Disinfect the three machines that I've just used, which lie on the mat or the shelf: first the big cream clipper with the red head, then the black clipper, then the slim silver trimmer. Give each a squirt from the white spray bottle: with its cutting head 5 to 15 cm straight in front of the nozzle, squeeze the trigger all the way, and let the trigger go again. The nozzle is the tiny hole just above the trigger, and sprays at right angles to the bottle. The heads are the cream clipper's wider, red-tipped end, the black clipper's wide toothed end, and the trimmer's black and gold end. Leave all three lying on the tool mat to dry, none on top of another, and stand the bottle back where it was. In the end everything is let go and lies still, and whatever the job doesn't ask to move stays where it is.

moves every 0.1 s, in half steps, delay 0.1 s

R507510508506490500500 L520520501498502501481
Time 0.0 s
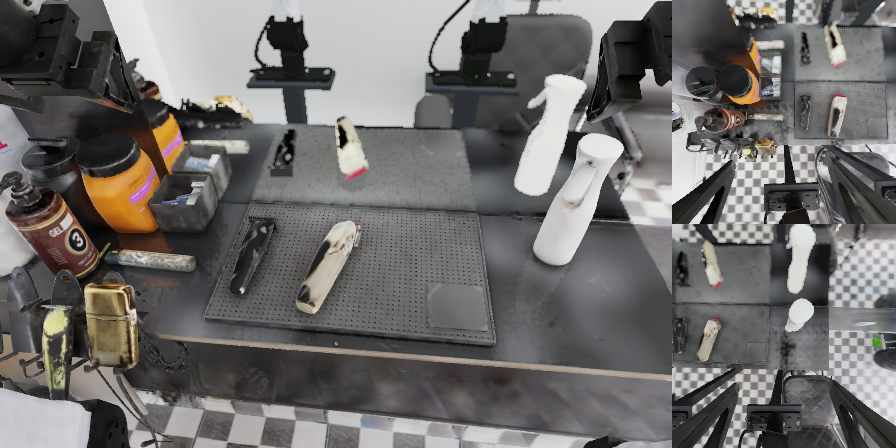C545 R571554335503589545600501491092 L437551347507587549599498490092

R512518516510478499500 L540540500497506500481
R519534528518458500500 L571570499497508500491
R519542537527438503500 L591582495498508501500
R517548541532424506500 L604594491498508501500
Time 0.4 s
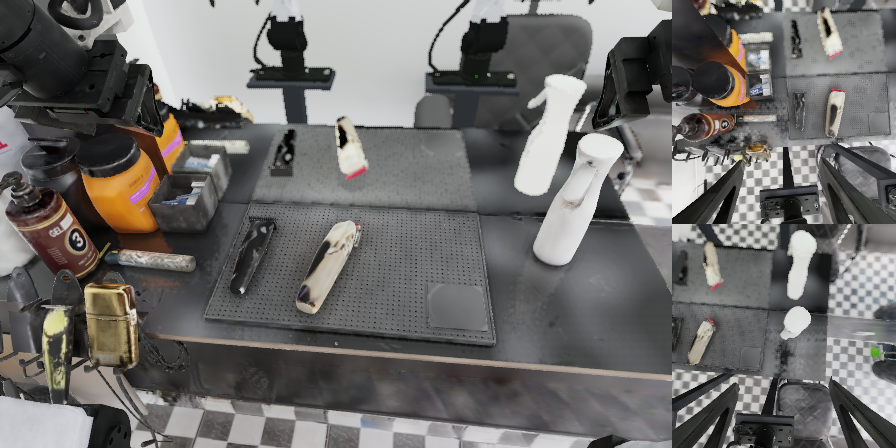C545 R576559339500587550600500500092 L446562348510588546598498482074

R511548546535414509500 L604602494497504503500
R508552554536408514500 L601606494494502502500
R508554557537406518500 L600604495494500502500
R504542553540414518500 L601610499494500502500
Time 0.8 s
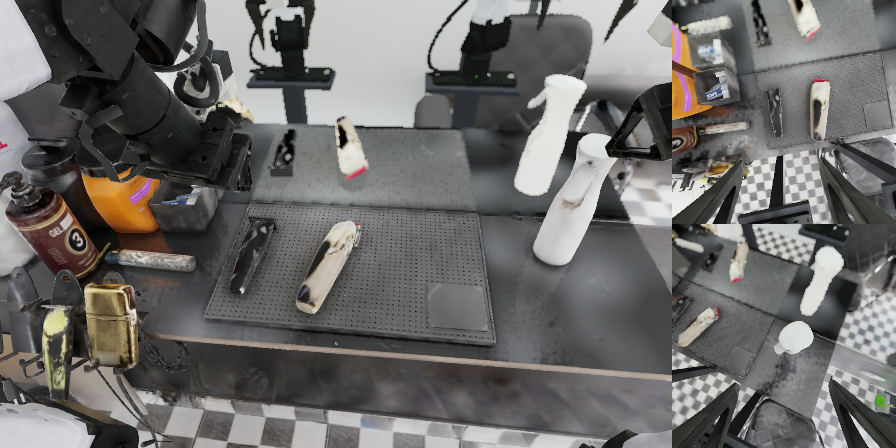C545 R583569345476580556593503535092 L467580347514589542596498471074

R505524549541424517500 L602618501493502504500
R503494543542440511500 L592608499492502507500
R506484537541456507500 L584598498494502505500
R502478527532472504500 L561570503
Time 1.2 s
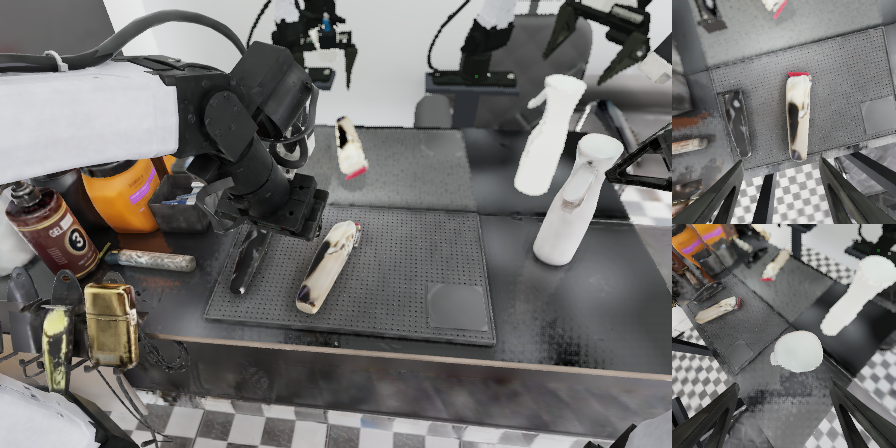C545 R584579351449570550575508565092 L485600348515591538594499465074

R500476518523484501500 L541550501497498503500
R498476513517492501500 L518522503
R501480510513496502500 L508508503
R499484508510498505500 L504498505
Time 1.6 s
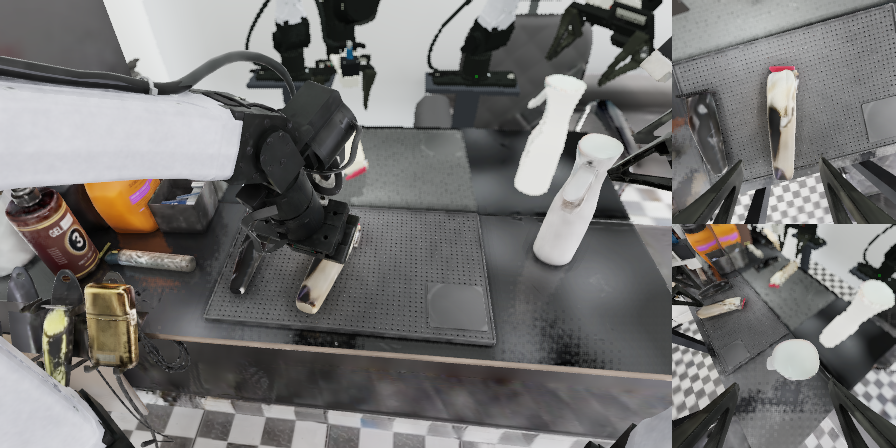C545 R585578353445566551569502572092 L492608347514592535593499464074

R499484508507500505500 L504498505
R501488507507500505500 L504498505
R501492504 L504498505
L503498503
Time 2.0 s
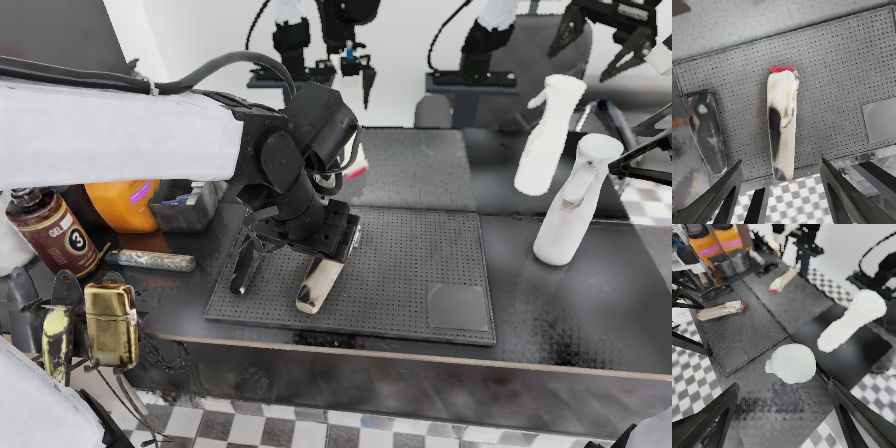C545 R584576353444564553568500573092 L492608347514592536593499464074

hold
hold
hold
hold
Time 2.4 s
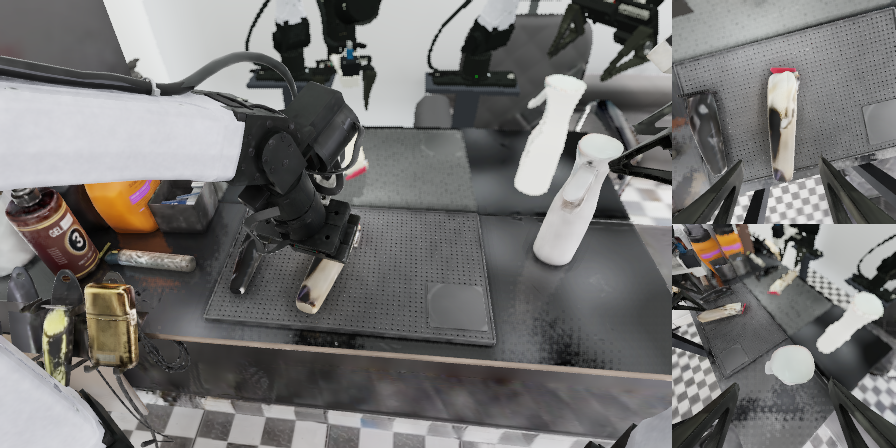C545 R584576354443563553568500573092 L492608347514592536594500465074

R490524506497502500500 L505522512
R478546511 L509548522
R459580517494504502500 L507584529497498503500
R442594519491506505500 L499608530494498505500
R448574514491506505500 L496594522494498505500
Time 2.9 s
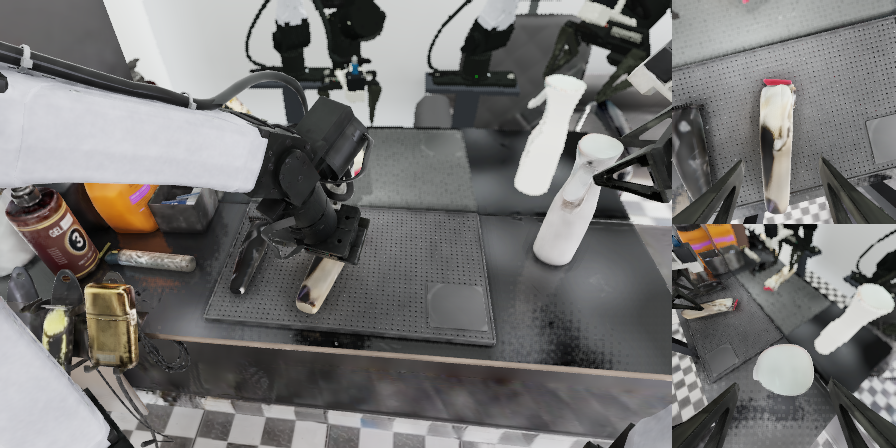C545 R583585358445562555569497573092 L496616353516591539594499465074

R461548507488506505500 L486570515494498505500
R479520500493506501500 L485534508
R485512495494504500500 L486516505
R486508491493502498500 L486508502
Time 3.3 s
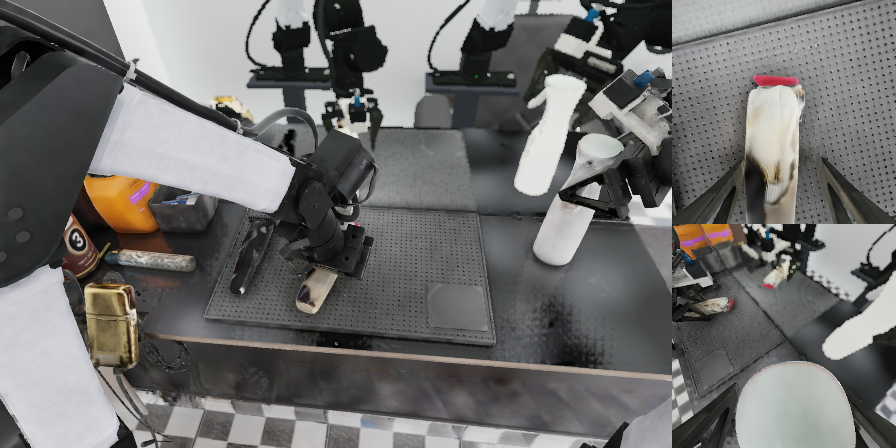C545 R579593361444562555570500572092 L497626355514592538594499466074

R488506492 L487508501
R489504491 L486508499
R489504491 L486508499
R492500494 L489506499
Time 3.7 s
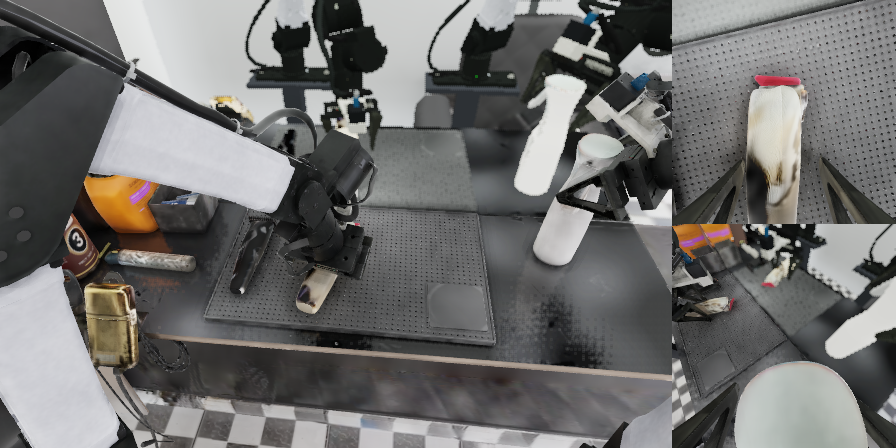C545 R578594360444563554570501571092 L496626355514592538594500466074

R495498497 L494504500
R499496498
hold
hold
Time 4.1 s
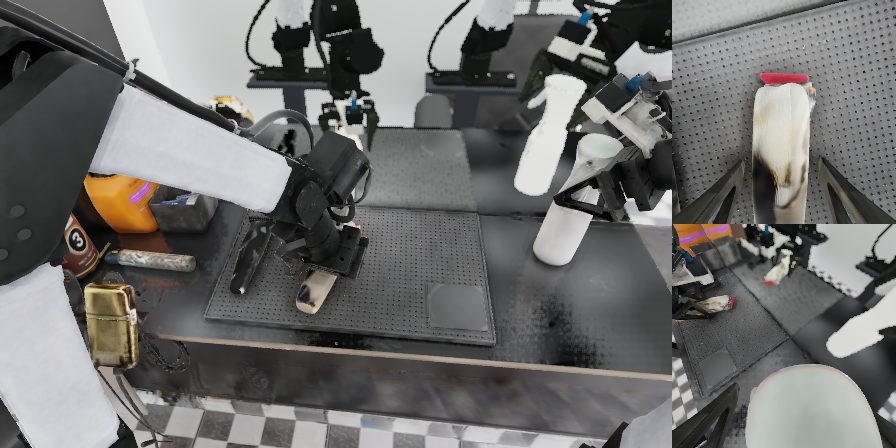C545 R577593360445564554570501571092 L495627356513592537594500466074

hold
hold
L502500499499500498460
L502500499500500500460
L500500500500500500460
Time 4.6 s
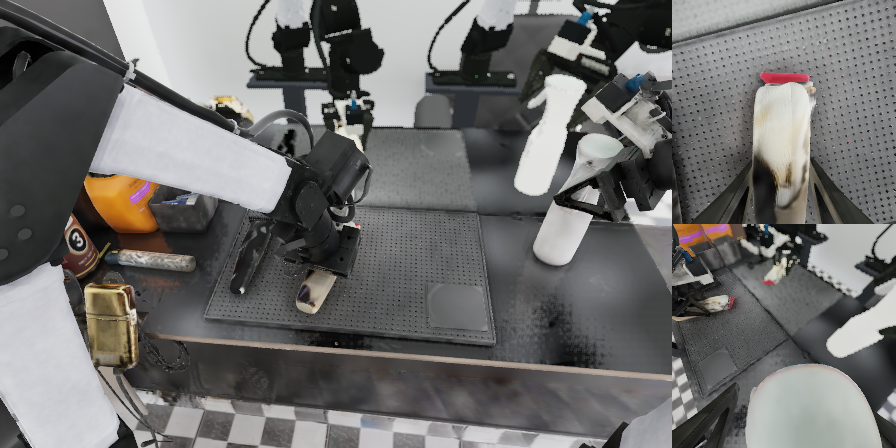C545 R577593360445564554570501571092 L495627356513592537594501466048

L502500499500500500460
L502500499500500500460
L502500499500500500460
hold
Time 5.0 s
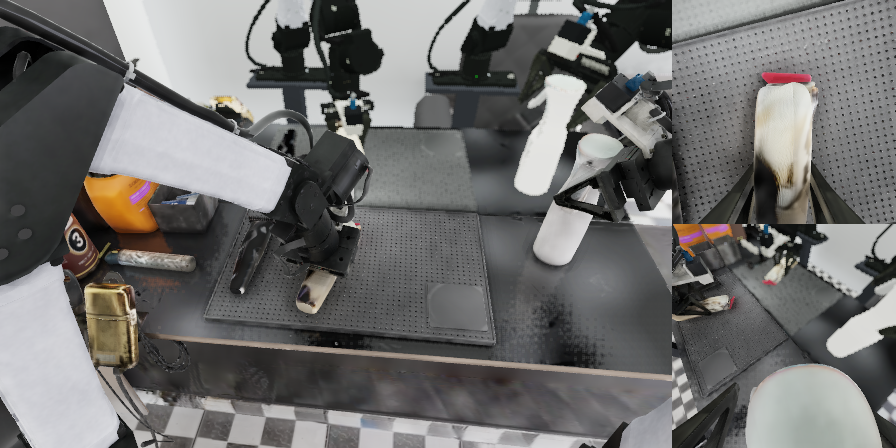C545 R577593360445564554570501571092 L495627356513592537594501466045

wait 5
L502474499
L500448500
L520400493
L543356491506502495490
L581342495515528484490
L610338504524552476490
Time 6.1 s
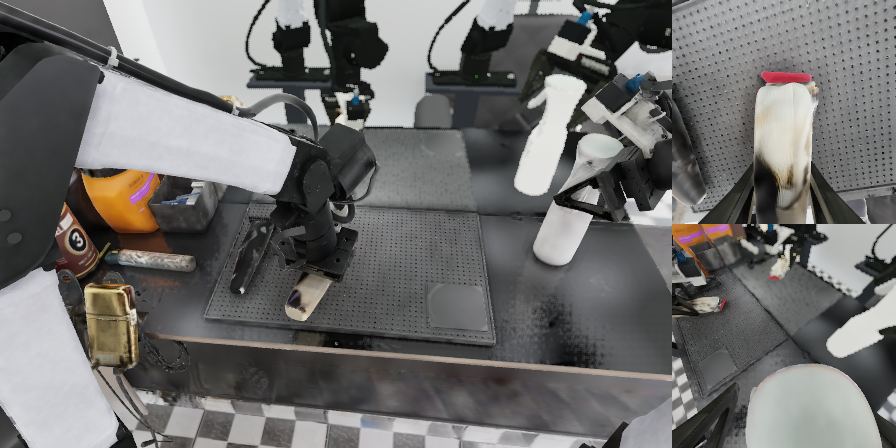C545 R577593360445564554570501571092 L494621349506596527593504464045

L625356481518572479490
L636370458512584484490
L649372446512590484490
L655378443511592482490
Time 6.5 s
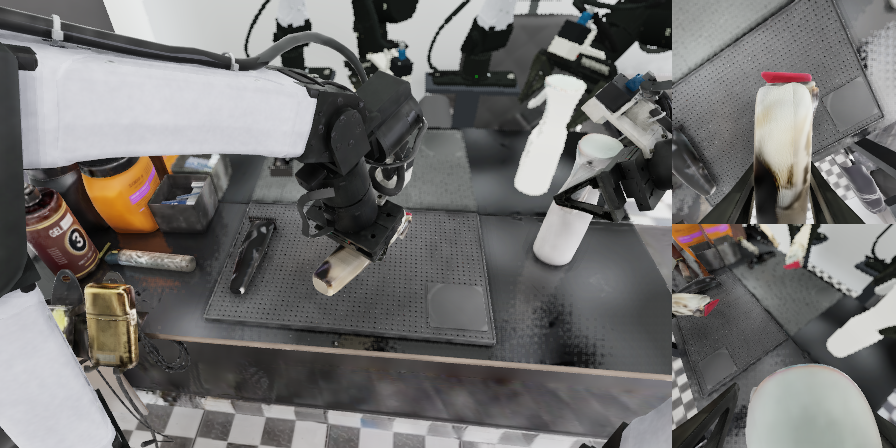C545 R577593360445564554570501571092 L511605344520595525576501435045

L641398445509586486490
L625410449506578489490
L597422462506562489490
L577428475507546486490
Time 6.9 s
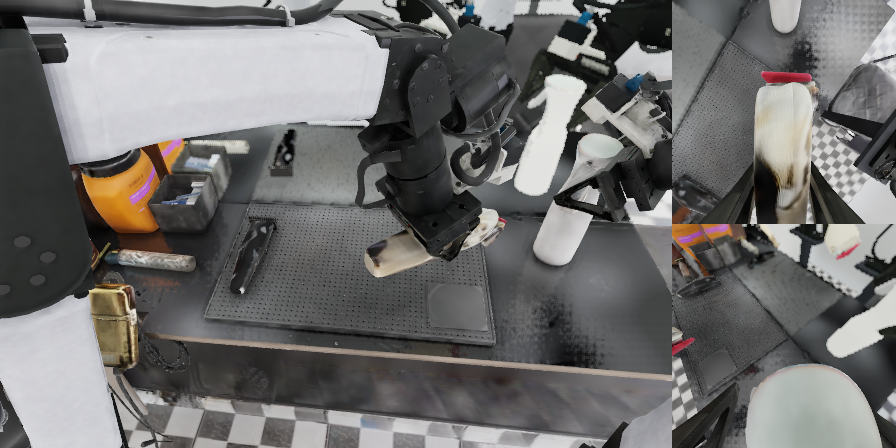C545 R577593360445564554570501571092 L532594334530595513543499410045

L548442488507530486490
L530452495507518486490
L521458497505510488490
L520458498505508488490
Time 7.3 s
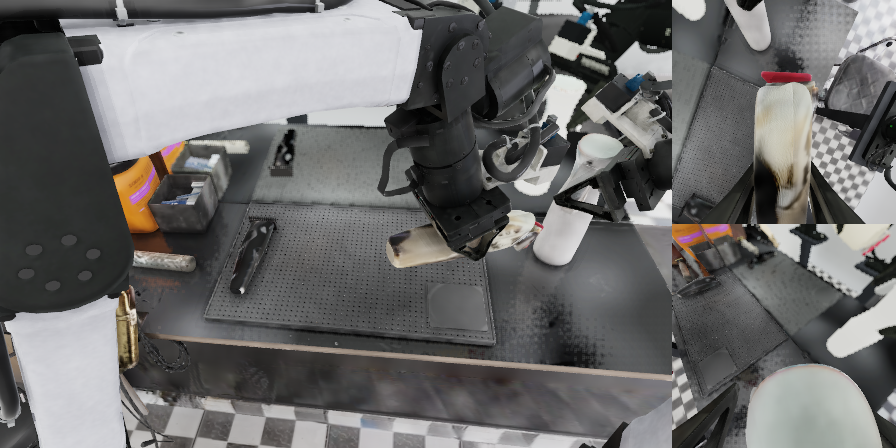C545 R577593360445564554570501571092 L537591332533594509530499405045

L520458498505506488490
L518458500505506488490
L516464500505504490490
L510474496503502492490
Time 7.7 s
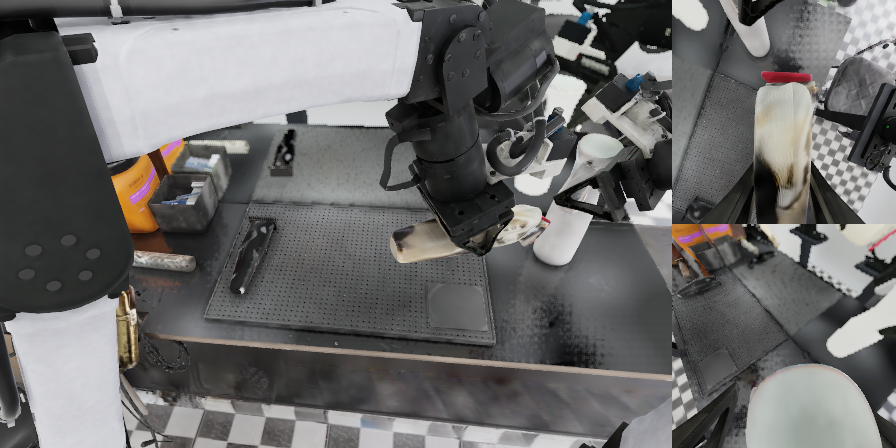C545 R577593360445564554570501571092 L539589332535593509528499404044

L505482496
L502488499
L498488501
L498488501
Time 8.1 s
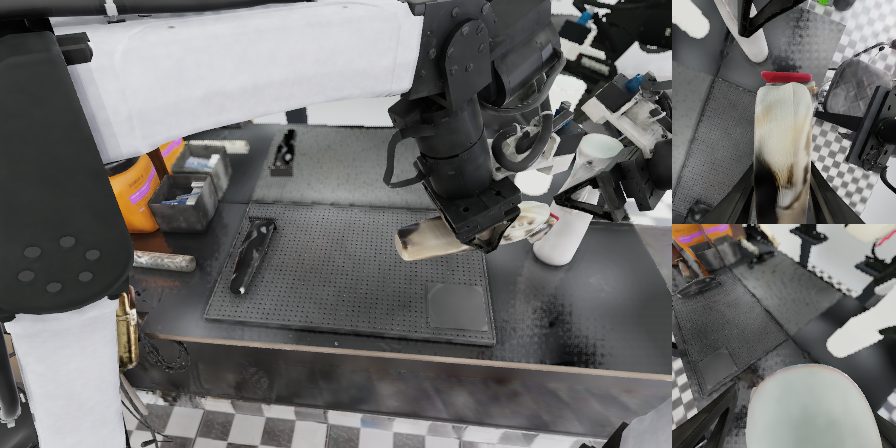C545 R577593360445564554570501571092 L540588332537593509527499404044

L498488501
L498488501
L498488501
L498490501
L498494501
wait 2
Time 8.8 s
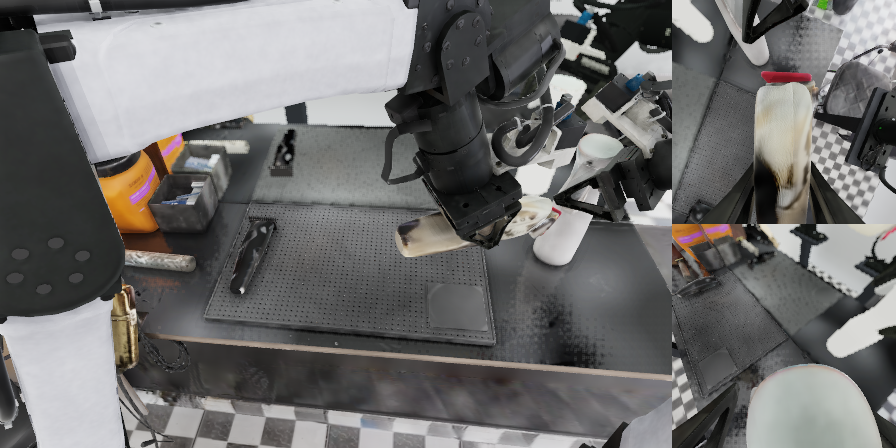C545 R577593360445564554570501571092 L540586332538592510527499404044

L498504501
L498504501
L498504501
L498504501
L500504500
L500504500
L500504500
L500504500
R500500500500500500494 L500504500
R500500500500500500494
R500500500500500500488
R500500500500500500488 L500504500
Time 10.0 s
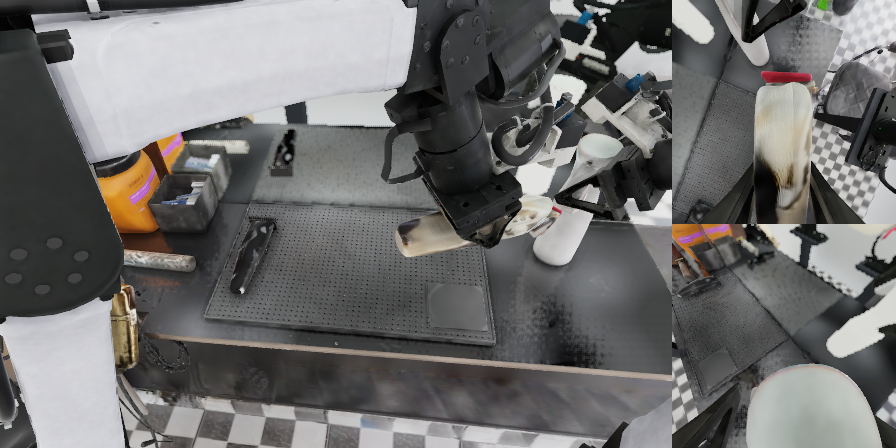C545 R577593360445564554570501571084 L540586332538592510527499404044

R500500500500500500488 L500504500
R500500500500500500488 L498504501
R500500500500500500488
R500502500498502501488
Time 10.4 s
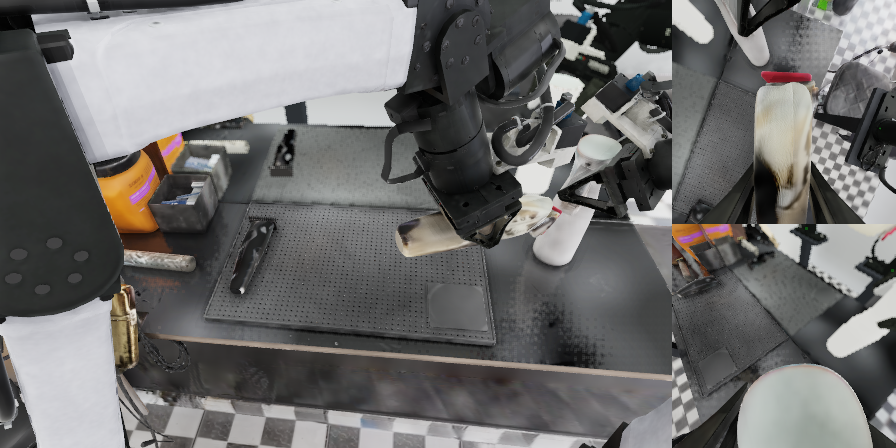C545 R577593360445564554570501571066 L540586332538592510527499404044

R500502500498502501488
R500502500498502501488
R500502500498502501488
R500502500498502501494
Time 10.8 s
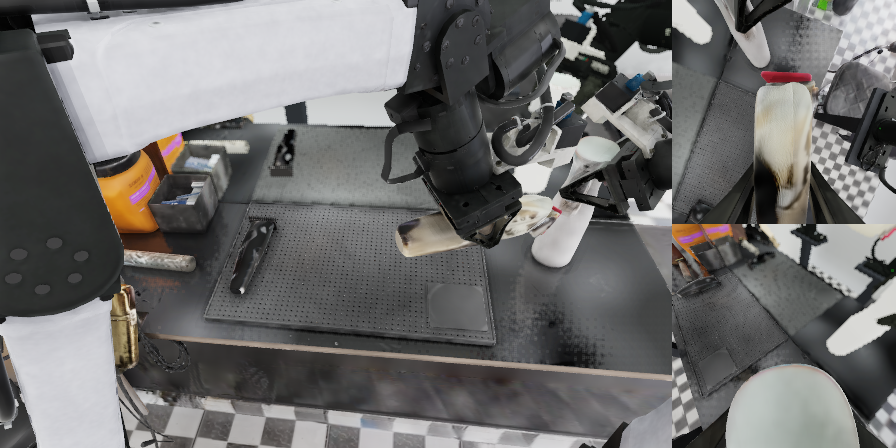C545 R577593360445564554570501571057 L540586332538592510527499404044

R500502500498502501494
R500502500500500500494
R500502500500500500504
hold
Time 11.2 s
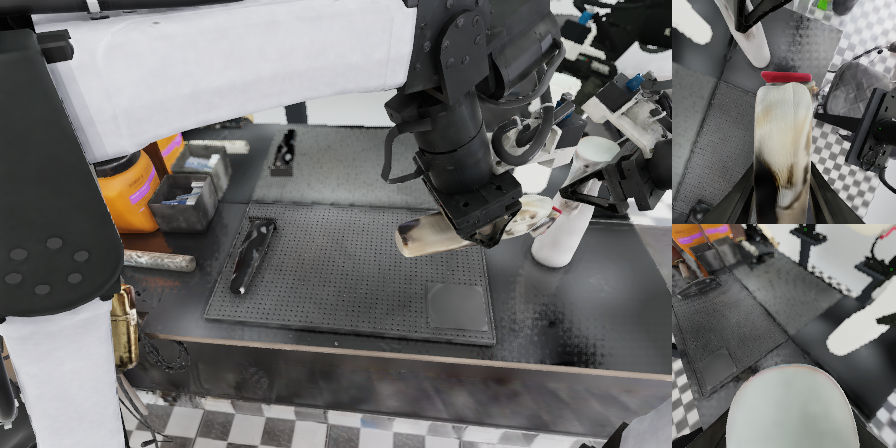C545 R577593360445564554571501571057 L540586332538592510527499404044

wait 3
R500500500500500500535
R500502500500500500535
R501500502500500500519
hold
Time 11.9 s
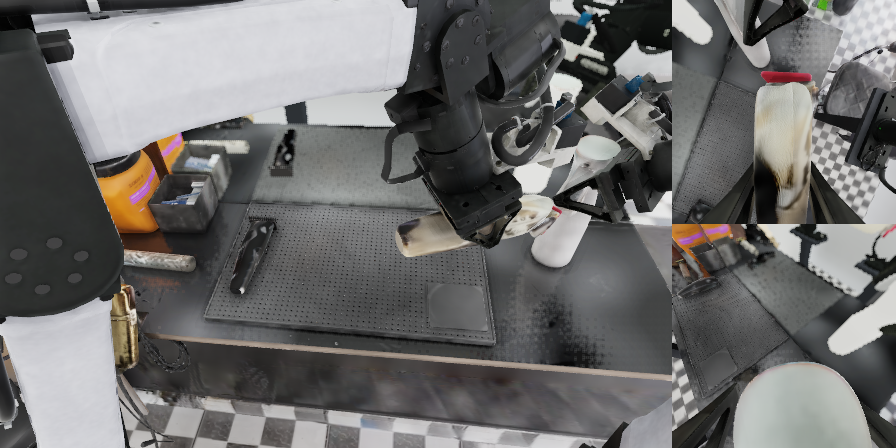C545 R577594360445564554571502571091 L540586332538592510527499404044

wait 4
L479514513500492503490
L457526527500482503490
L417544551501466502490
L384542578503452497490
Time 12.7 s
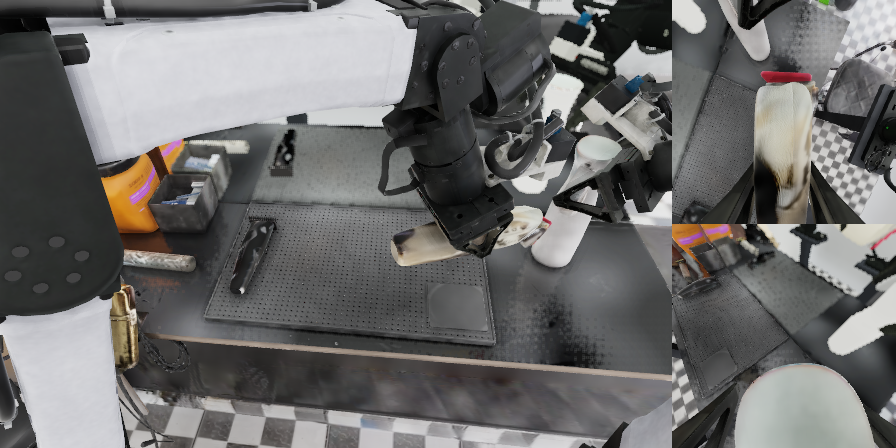C545 R577594360445564554571502571091 L535594334535593510532498405044

L365532592505444496490
L362532594506442498490
L367542588506438498490
L369552581506434500490
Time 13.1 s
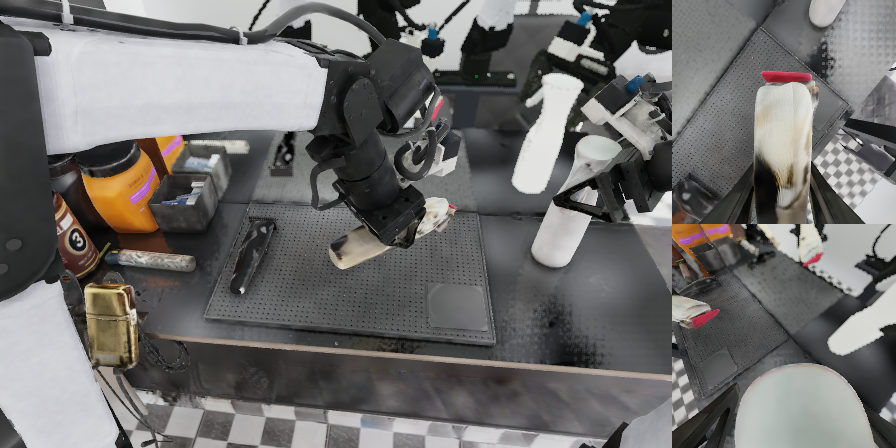C545 R577594360445564554571502571091 L516602348532593520556498417044

L392572562503450500490
L416588550503466500490
L447586528503482500490
L470586511498492504490
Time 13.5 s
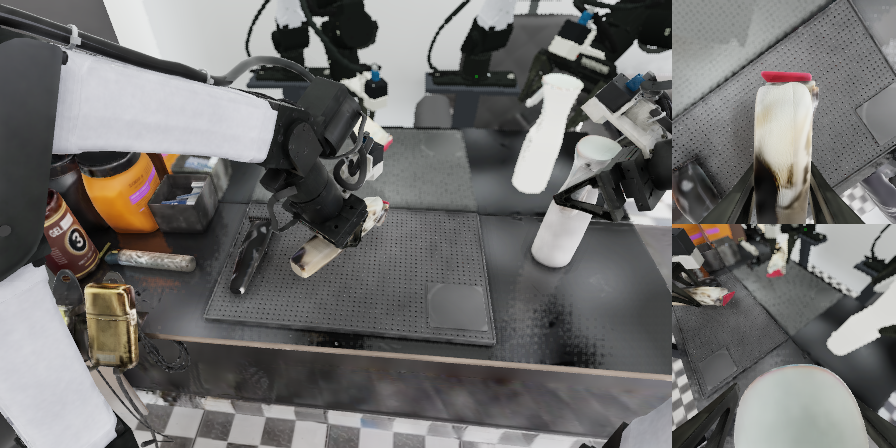C545 R577593360445564554571501571091 L500615359528591530575499434044

L482574497495496507490
L486558496497498505490
L487532501
L489518502
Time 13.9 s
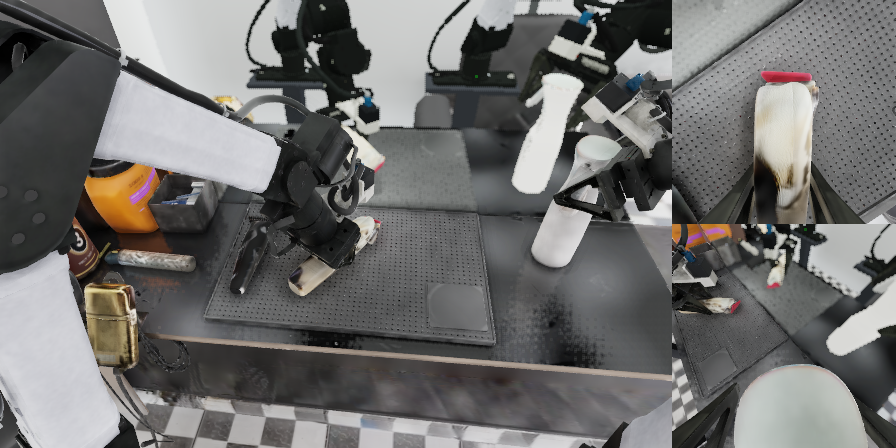C545 R577593360445564554571501571091 L498625359527592530576499435044

L490512504
L490512504
L490512504
L490512504
L490510501
L493506501
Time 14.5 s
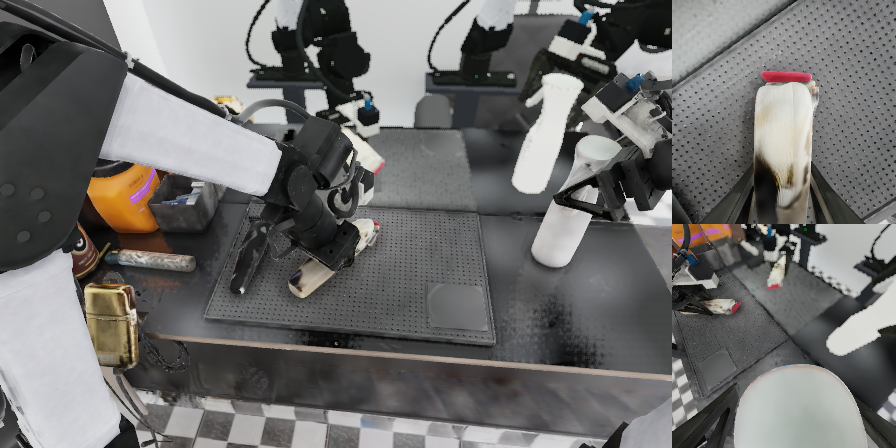C545 R577593360445564554571501571091 L498626359526592530576499435044

L496502501
L496502501
L496502501
L496502501
L496502501
L496502501
L496502501
L496502501
L496502501
L496502501
L497502503498498501522
L498502501498498501522
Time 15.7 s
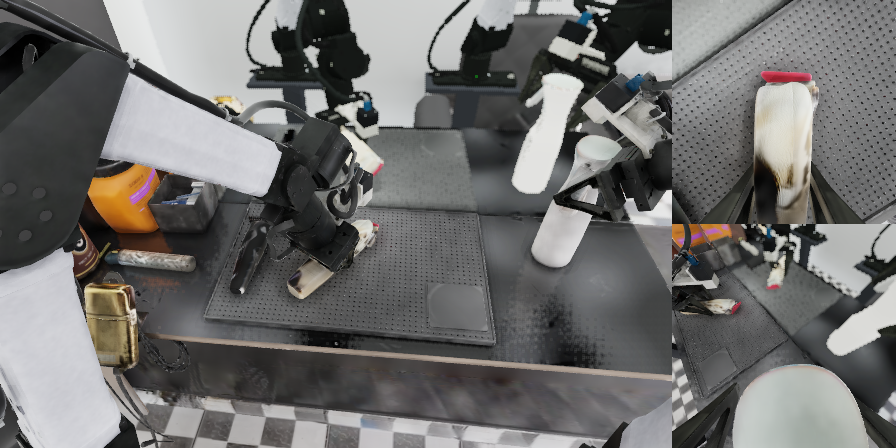C545 R577594360445564554571501571091 L498627359526592530576499435045

L498502501500498500518
L507502496
L508502493
L509502492
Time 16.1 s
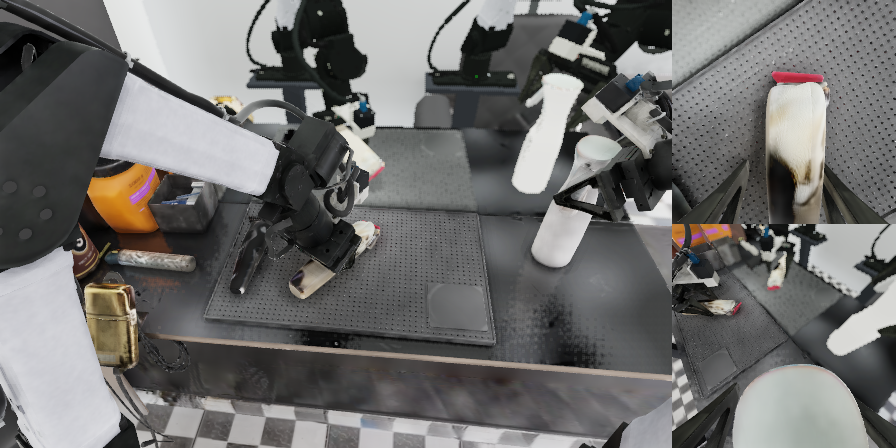C545 R577594360445564554571501571091 L496627360525592531577501436065

L508502493
L508502493
L506480495
L503456495
L496412498
L498360515508502493500
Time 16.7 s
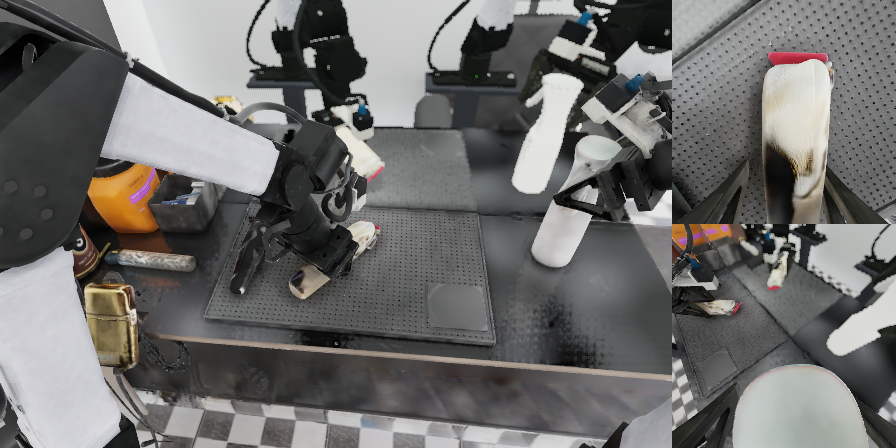C545 R577594360445564554571501571091 L494628356521595525577500436065

L471350525516482488500
L437370526521464487500
L393420511515444492500
L367458500510434496500
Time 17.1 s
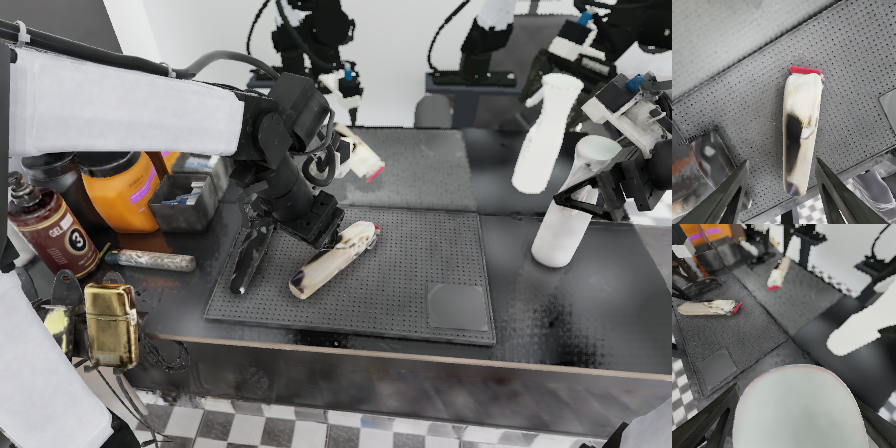C545 R577594360445564554571501571091 L488611358521593530583499444065

L366484487504438499500
L377490488503444500500
L413486491504458499500
L435484493506468500500
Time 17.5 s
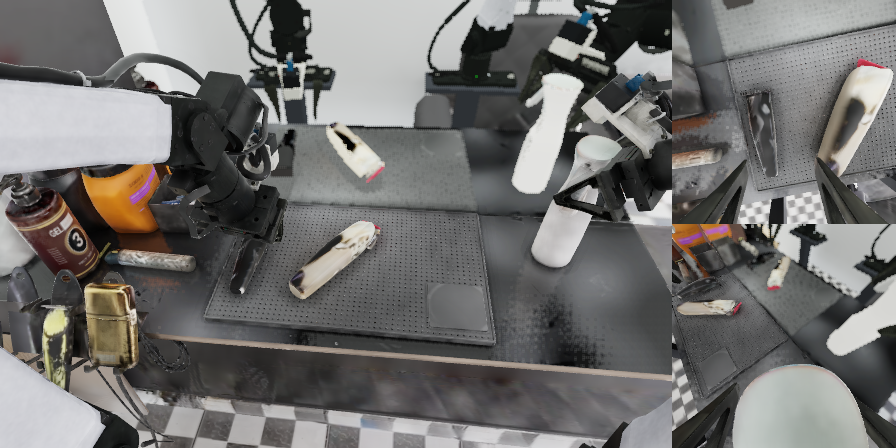C545 R577594360445564554571501571091 L467610357511593536596500472065

L463484495506482500500
L478484496506488500500
L487482498504494499500
L489482496504494499500
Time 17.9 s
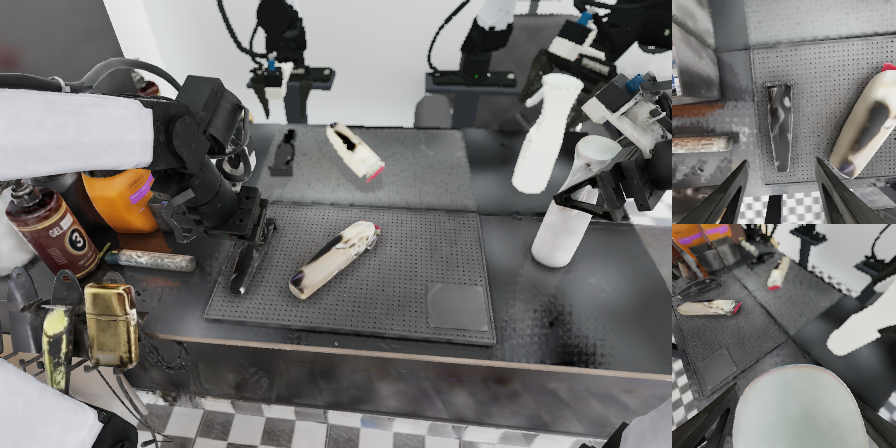C545 R577594360445564554571501571091 L462610356507593536598500481065

L490482498506496500500
L490482498506496500500
L493486498
L493492498
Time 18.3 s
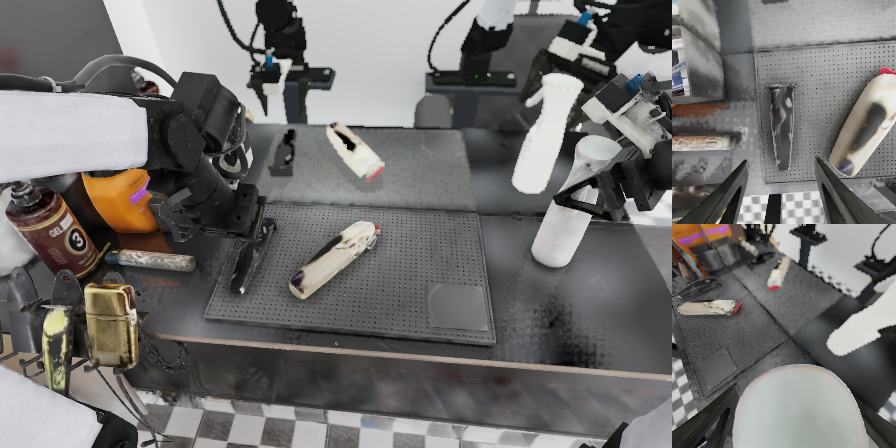C545 R577594360445564554571501571091 L462608356507592538598500482065

L496498498
hold
hold
hold
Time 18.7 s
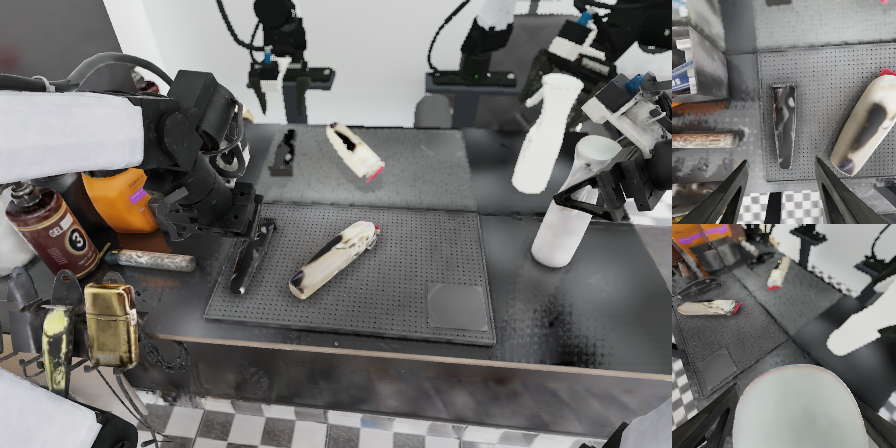C545 R577594360445564554571501571091 L461608356506592539599500483065

L502524509
L504550520
L506586534
L506616537493498501500
L504608523490500501500
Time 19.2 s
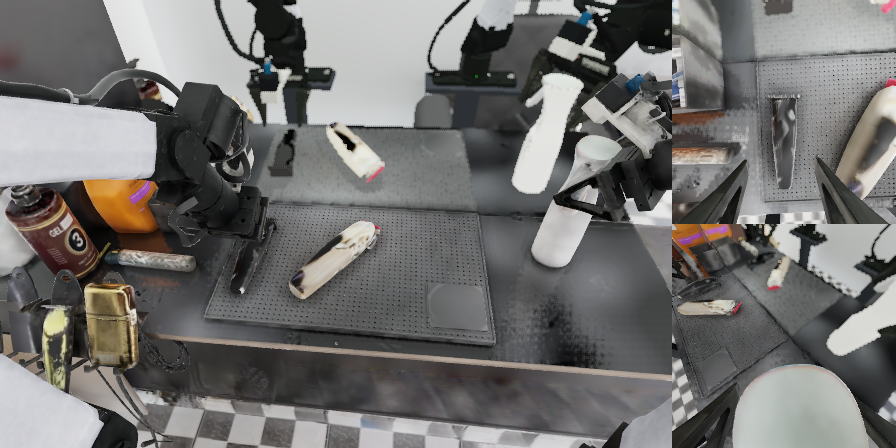C545 R577594360445564554571501571091 L462614361507590543599500484065

L503582513490500501500
L505546509
L505528506
L503518503
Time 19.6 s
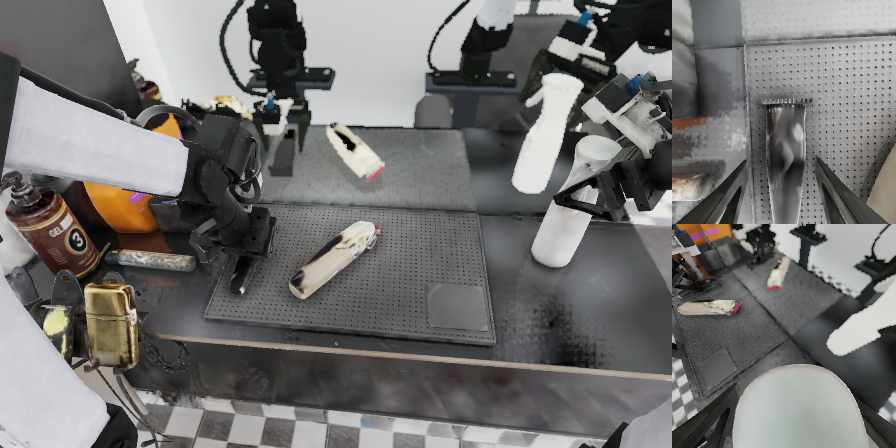C545 R577594360445564554571501571091 L462625363506592540599500484065

L504516505
L505516503
L504512502
L504506502
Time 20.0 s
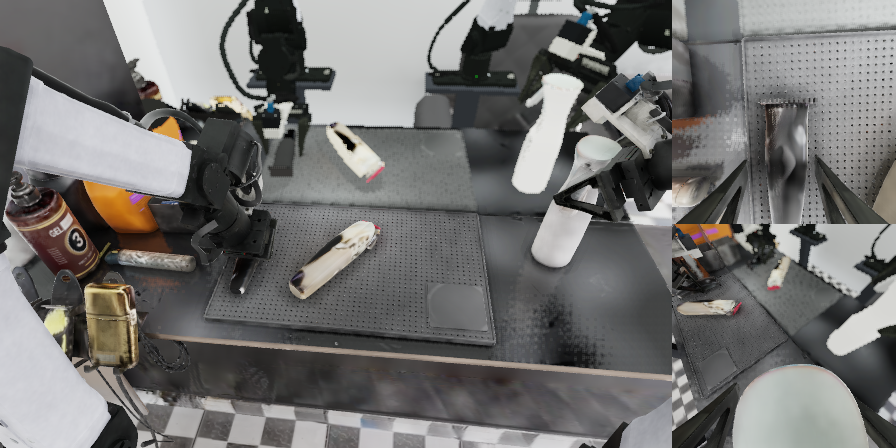C545 R577594360445564554571501571091 L462627363505592539599501485065

L504500505
L503500503
hold
L503498503
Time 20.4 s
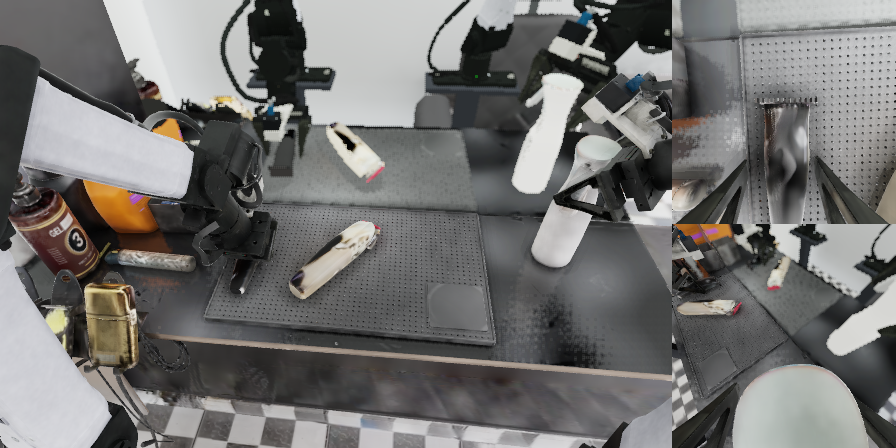C545 R577594360445564554571501571091 L462628363505592538599501485065

L503496503
L503496503
L503496503
L503496503
L501496504
L501496504
L503498503503500500460
L501496504503500500460
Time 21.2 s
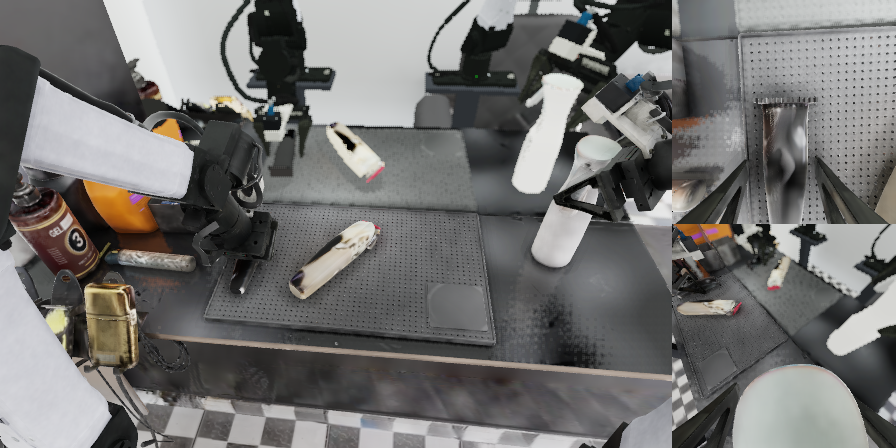C545 R577594360445564554571501571091 L462628363506592538599500484054

L500498503501500502460
L498498501501500502463
L498498501501500502463
L498498501501500502463
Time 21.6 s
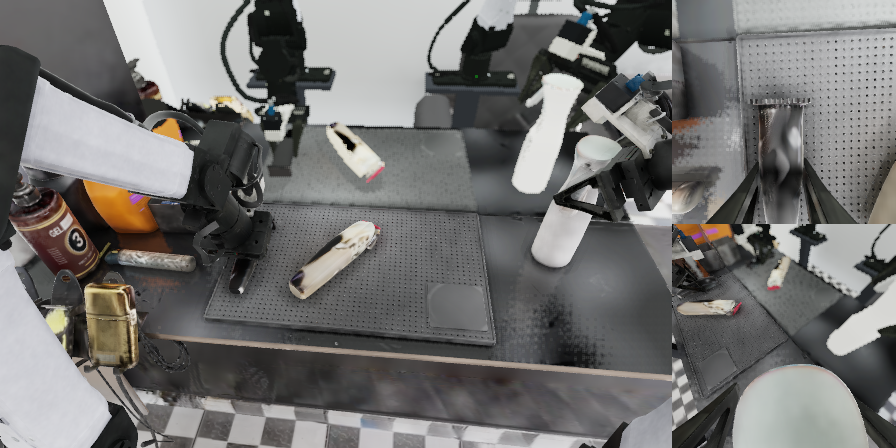C545 R577594360445564554571501571091 L463627363507592538599499484038

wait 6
L499474490
L500450479
L518406460
L541370456507498496490
L590368466513520494490
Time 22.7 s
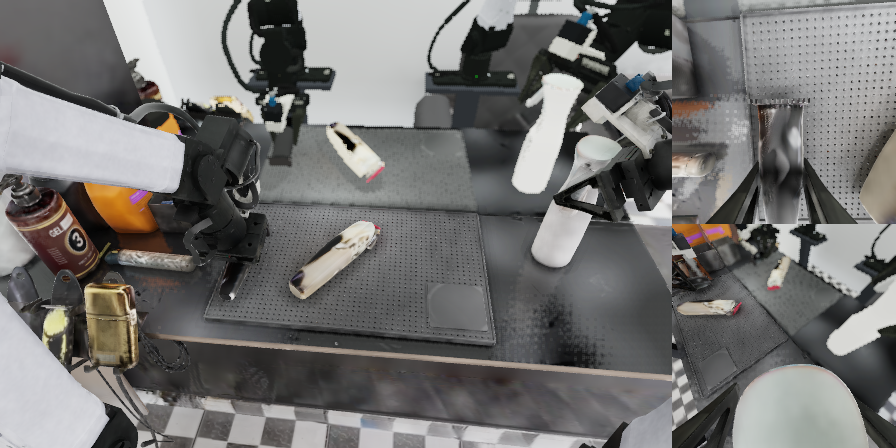C545 R577594360445564554571501571091 L462622356504594533599502484038

L619388472515540490490
L640420462509550492490
L646438451503552495490
L656440451503554495490
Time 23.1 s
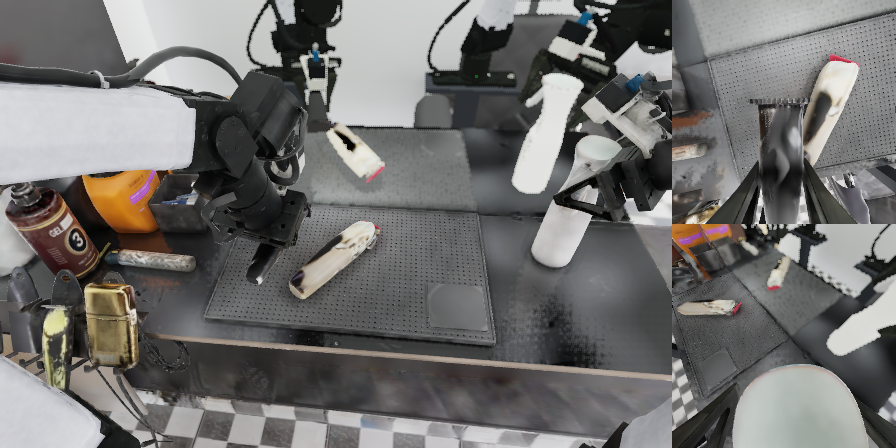C545 R577594360445564554571501571091 L481606350512593535593501464038

L658446452502554496490
L655456449497556497490
L652458446496556498490
L655456446497556497490
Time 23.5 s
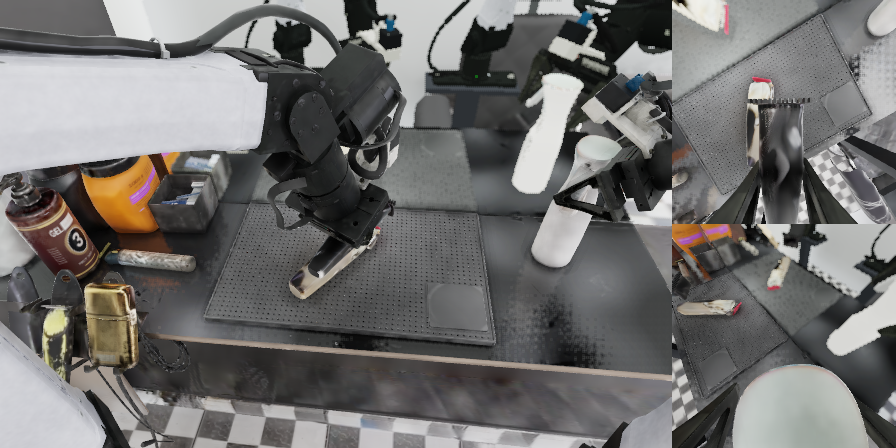C545 R577594360445564554571501571091 L507597343523592532578502438038

L658454444497558497490
L645458444497554497490
L631464449497552497490
L596472458495540497490
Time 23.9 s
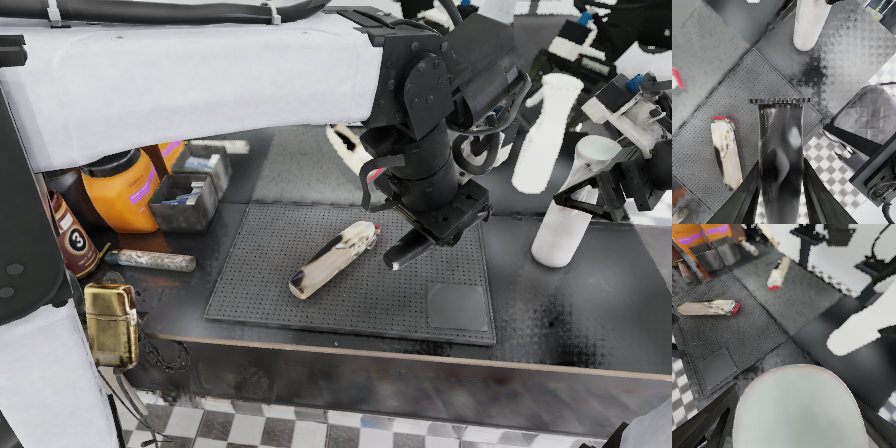C545 R577594360445564554571501571091 L532590336530592524558503418038

L570480468495532497490
L538488477496520498490
L522494483496514498490
L511498482496510498490
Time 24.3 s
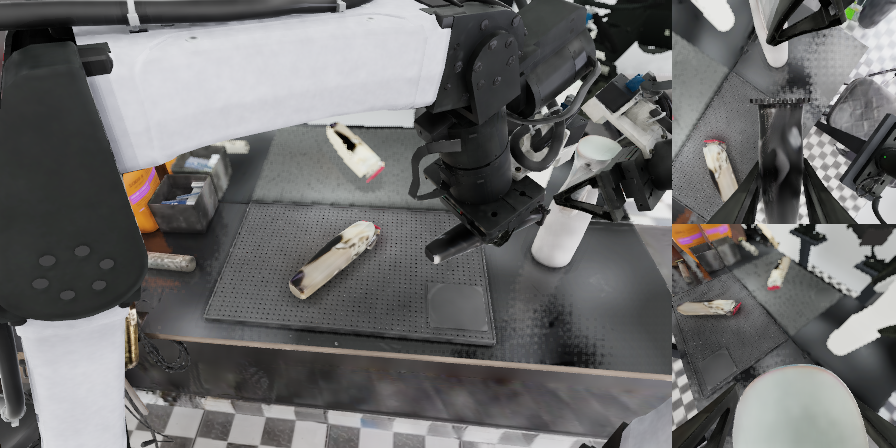C545 R577594360445564554571501571091 L543588333534592520547502412038

L510498484495508497490
L510498484495506497490
L510498484493506498490
L508498485496506498490
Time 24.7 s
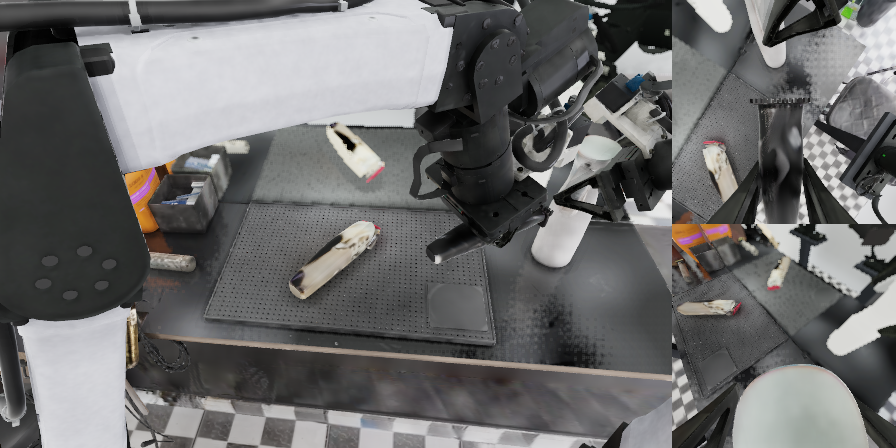C545 R577594360445564554571501571091 L543588333534592519545502411038

L506498489
L503500495
hold
hold
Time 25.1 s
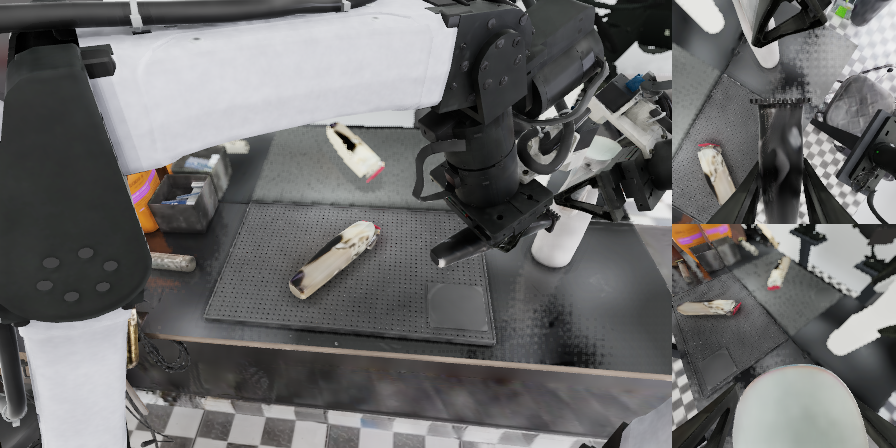C545 R577594360445564554571501571091 L544587331535592517543500410038

hold
R499500498500500500494
R499500498500500500494
R500500500500500500488
R499500498500500500488
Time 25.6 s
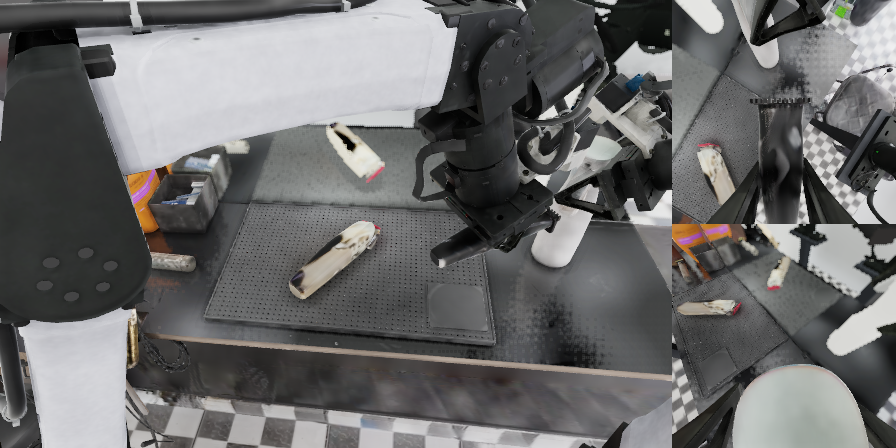C545 R577594360445564554571501571083 L544587331535592517543500410038

R500500500500500500488
R499500498500500500488
R500500500500500500488
R500500500500500500488
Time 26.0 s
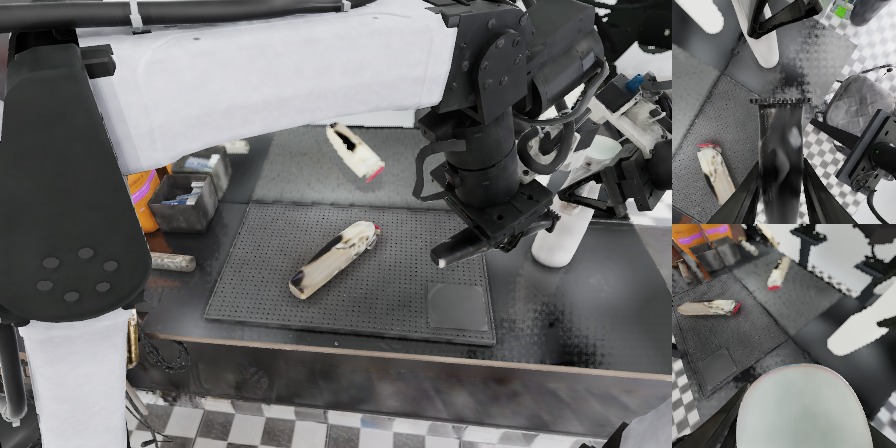C545 R577594360445564554571501571066 L544587331535592517543500410038

R500500500500500500488
R499500498500500500488
R500500500500500500488
R499500498500500500494
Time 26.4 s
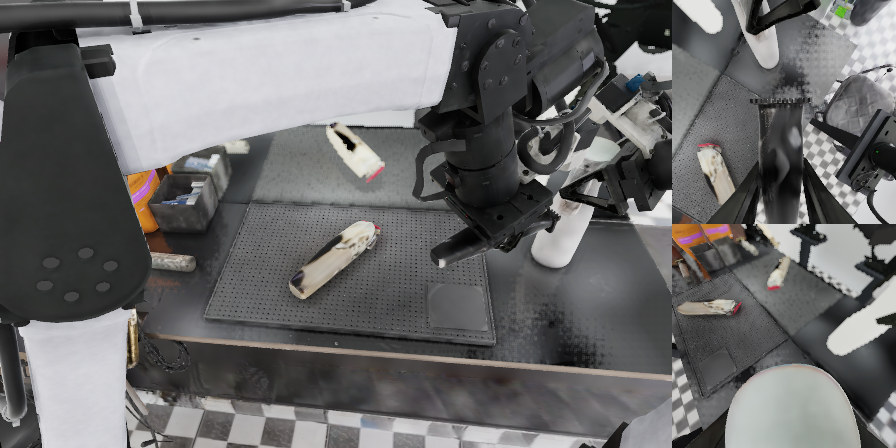C545 R577594360445564554571501571057 L544587331535592517543500410038

R500500500500500500494
R500500500500500500494
R499500498500500500504
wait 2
R499500498500500500535
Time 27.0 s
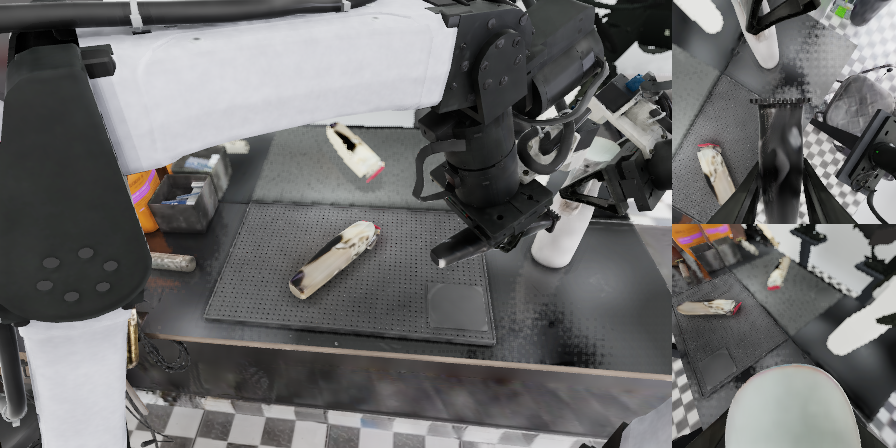C545 R577594360445564554571501571057 L544587331535592517543500410038

R499500498500500500535
R500500500500500500518
hold
hold
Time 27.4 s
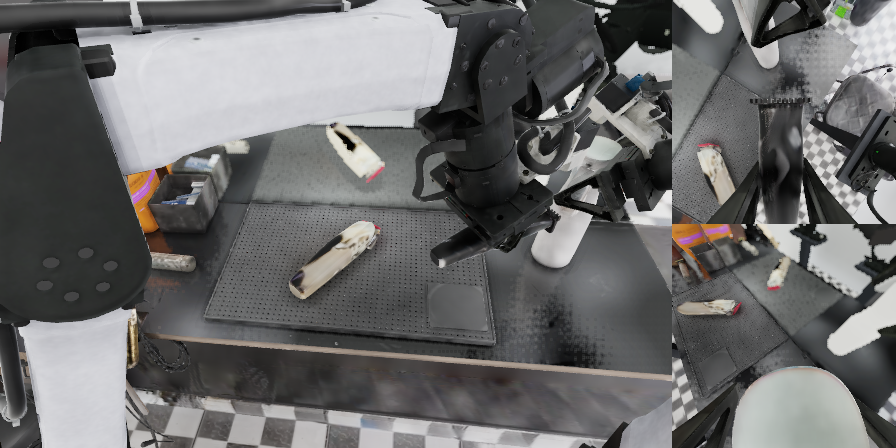C545 R577594360445564554571501571091 L544587331535592517543500410038

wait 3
L478506511500498500490
L456514523500494500490
L411528538498490501490
L373524556500486500490
L357512564502486496490
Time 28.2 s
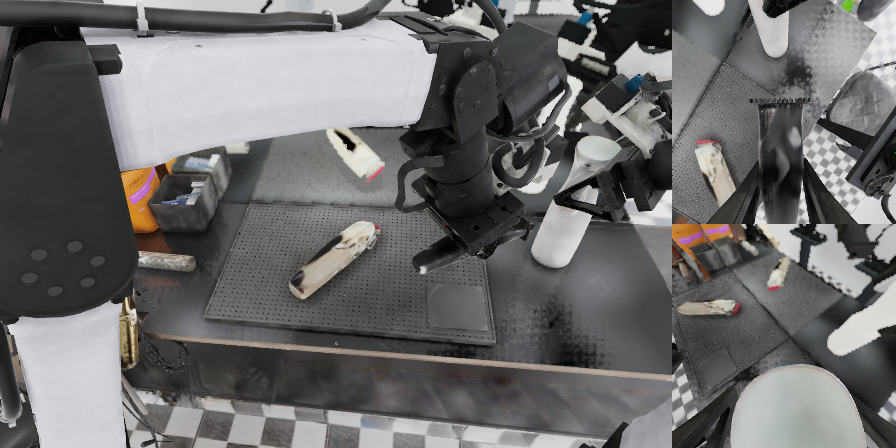C545 R577594360445564554571501571091 L537594335532593517547500412038

L356510563502488493490
L359520557500490494490
L359528552499492496490
L362532549499494496490
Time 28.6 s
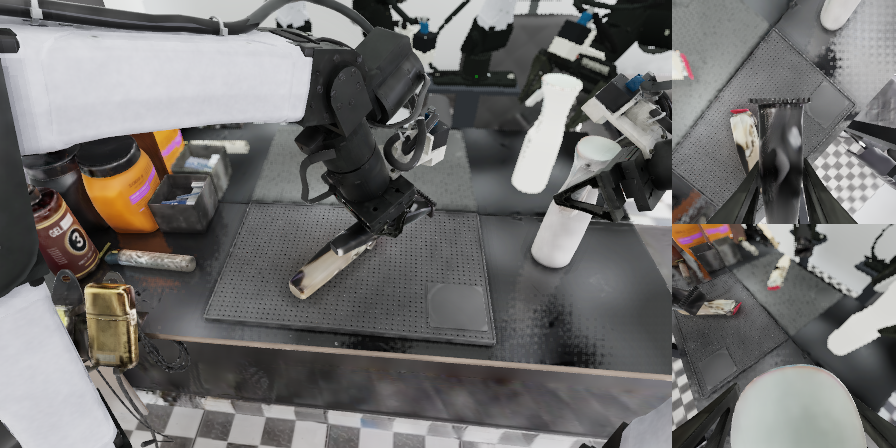C545 R577594360445564554571501571091 L512599349530593522558501418038

L365530549499494496490
L371534550500492494490
L375540549502492496490
L403566532
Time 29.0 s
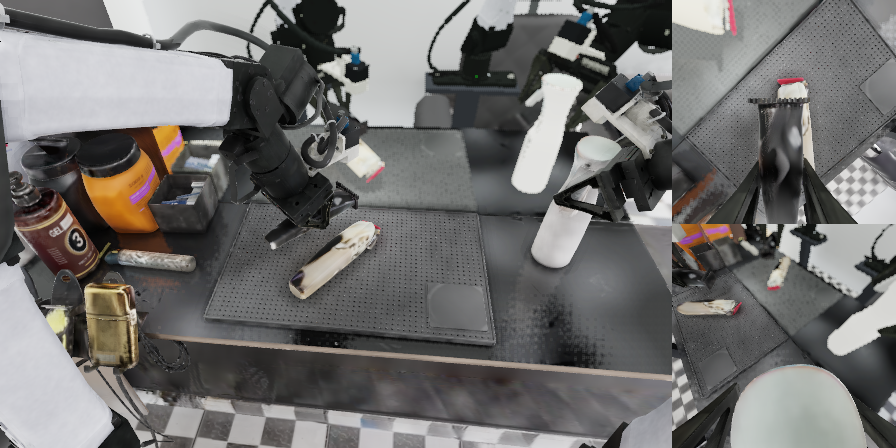C545 R577594360445564554571501571091 L488607361528593525566501425038

L429592517499504496490
L465602493493508495490
L485602476487510498490
L498574473489508496490
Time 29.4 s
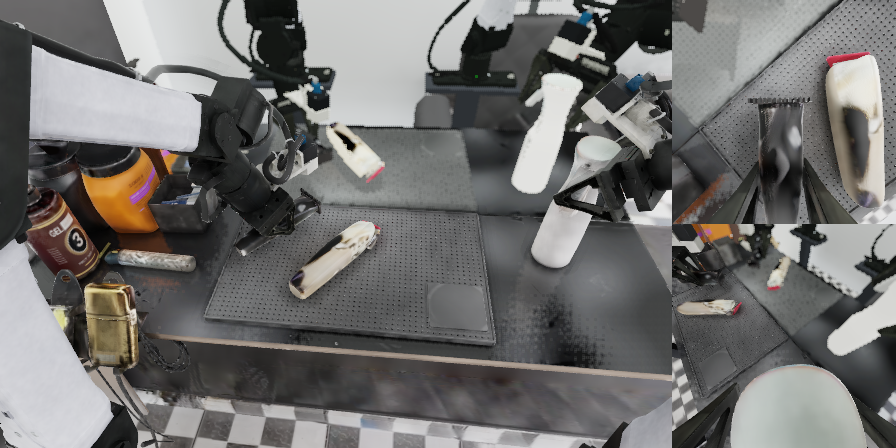C545 R577594360445564554571501571091 L476619368528591530568503427038

L501550477492506497490
L501532480492504497490
L500522482492502497490
L500518482493502495490
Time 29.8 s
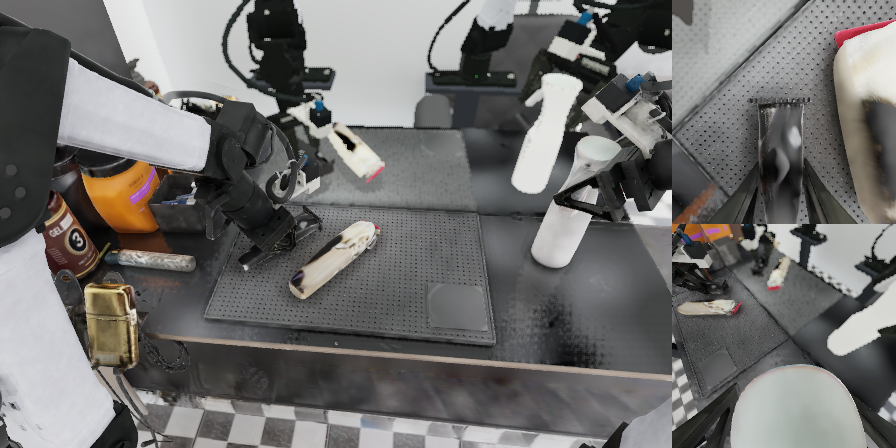C545 R577594360445564554571501571091 L476625367528592528566503425038

L500516482493502495490
L498516480492502497490
L498516480492502497490
L500512484495500497490
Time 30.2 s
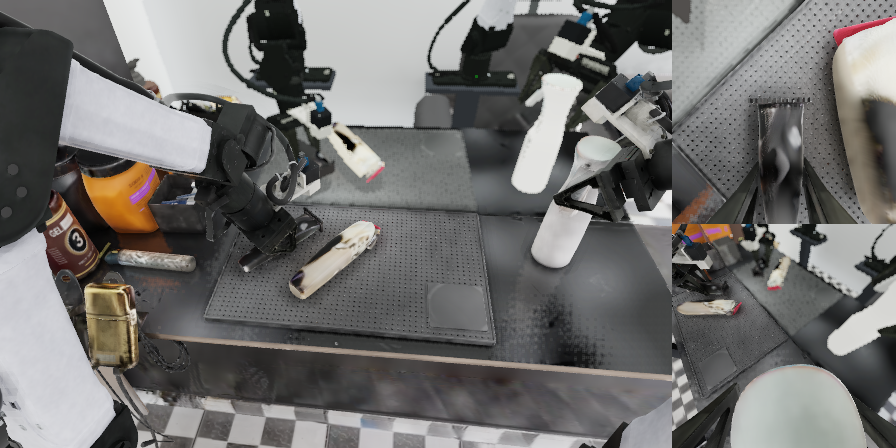C545 R577594360445564554571501571091 L476625366529592528566502425038

L498510489
L500504494
hold
hold
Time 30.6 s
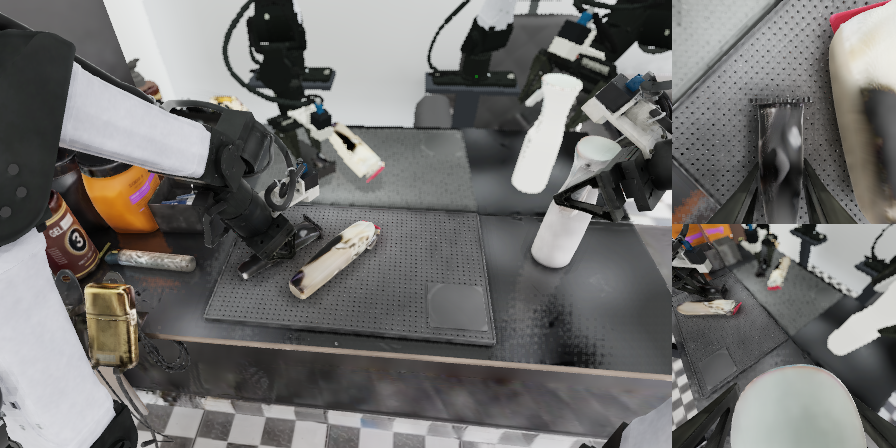C545 R577594360445564554571501571091 L476627364530592525566499425038

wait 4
L498500501500500500521
L498500501500500500521
L500500500500500500519
hold
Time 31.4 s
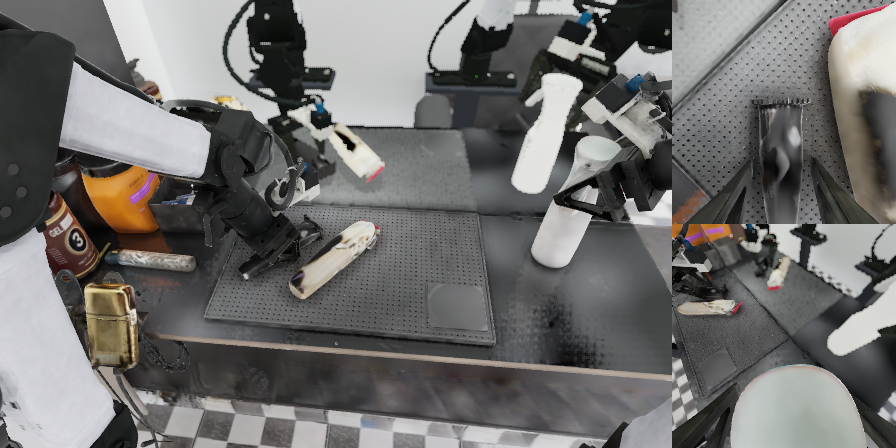C545 R577594360445564554571501571091 L477627365530592526566499425057

hold
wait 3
L497476500
L497452500
L487404503
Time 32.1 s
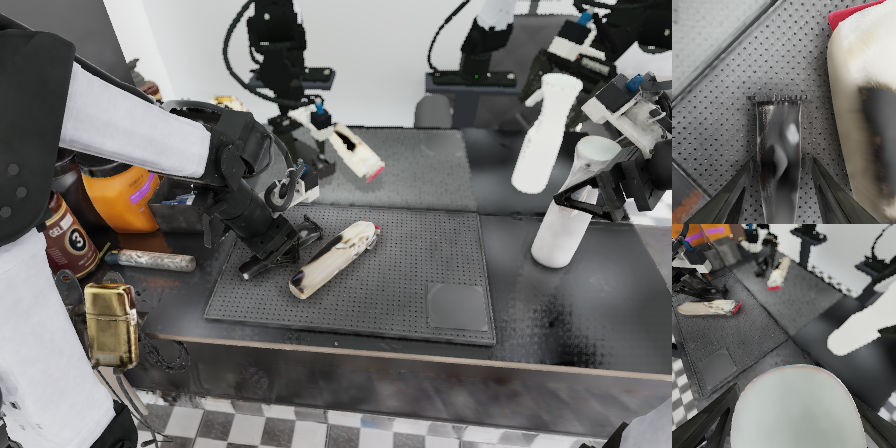C545 R577594360445564554571501571091 L476627363529593522566497425058

L479354521511500498500
L472364532519478494500
L472402532520458496500
L470448511509436498500
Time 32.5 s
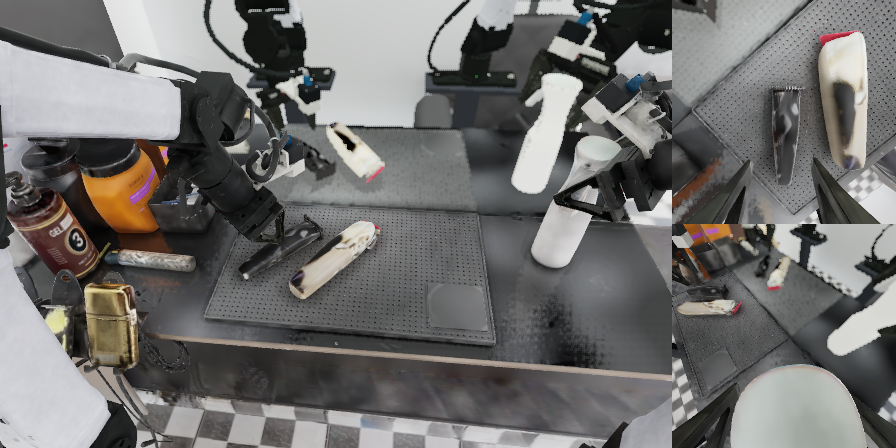C545 R577594360445564554571501571091 L472613363528593524570497429058

L461470505503420500500
L455478500504412502500
L452484497504408502500
L448488495504406502500
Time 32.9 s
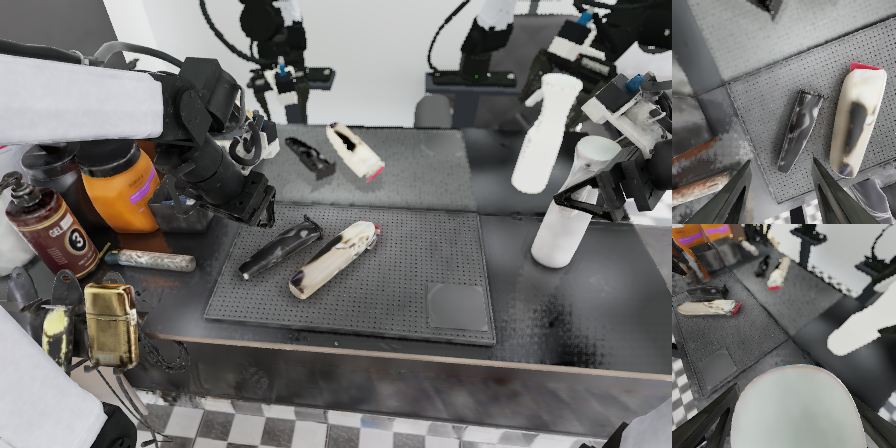C545 R577594360445564554571501571091 L466609364519593533591496458058

L448488495504406502500
L445490495505406503500
L441490493505406503500
L437492489505406503500
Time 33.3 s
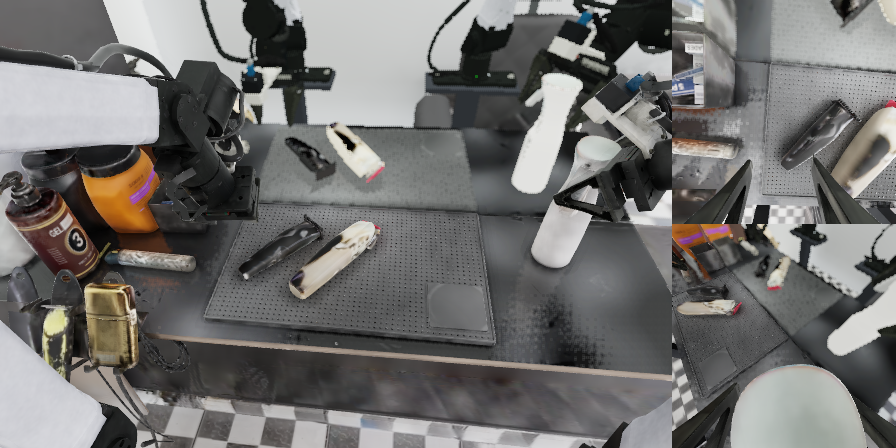C545 R577594360445564554571501571091 L459609363503593537600496502058

L436492487505406503500
L434492489507406505500
L435492493508406506500
L432492498508404506500
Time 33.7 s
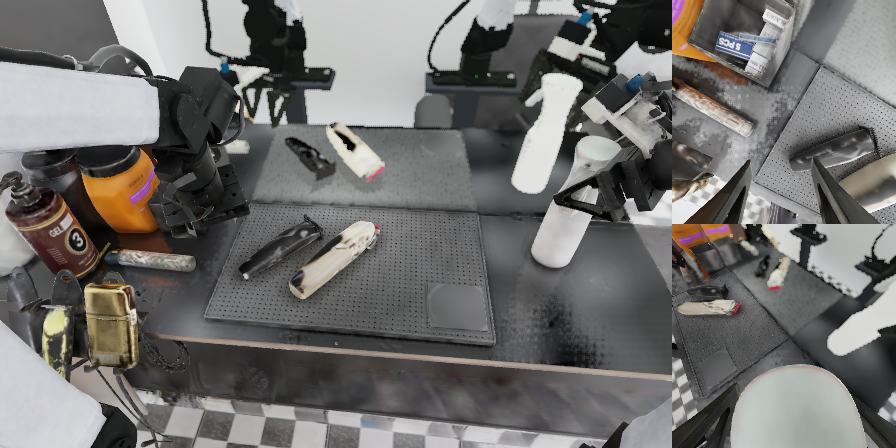C545 R577594360445564554571501571091 L451610360487594533590497544058

L432490504509404508500
L433486508512404508500
L434486510512406508500
L440486510512414508500
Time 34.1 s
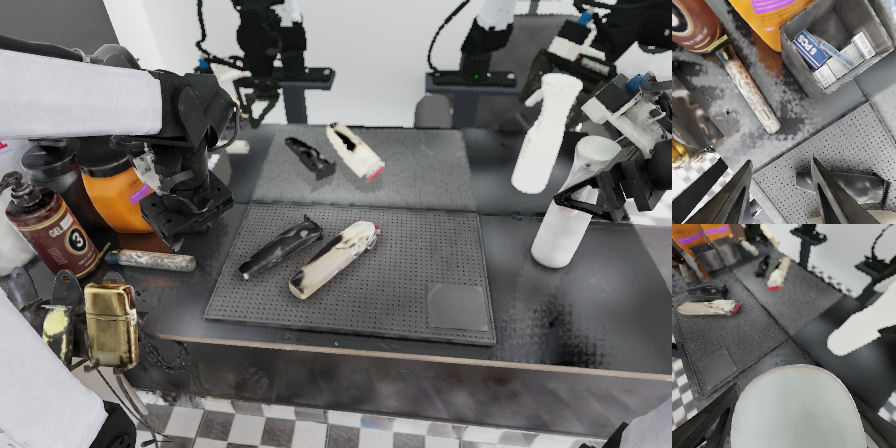C545 R577594360445564554571501571091 L442611358473594522561499579058

L444486509512422508500
L457486509514438509500
L467486511511454509500
L477486510508472509500
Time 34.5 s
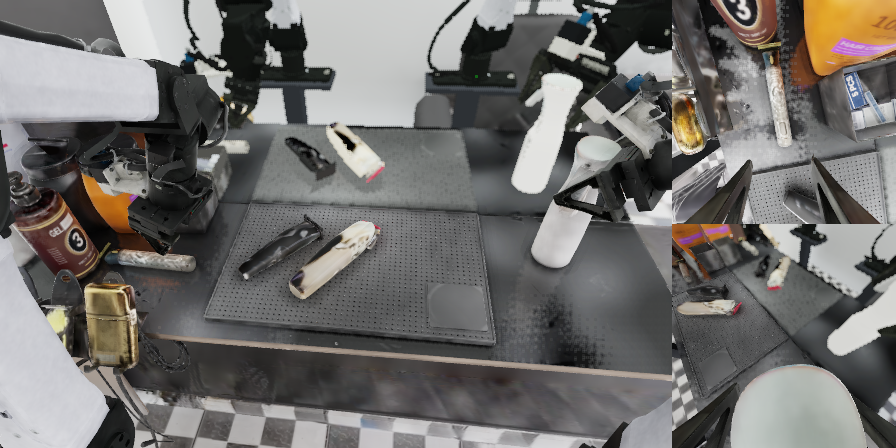C545 R577594360445564554571501571091 L436612357466593512529498596058

L481486512506482510500
L485486510506490510500
L485486510504494510500
L487486509504496510500
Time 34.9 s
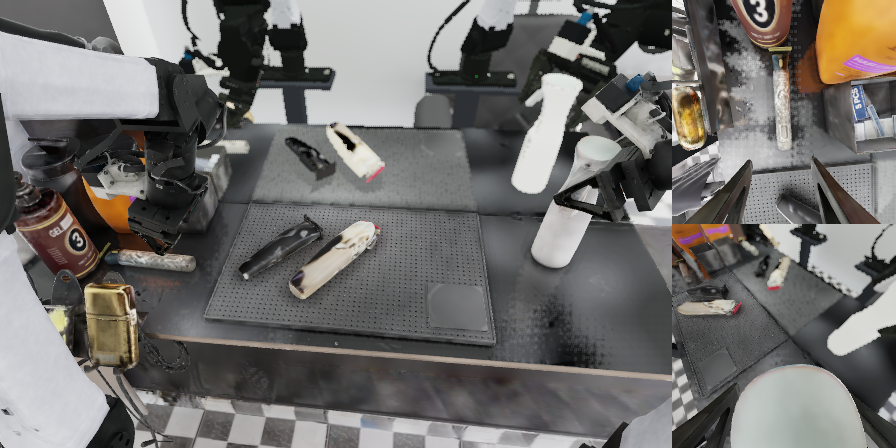C545 R577594360445564554571501571091 L435612357465593511520496598058

L487486509504498510500
L488488508502498509500
L494492505
L497496503
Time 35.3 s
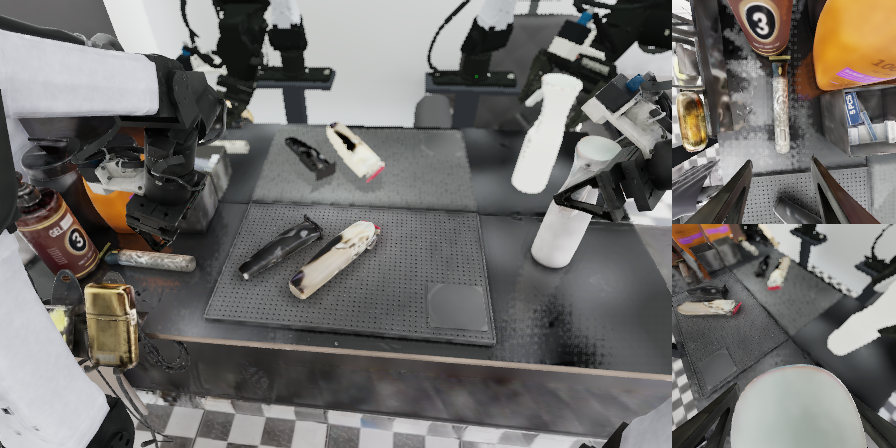C545 R577594360445564554571501571091 L433610358462592511519496598058

hold
hold
hold
hold
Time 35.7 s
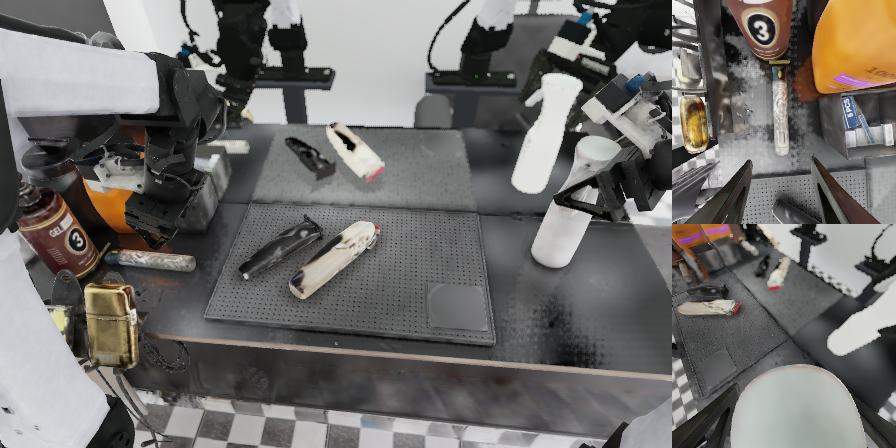C545 R577594360445564554571501571091 L433610358460591511519496598058

L491526502
L481552503
L465588499
L453614486489502499500
L460602479487504501500
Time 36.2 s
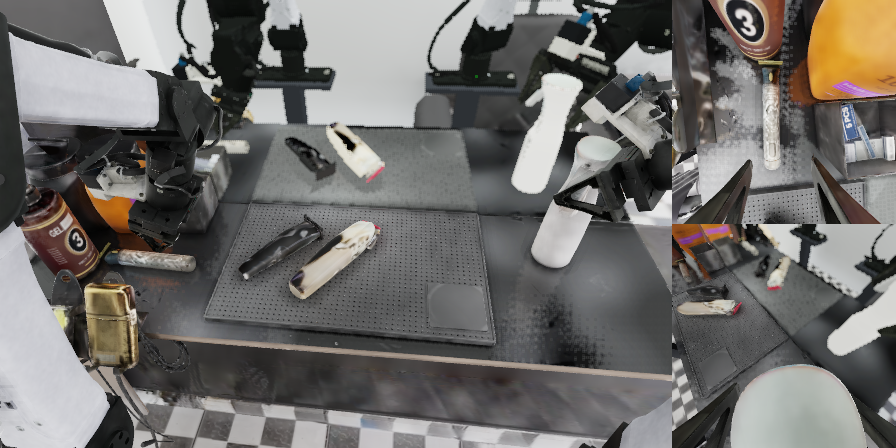C545 R577594360445564554571501571091 L429617362460591515516491598058

L470580475486506499500
L487546479490508498500
L494526481493506498500
L500518482493506498500
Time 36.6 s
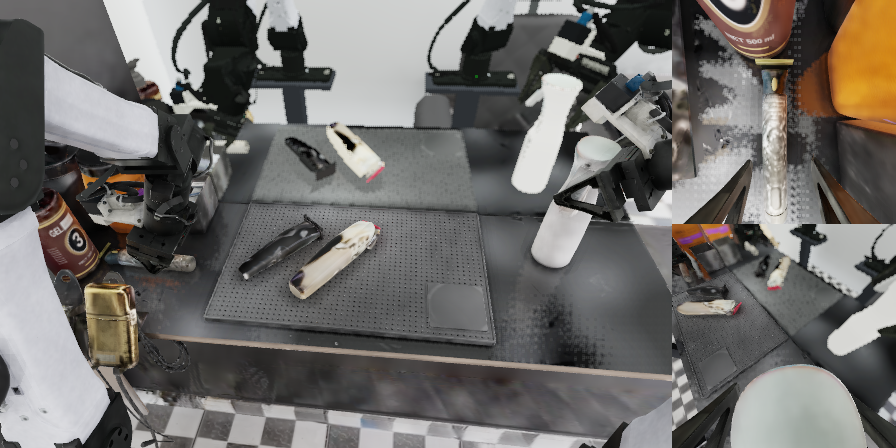C545 R577594360445564554571501571091 L425627361460591512516494598058

L501516483495504497500
L501516483495504497500
L501516483495504497500
L501512486495502497500
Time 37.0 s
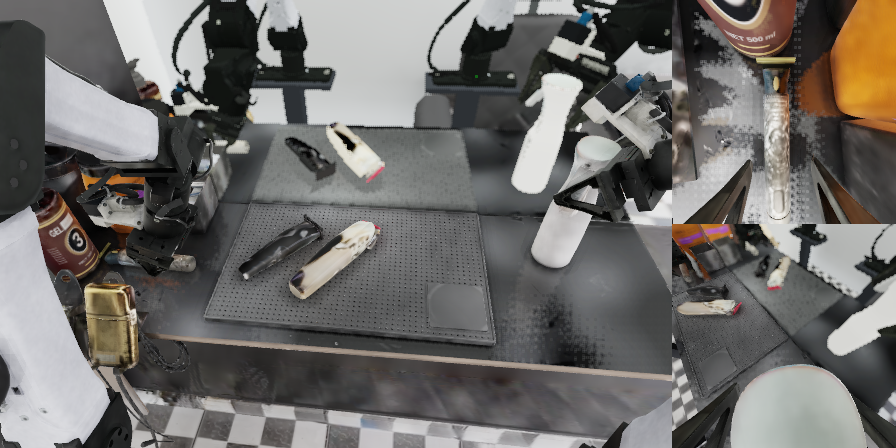C545 R577594360445564554571501571091 L425628360460591512518495598058

L502506493
L503504497
L503502497
hold
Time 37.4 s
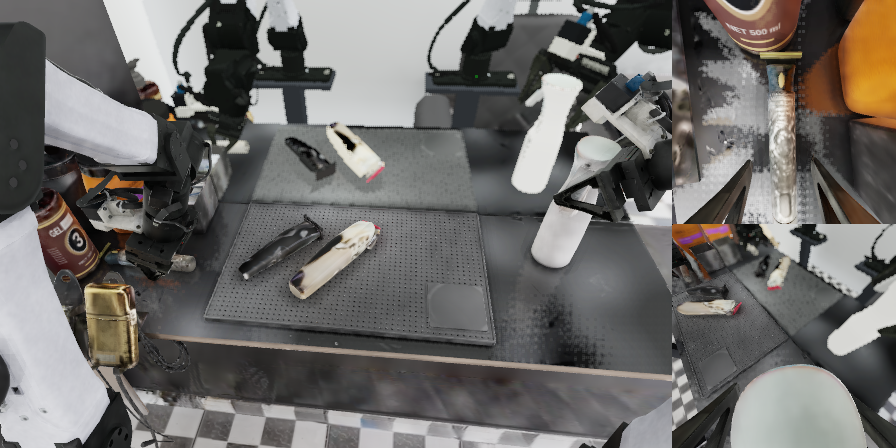C545 R577594360445564554571501571091 L425629359461591511518496598058

hold
hold
L499500498500500500460
L499500498500500500460
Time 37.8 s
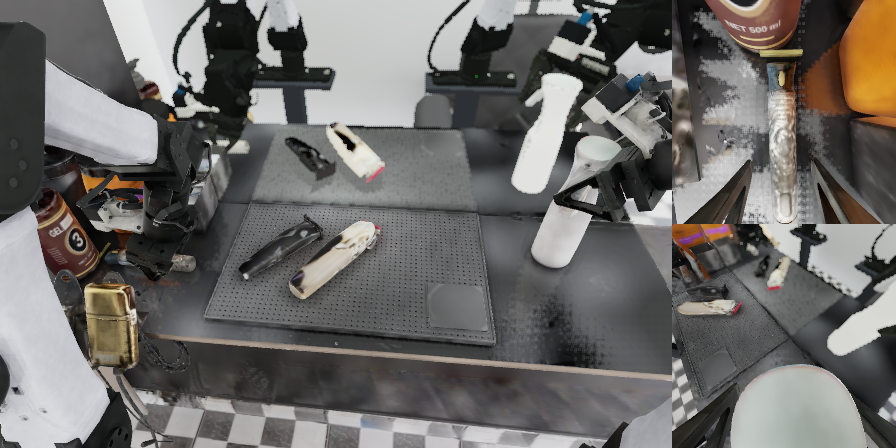C545 R577594360445564554571501571091 L425629359461592511518496598047

L499500498500500500464
L499500498500500500475
L500500500500500500475
L500500500500500500475
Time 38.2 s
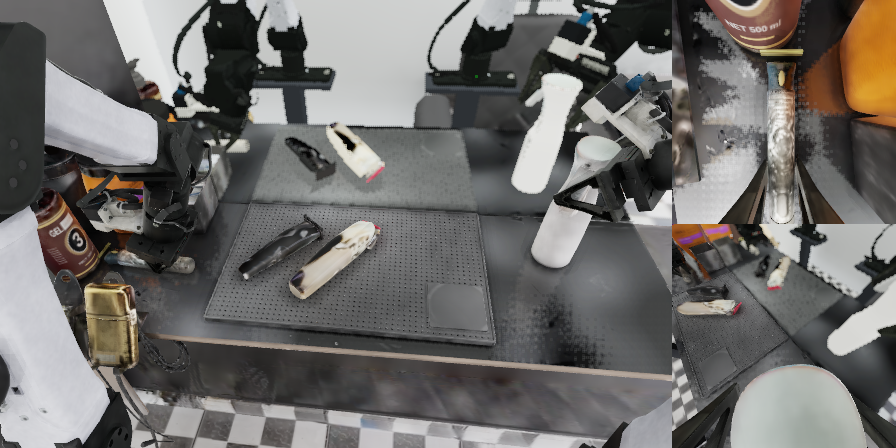C545 R577594360445564554571501571091 L425629359461592511519496598026

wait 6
L510476496
L523452493
L555412489
L583374504513500499490
L599370525527520498490
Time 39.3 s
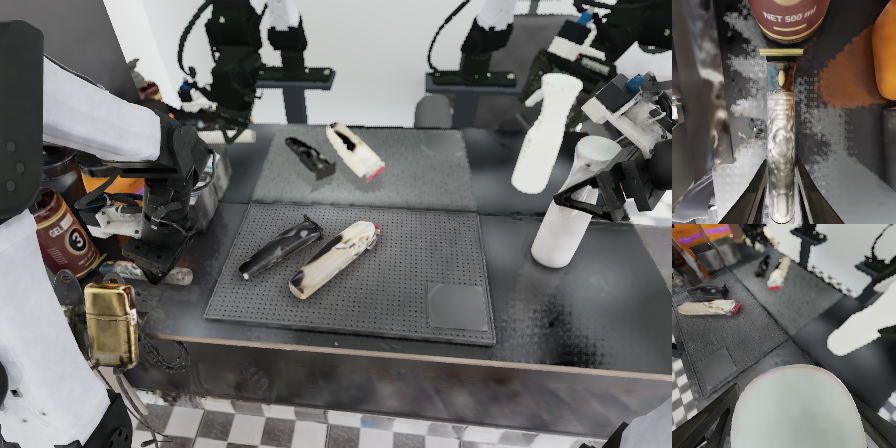C545 R577594360445564554571501571091 L428626351461592500519509598026

L597390529531536496490
L600418508521556497490
L608434490511572498490
L621440477507584499490
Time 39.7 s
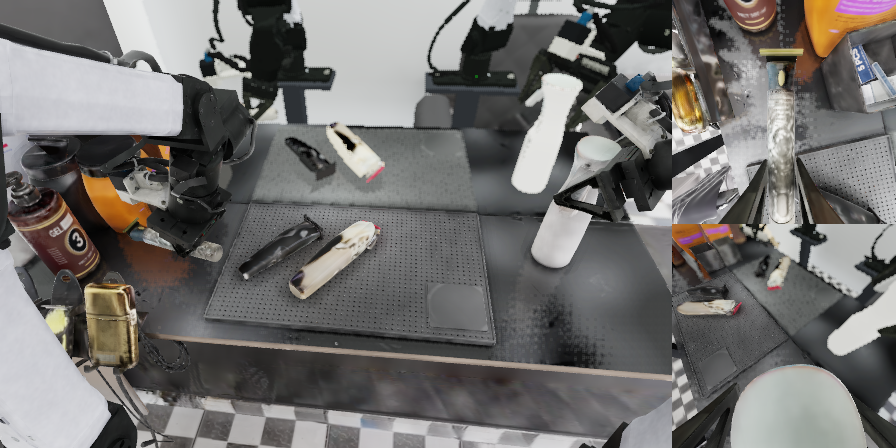C545 R577594360445564554571501571091 L444612353465592516540499592026

L625444470506588500490
L628446467506590500490
L628448464504590502490
L630448463504588502490
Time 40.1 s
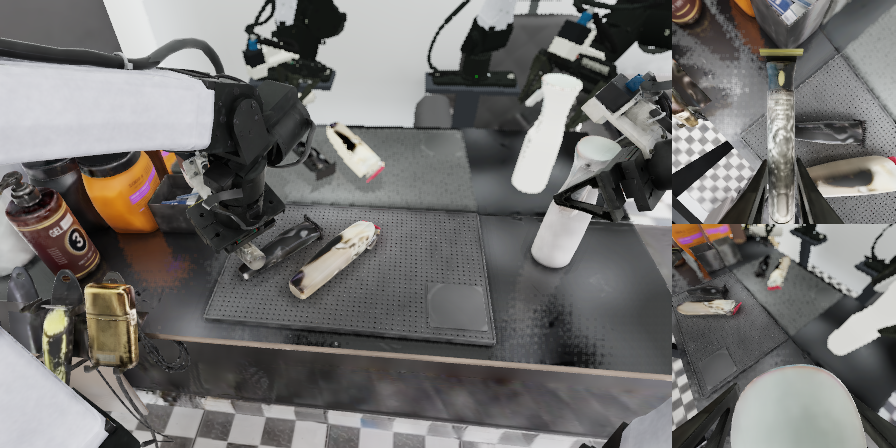C545 R577594360445564554571501571091 L465606348477592531577498564026

L633444463504588499490
L638434469507590496490
L643424475509590492490
L646424473509592492490
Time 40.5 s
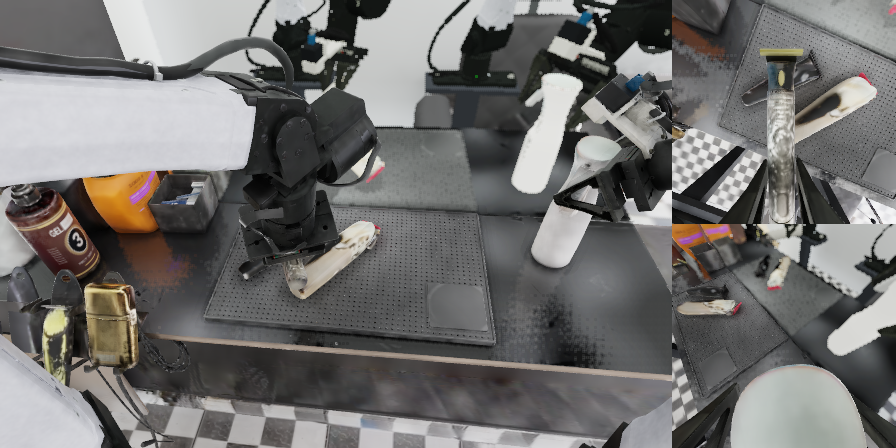C545 R577594360445564554571501571091 L485603340491593535597501523026

L647430470508592493490
L648438466507594496490
L650444464506594498490
L650442462505594496490
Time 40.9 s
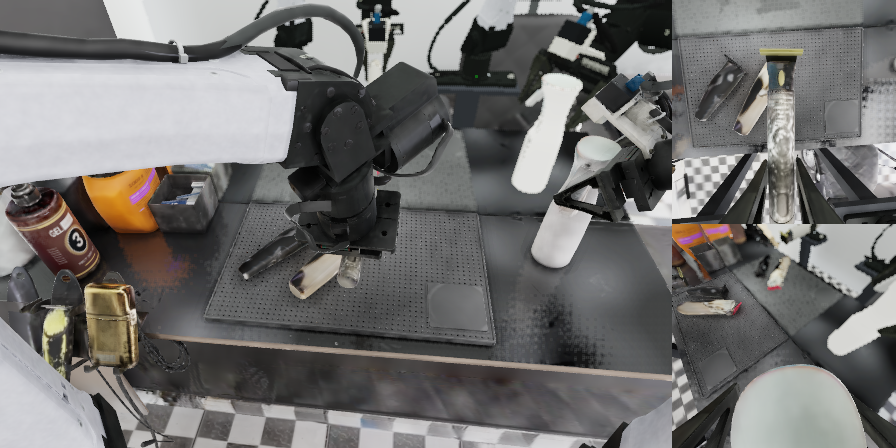C545 R577594360445564554571501571091 L507596335510593536597499477026

L650440459505594496490
L639442458503590495490
L629444459505584493490
L601450467503566492490
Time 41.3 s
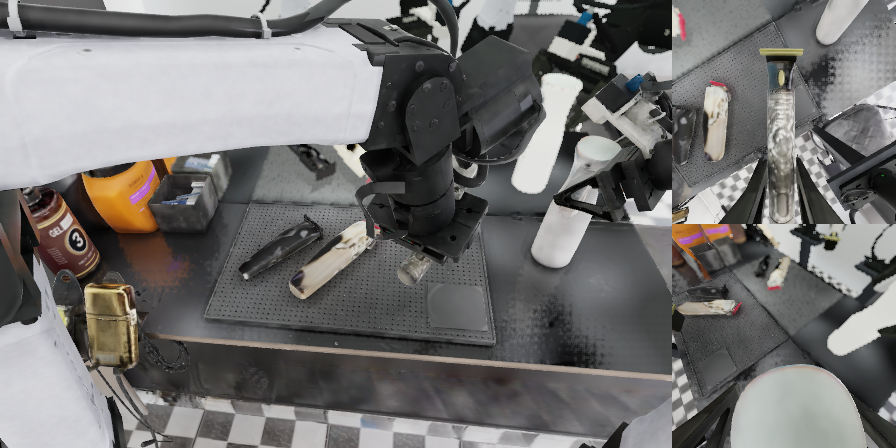C545 R577594360445564554571501571091 L528592330523593527578499437026

L580456473503552492490
L552462478503534492490
L538466485505520490490
L529466488505512490490
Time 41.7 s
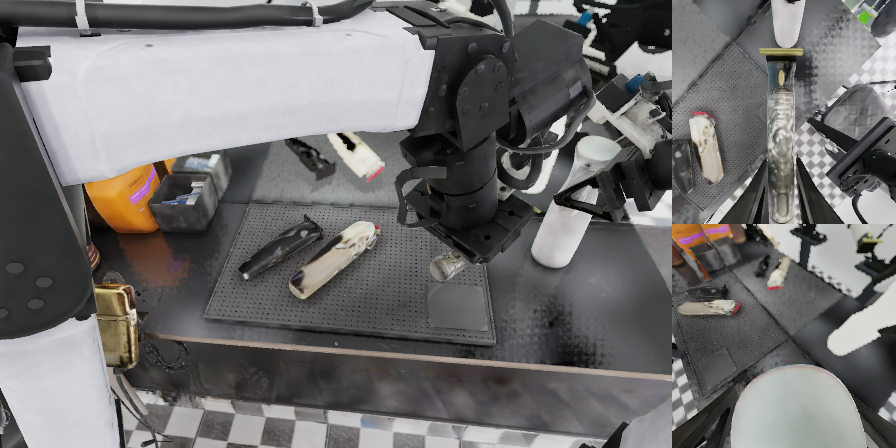C545 R577594360445564554571501571091 L537590327528594521561499421026

L526466490502508490490
L526466490502508490490
L526466490504506489490
L522474491503506492490
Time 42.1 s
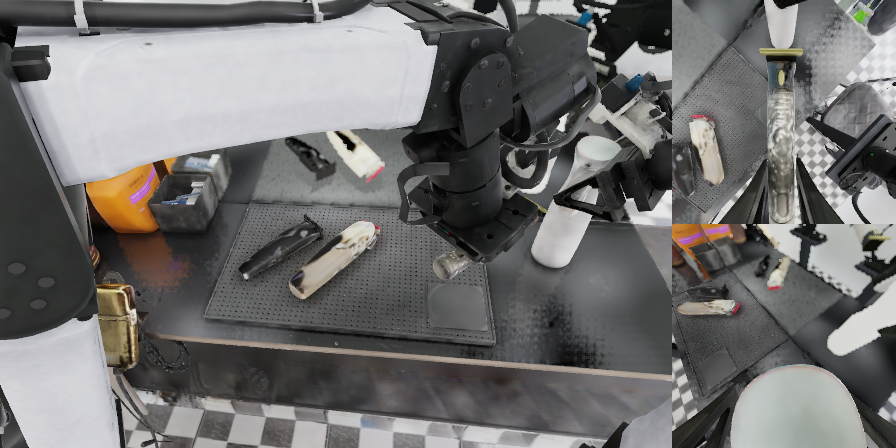C545 R577594360445564554571501571091 L538588327530593521559499419026

L513484494502504496490
L508488501
L503496500
hold
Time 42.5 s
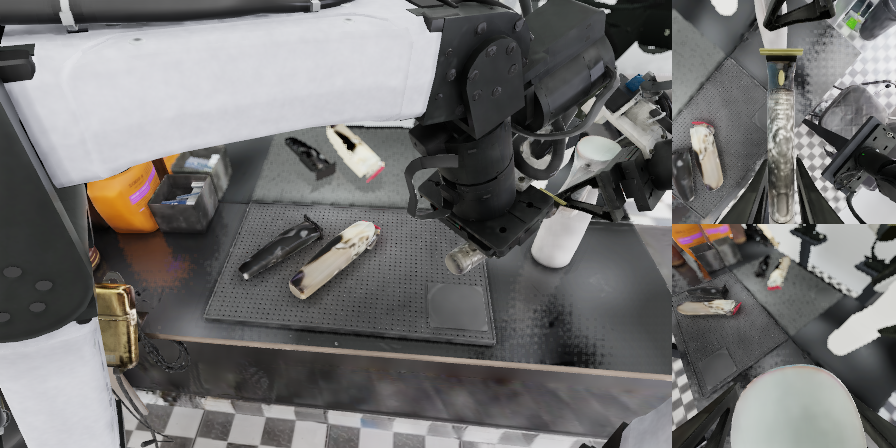C545 R577594360445564554571501571091 L540585326533592521557498418026

hold
R500500500500500500494
R500500500500500500494
R500500500500500500488
R500500500500500500488
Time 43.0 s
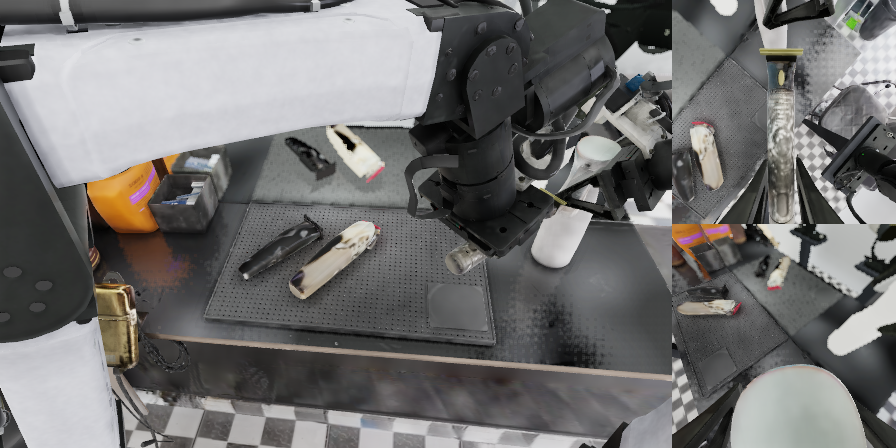C545 R577594360445564554571501571083 L540585326533592521557498418026

R500500500500500500488
R500500500500500500488
R500500500500500500488
R500500500500500500488
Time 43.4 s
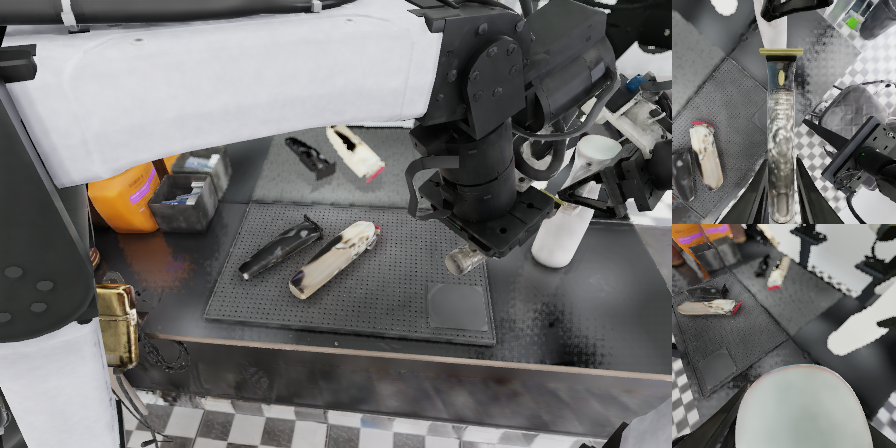C545 R577594360445564554571501571065 L540586326533592521557498418026

R500498500500500500488
R499498498500500500488
R499498498500500500488
R500498500500500500494
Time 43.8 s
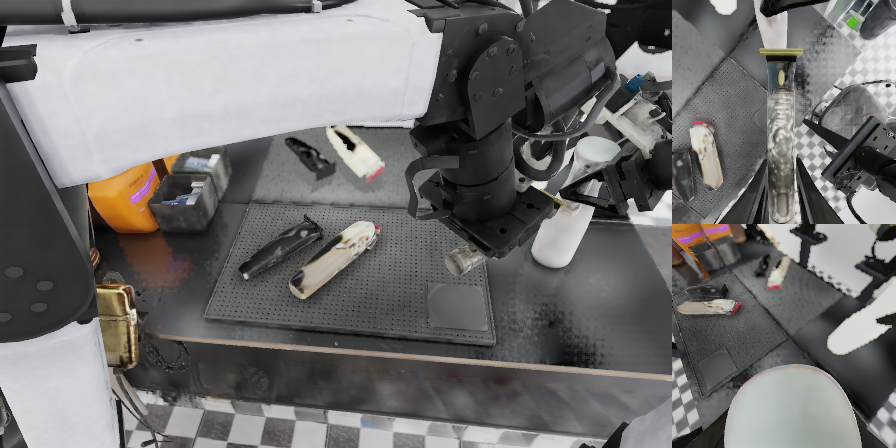C545 R577594360445564554571501571058 L540586326533592521557498418026

R500500500500500500494
R500498500500500500494
R500498500500500500504
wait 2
R500498500500500500535
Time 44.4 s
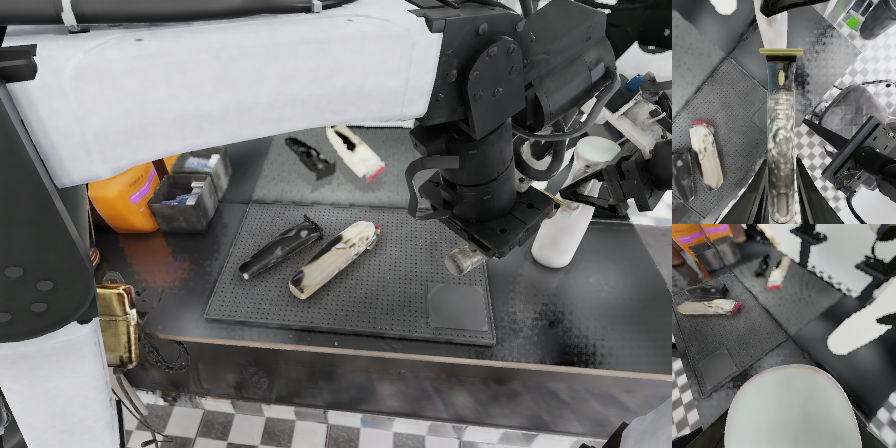C545 R577594360445564554571501571057 L540586326533592521557498418026

R500498500500500500535
R500498500502500499519
hold
hold
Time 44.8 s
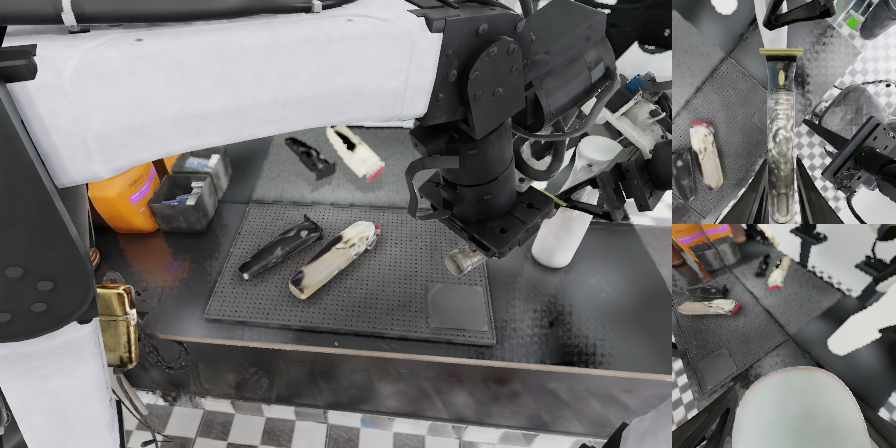C545 R577594360445564554570501571091 L540586326533592521557498418026

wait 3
L489518515500498500490
L480534531499496498490
L458570555500492500490
L437588580498488501490
R506482489 L426600589498486501490
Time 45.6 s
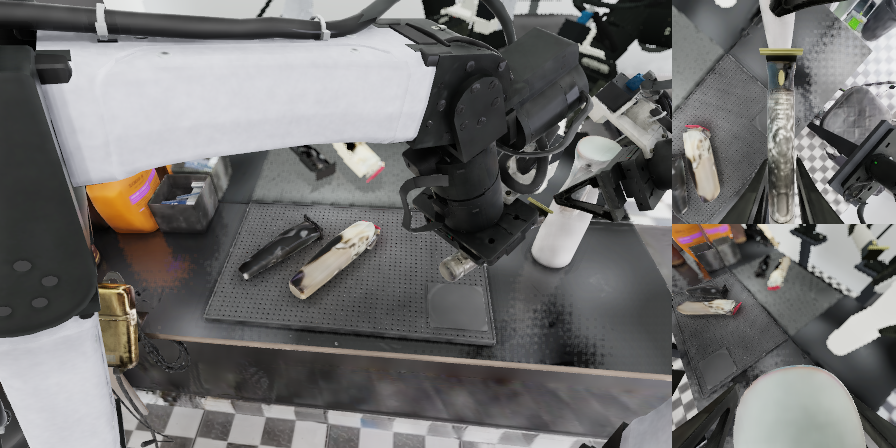C545 R577593360445564554571501571091 L537597333532592522560498420026

R514464480 L431602585502488499490
R526424469 L447610557
R545388466509500495500 L457622535
R543376476515498492500 L471612512494504505490
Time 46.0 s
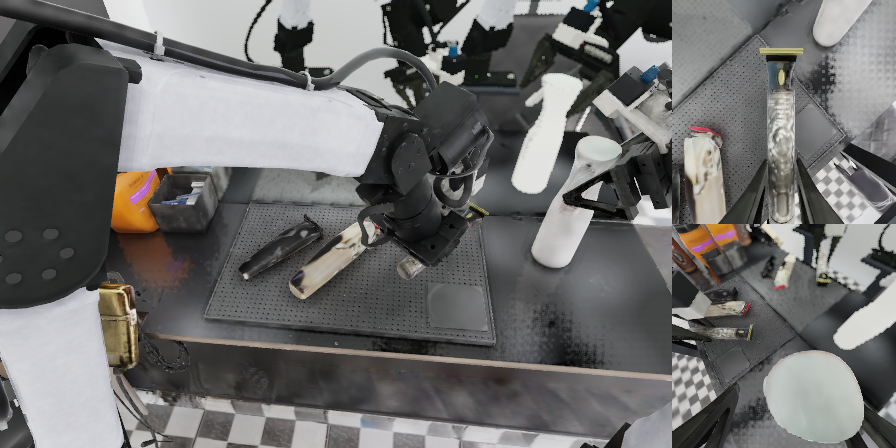C545 R578588354443565550571508570091 L530611345533591526565498424026

R533380487516496491500 L476596500492504507490
R520410498515494492500 L483564499
R514436507512496495500 L489542502
R509470508507498499500 L487526503
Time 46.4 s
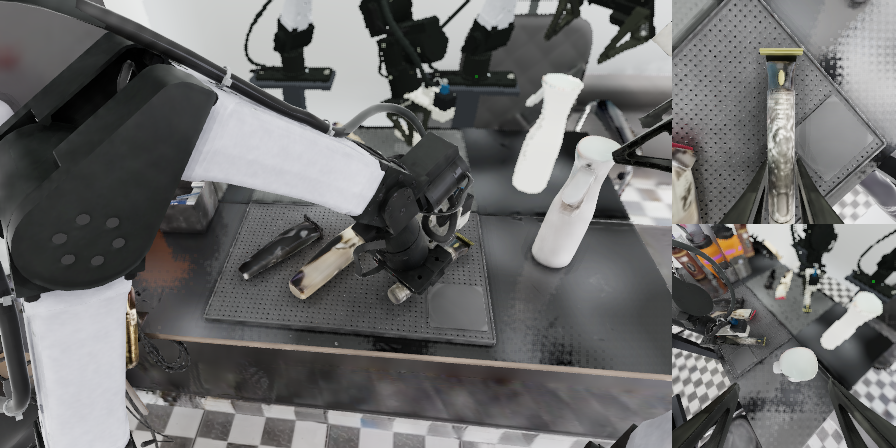C545 R582569350445565553571502571091 L528625345531592524564498423026

R509490508 L486518502
R508500506 L486514502
R508500506 L486512502
R507500508 L487512503
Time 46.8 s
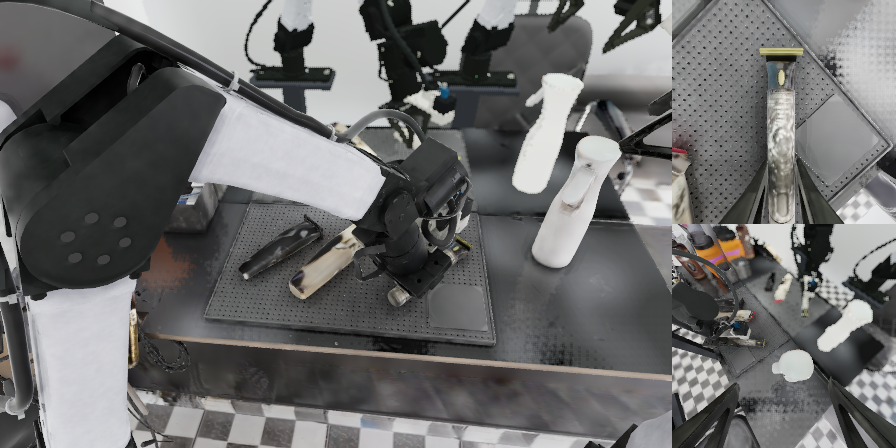C545 R582567351445564554570500571091 L528626345531592524564498423026

R507500508 L487512503
R507502508 L489508502
R505504506 L493506501
R503504503 L497504500
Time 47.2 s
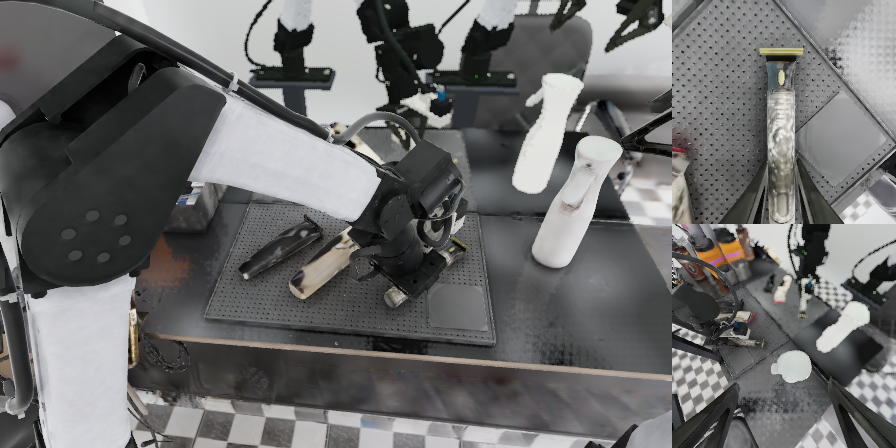C545 R583566351445563554570500571091 L527627345531592523564498423026

L496502498
L496502498
L496502498
L496502498
L496502498
L496502498
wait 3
L497502500500500500525
L497502500500500500525
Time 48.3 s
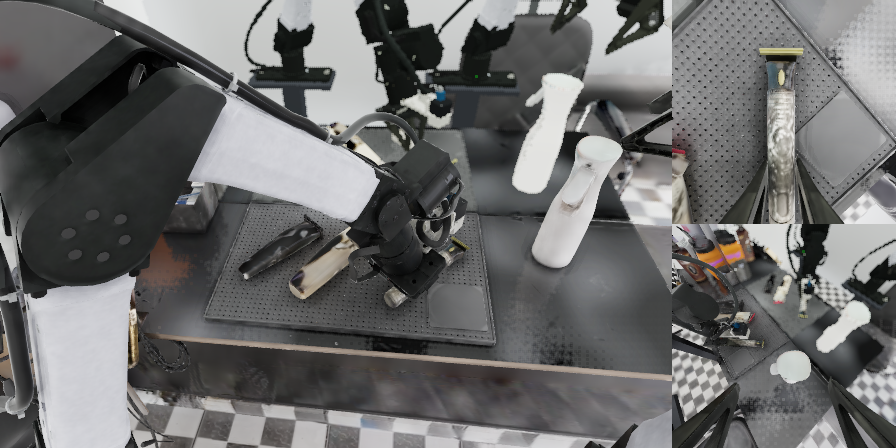C545 R583567351444563554570501571091 L527627345532592523564497423028

L500500500500500500520
L505494503
L504494505
L504494505
L504494505
L504494505
L503464503
L501436502
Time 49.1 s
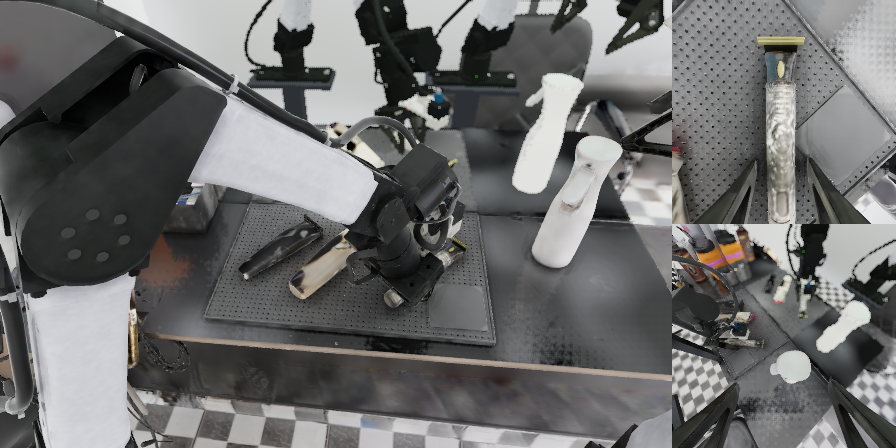C545 R583567351444563554570501571091 L526628345531593522564497423049

L503380503
L513326512509498489500
L524300519514498482500
L523306517514500482500
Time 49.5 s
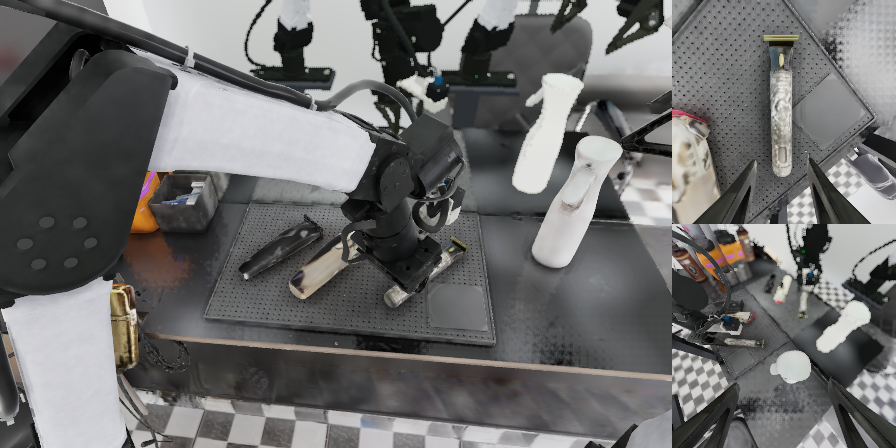C545 R583567351444563554570501571091 L523615342526595518564497423049

L515356511511500488500
L511398509508500491500
L508438506506500492500
L508456506506500492500
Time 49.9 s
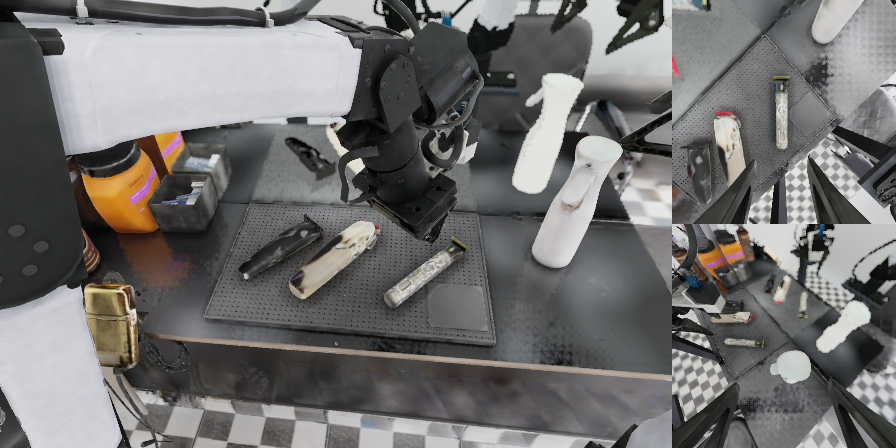C545 R583567351444563554570501571091 L524596343529593521564497423049

L507466505505500493500
L507466505505500493500
L507466505505500493500
L507468505505500493500
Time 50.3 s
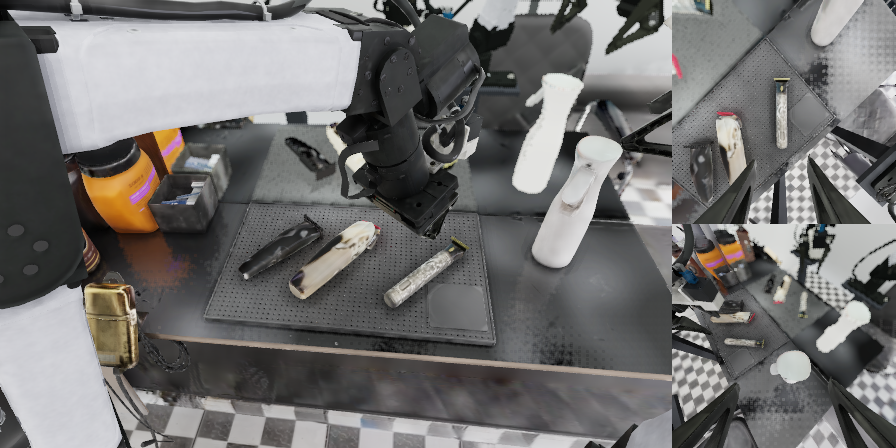C545 R583567351444563554570501571091 L525594344529593521564497423049

L504474505506498495500
L501480502
L501486502
L501492502
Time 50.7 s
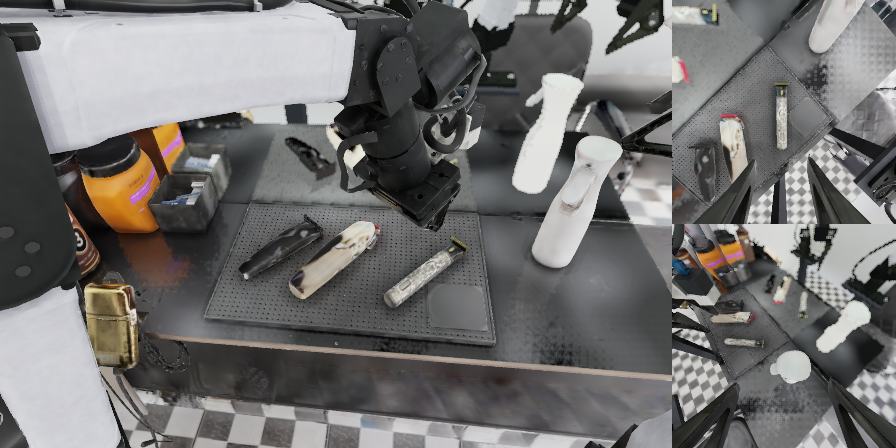C545 R583567351444563554570501571091 L525591344531592523564497423049

hold
hold
hold
hold
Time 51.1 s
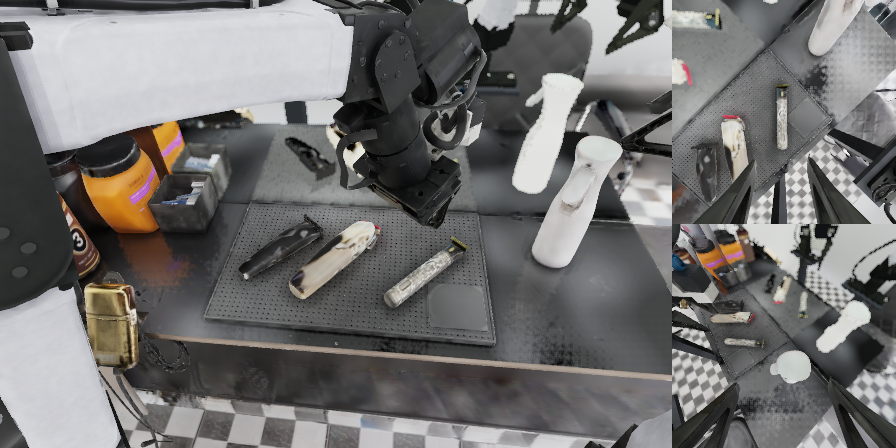C545 R583567351444563554570501571091 L525591344532592523564497423049

hold
hold
hold
hold
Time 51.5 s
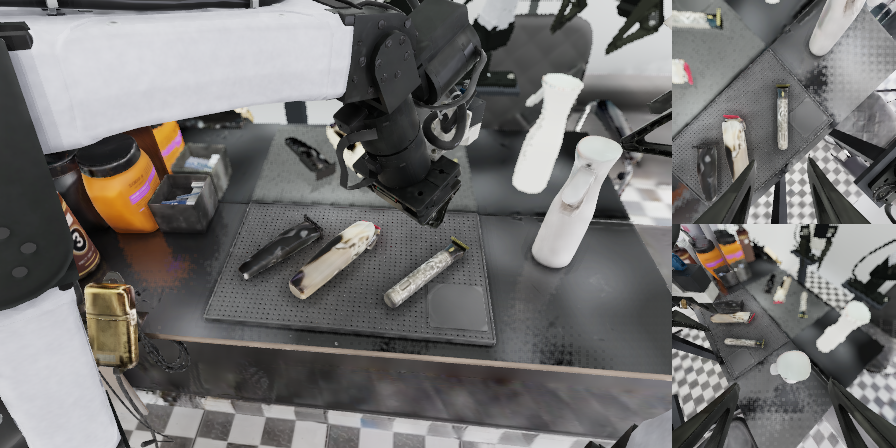C545 R583567351444563554570501571091 L525591345531592524564498423049

hold
hold
hold
hold
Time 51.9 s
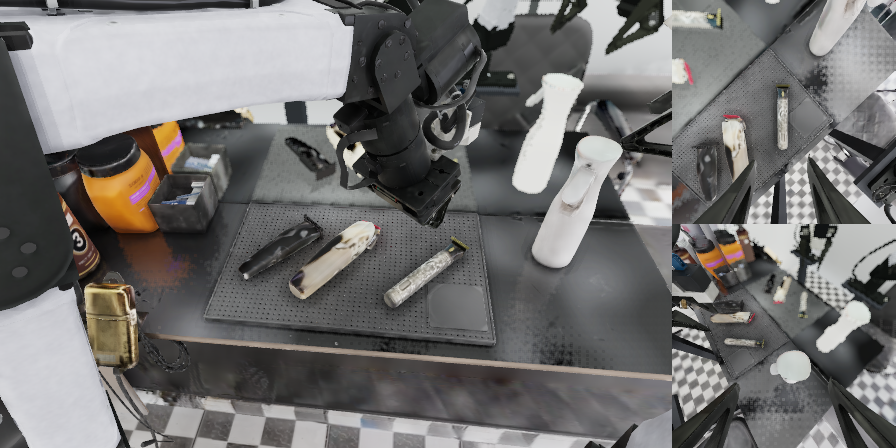C545 R583567351444563554570501571091 L525591345531592524564498424049

hold
hold
hold
hold
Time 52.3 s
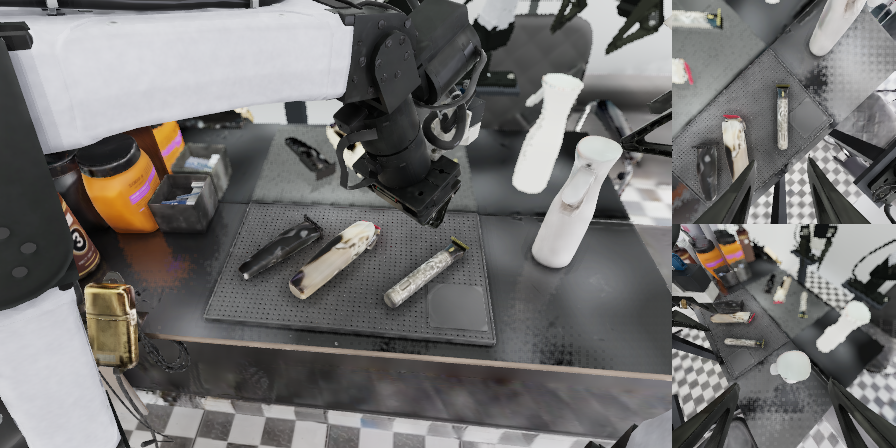C545 R583567351444563554570501571091 L525591345531592524565498424049

done
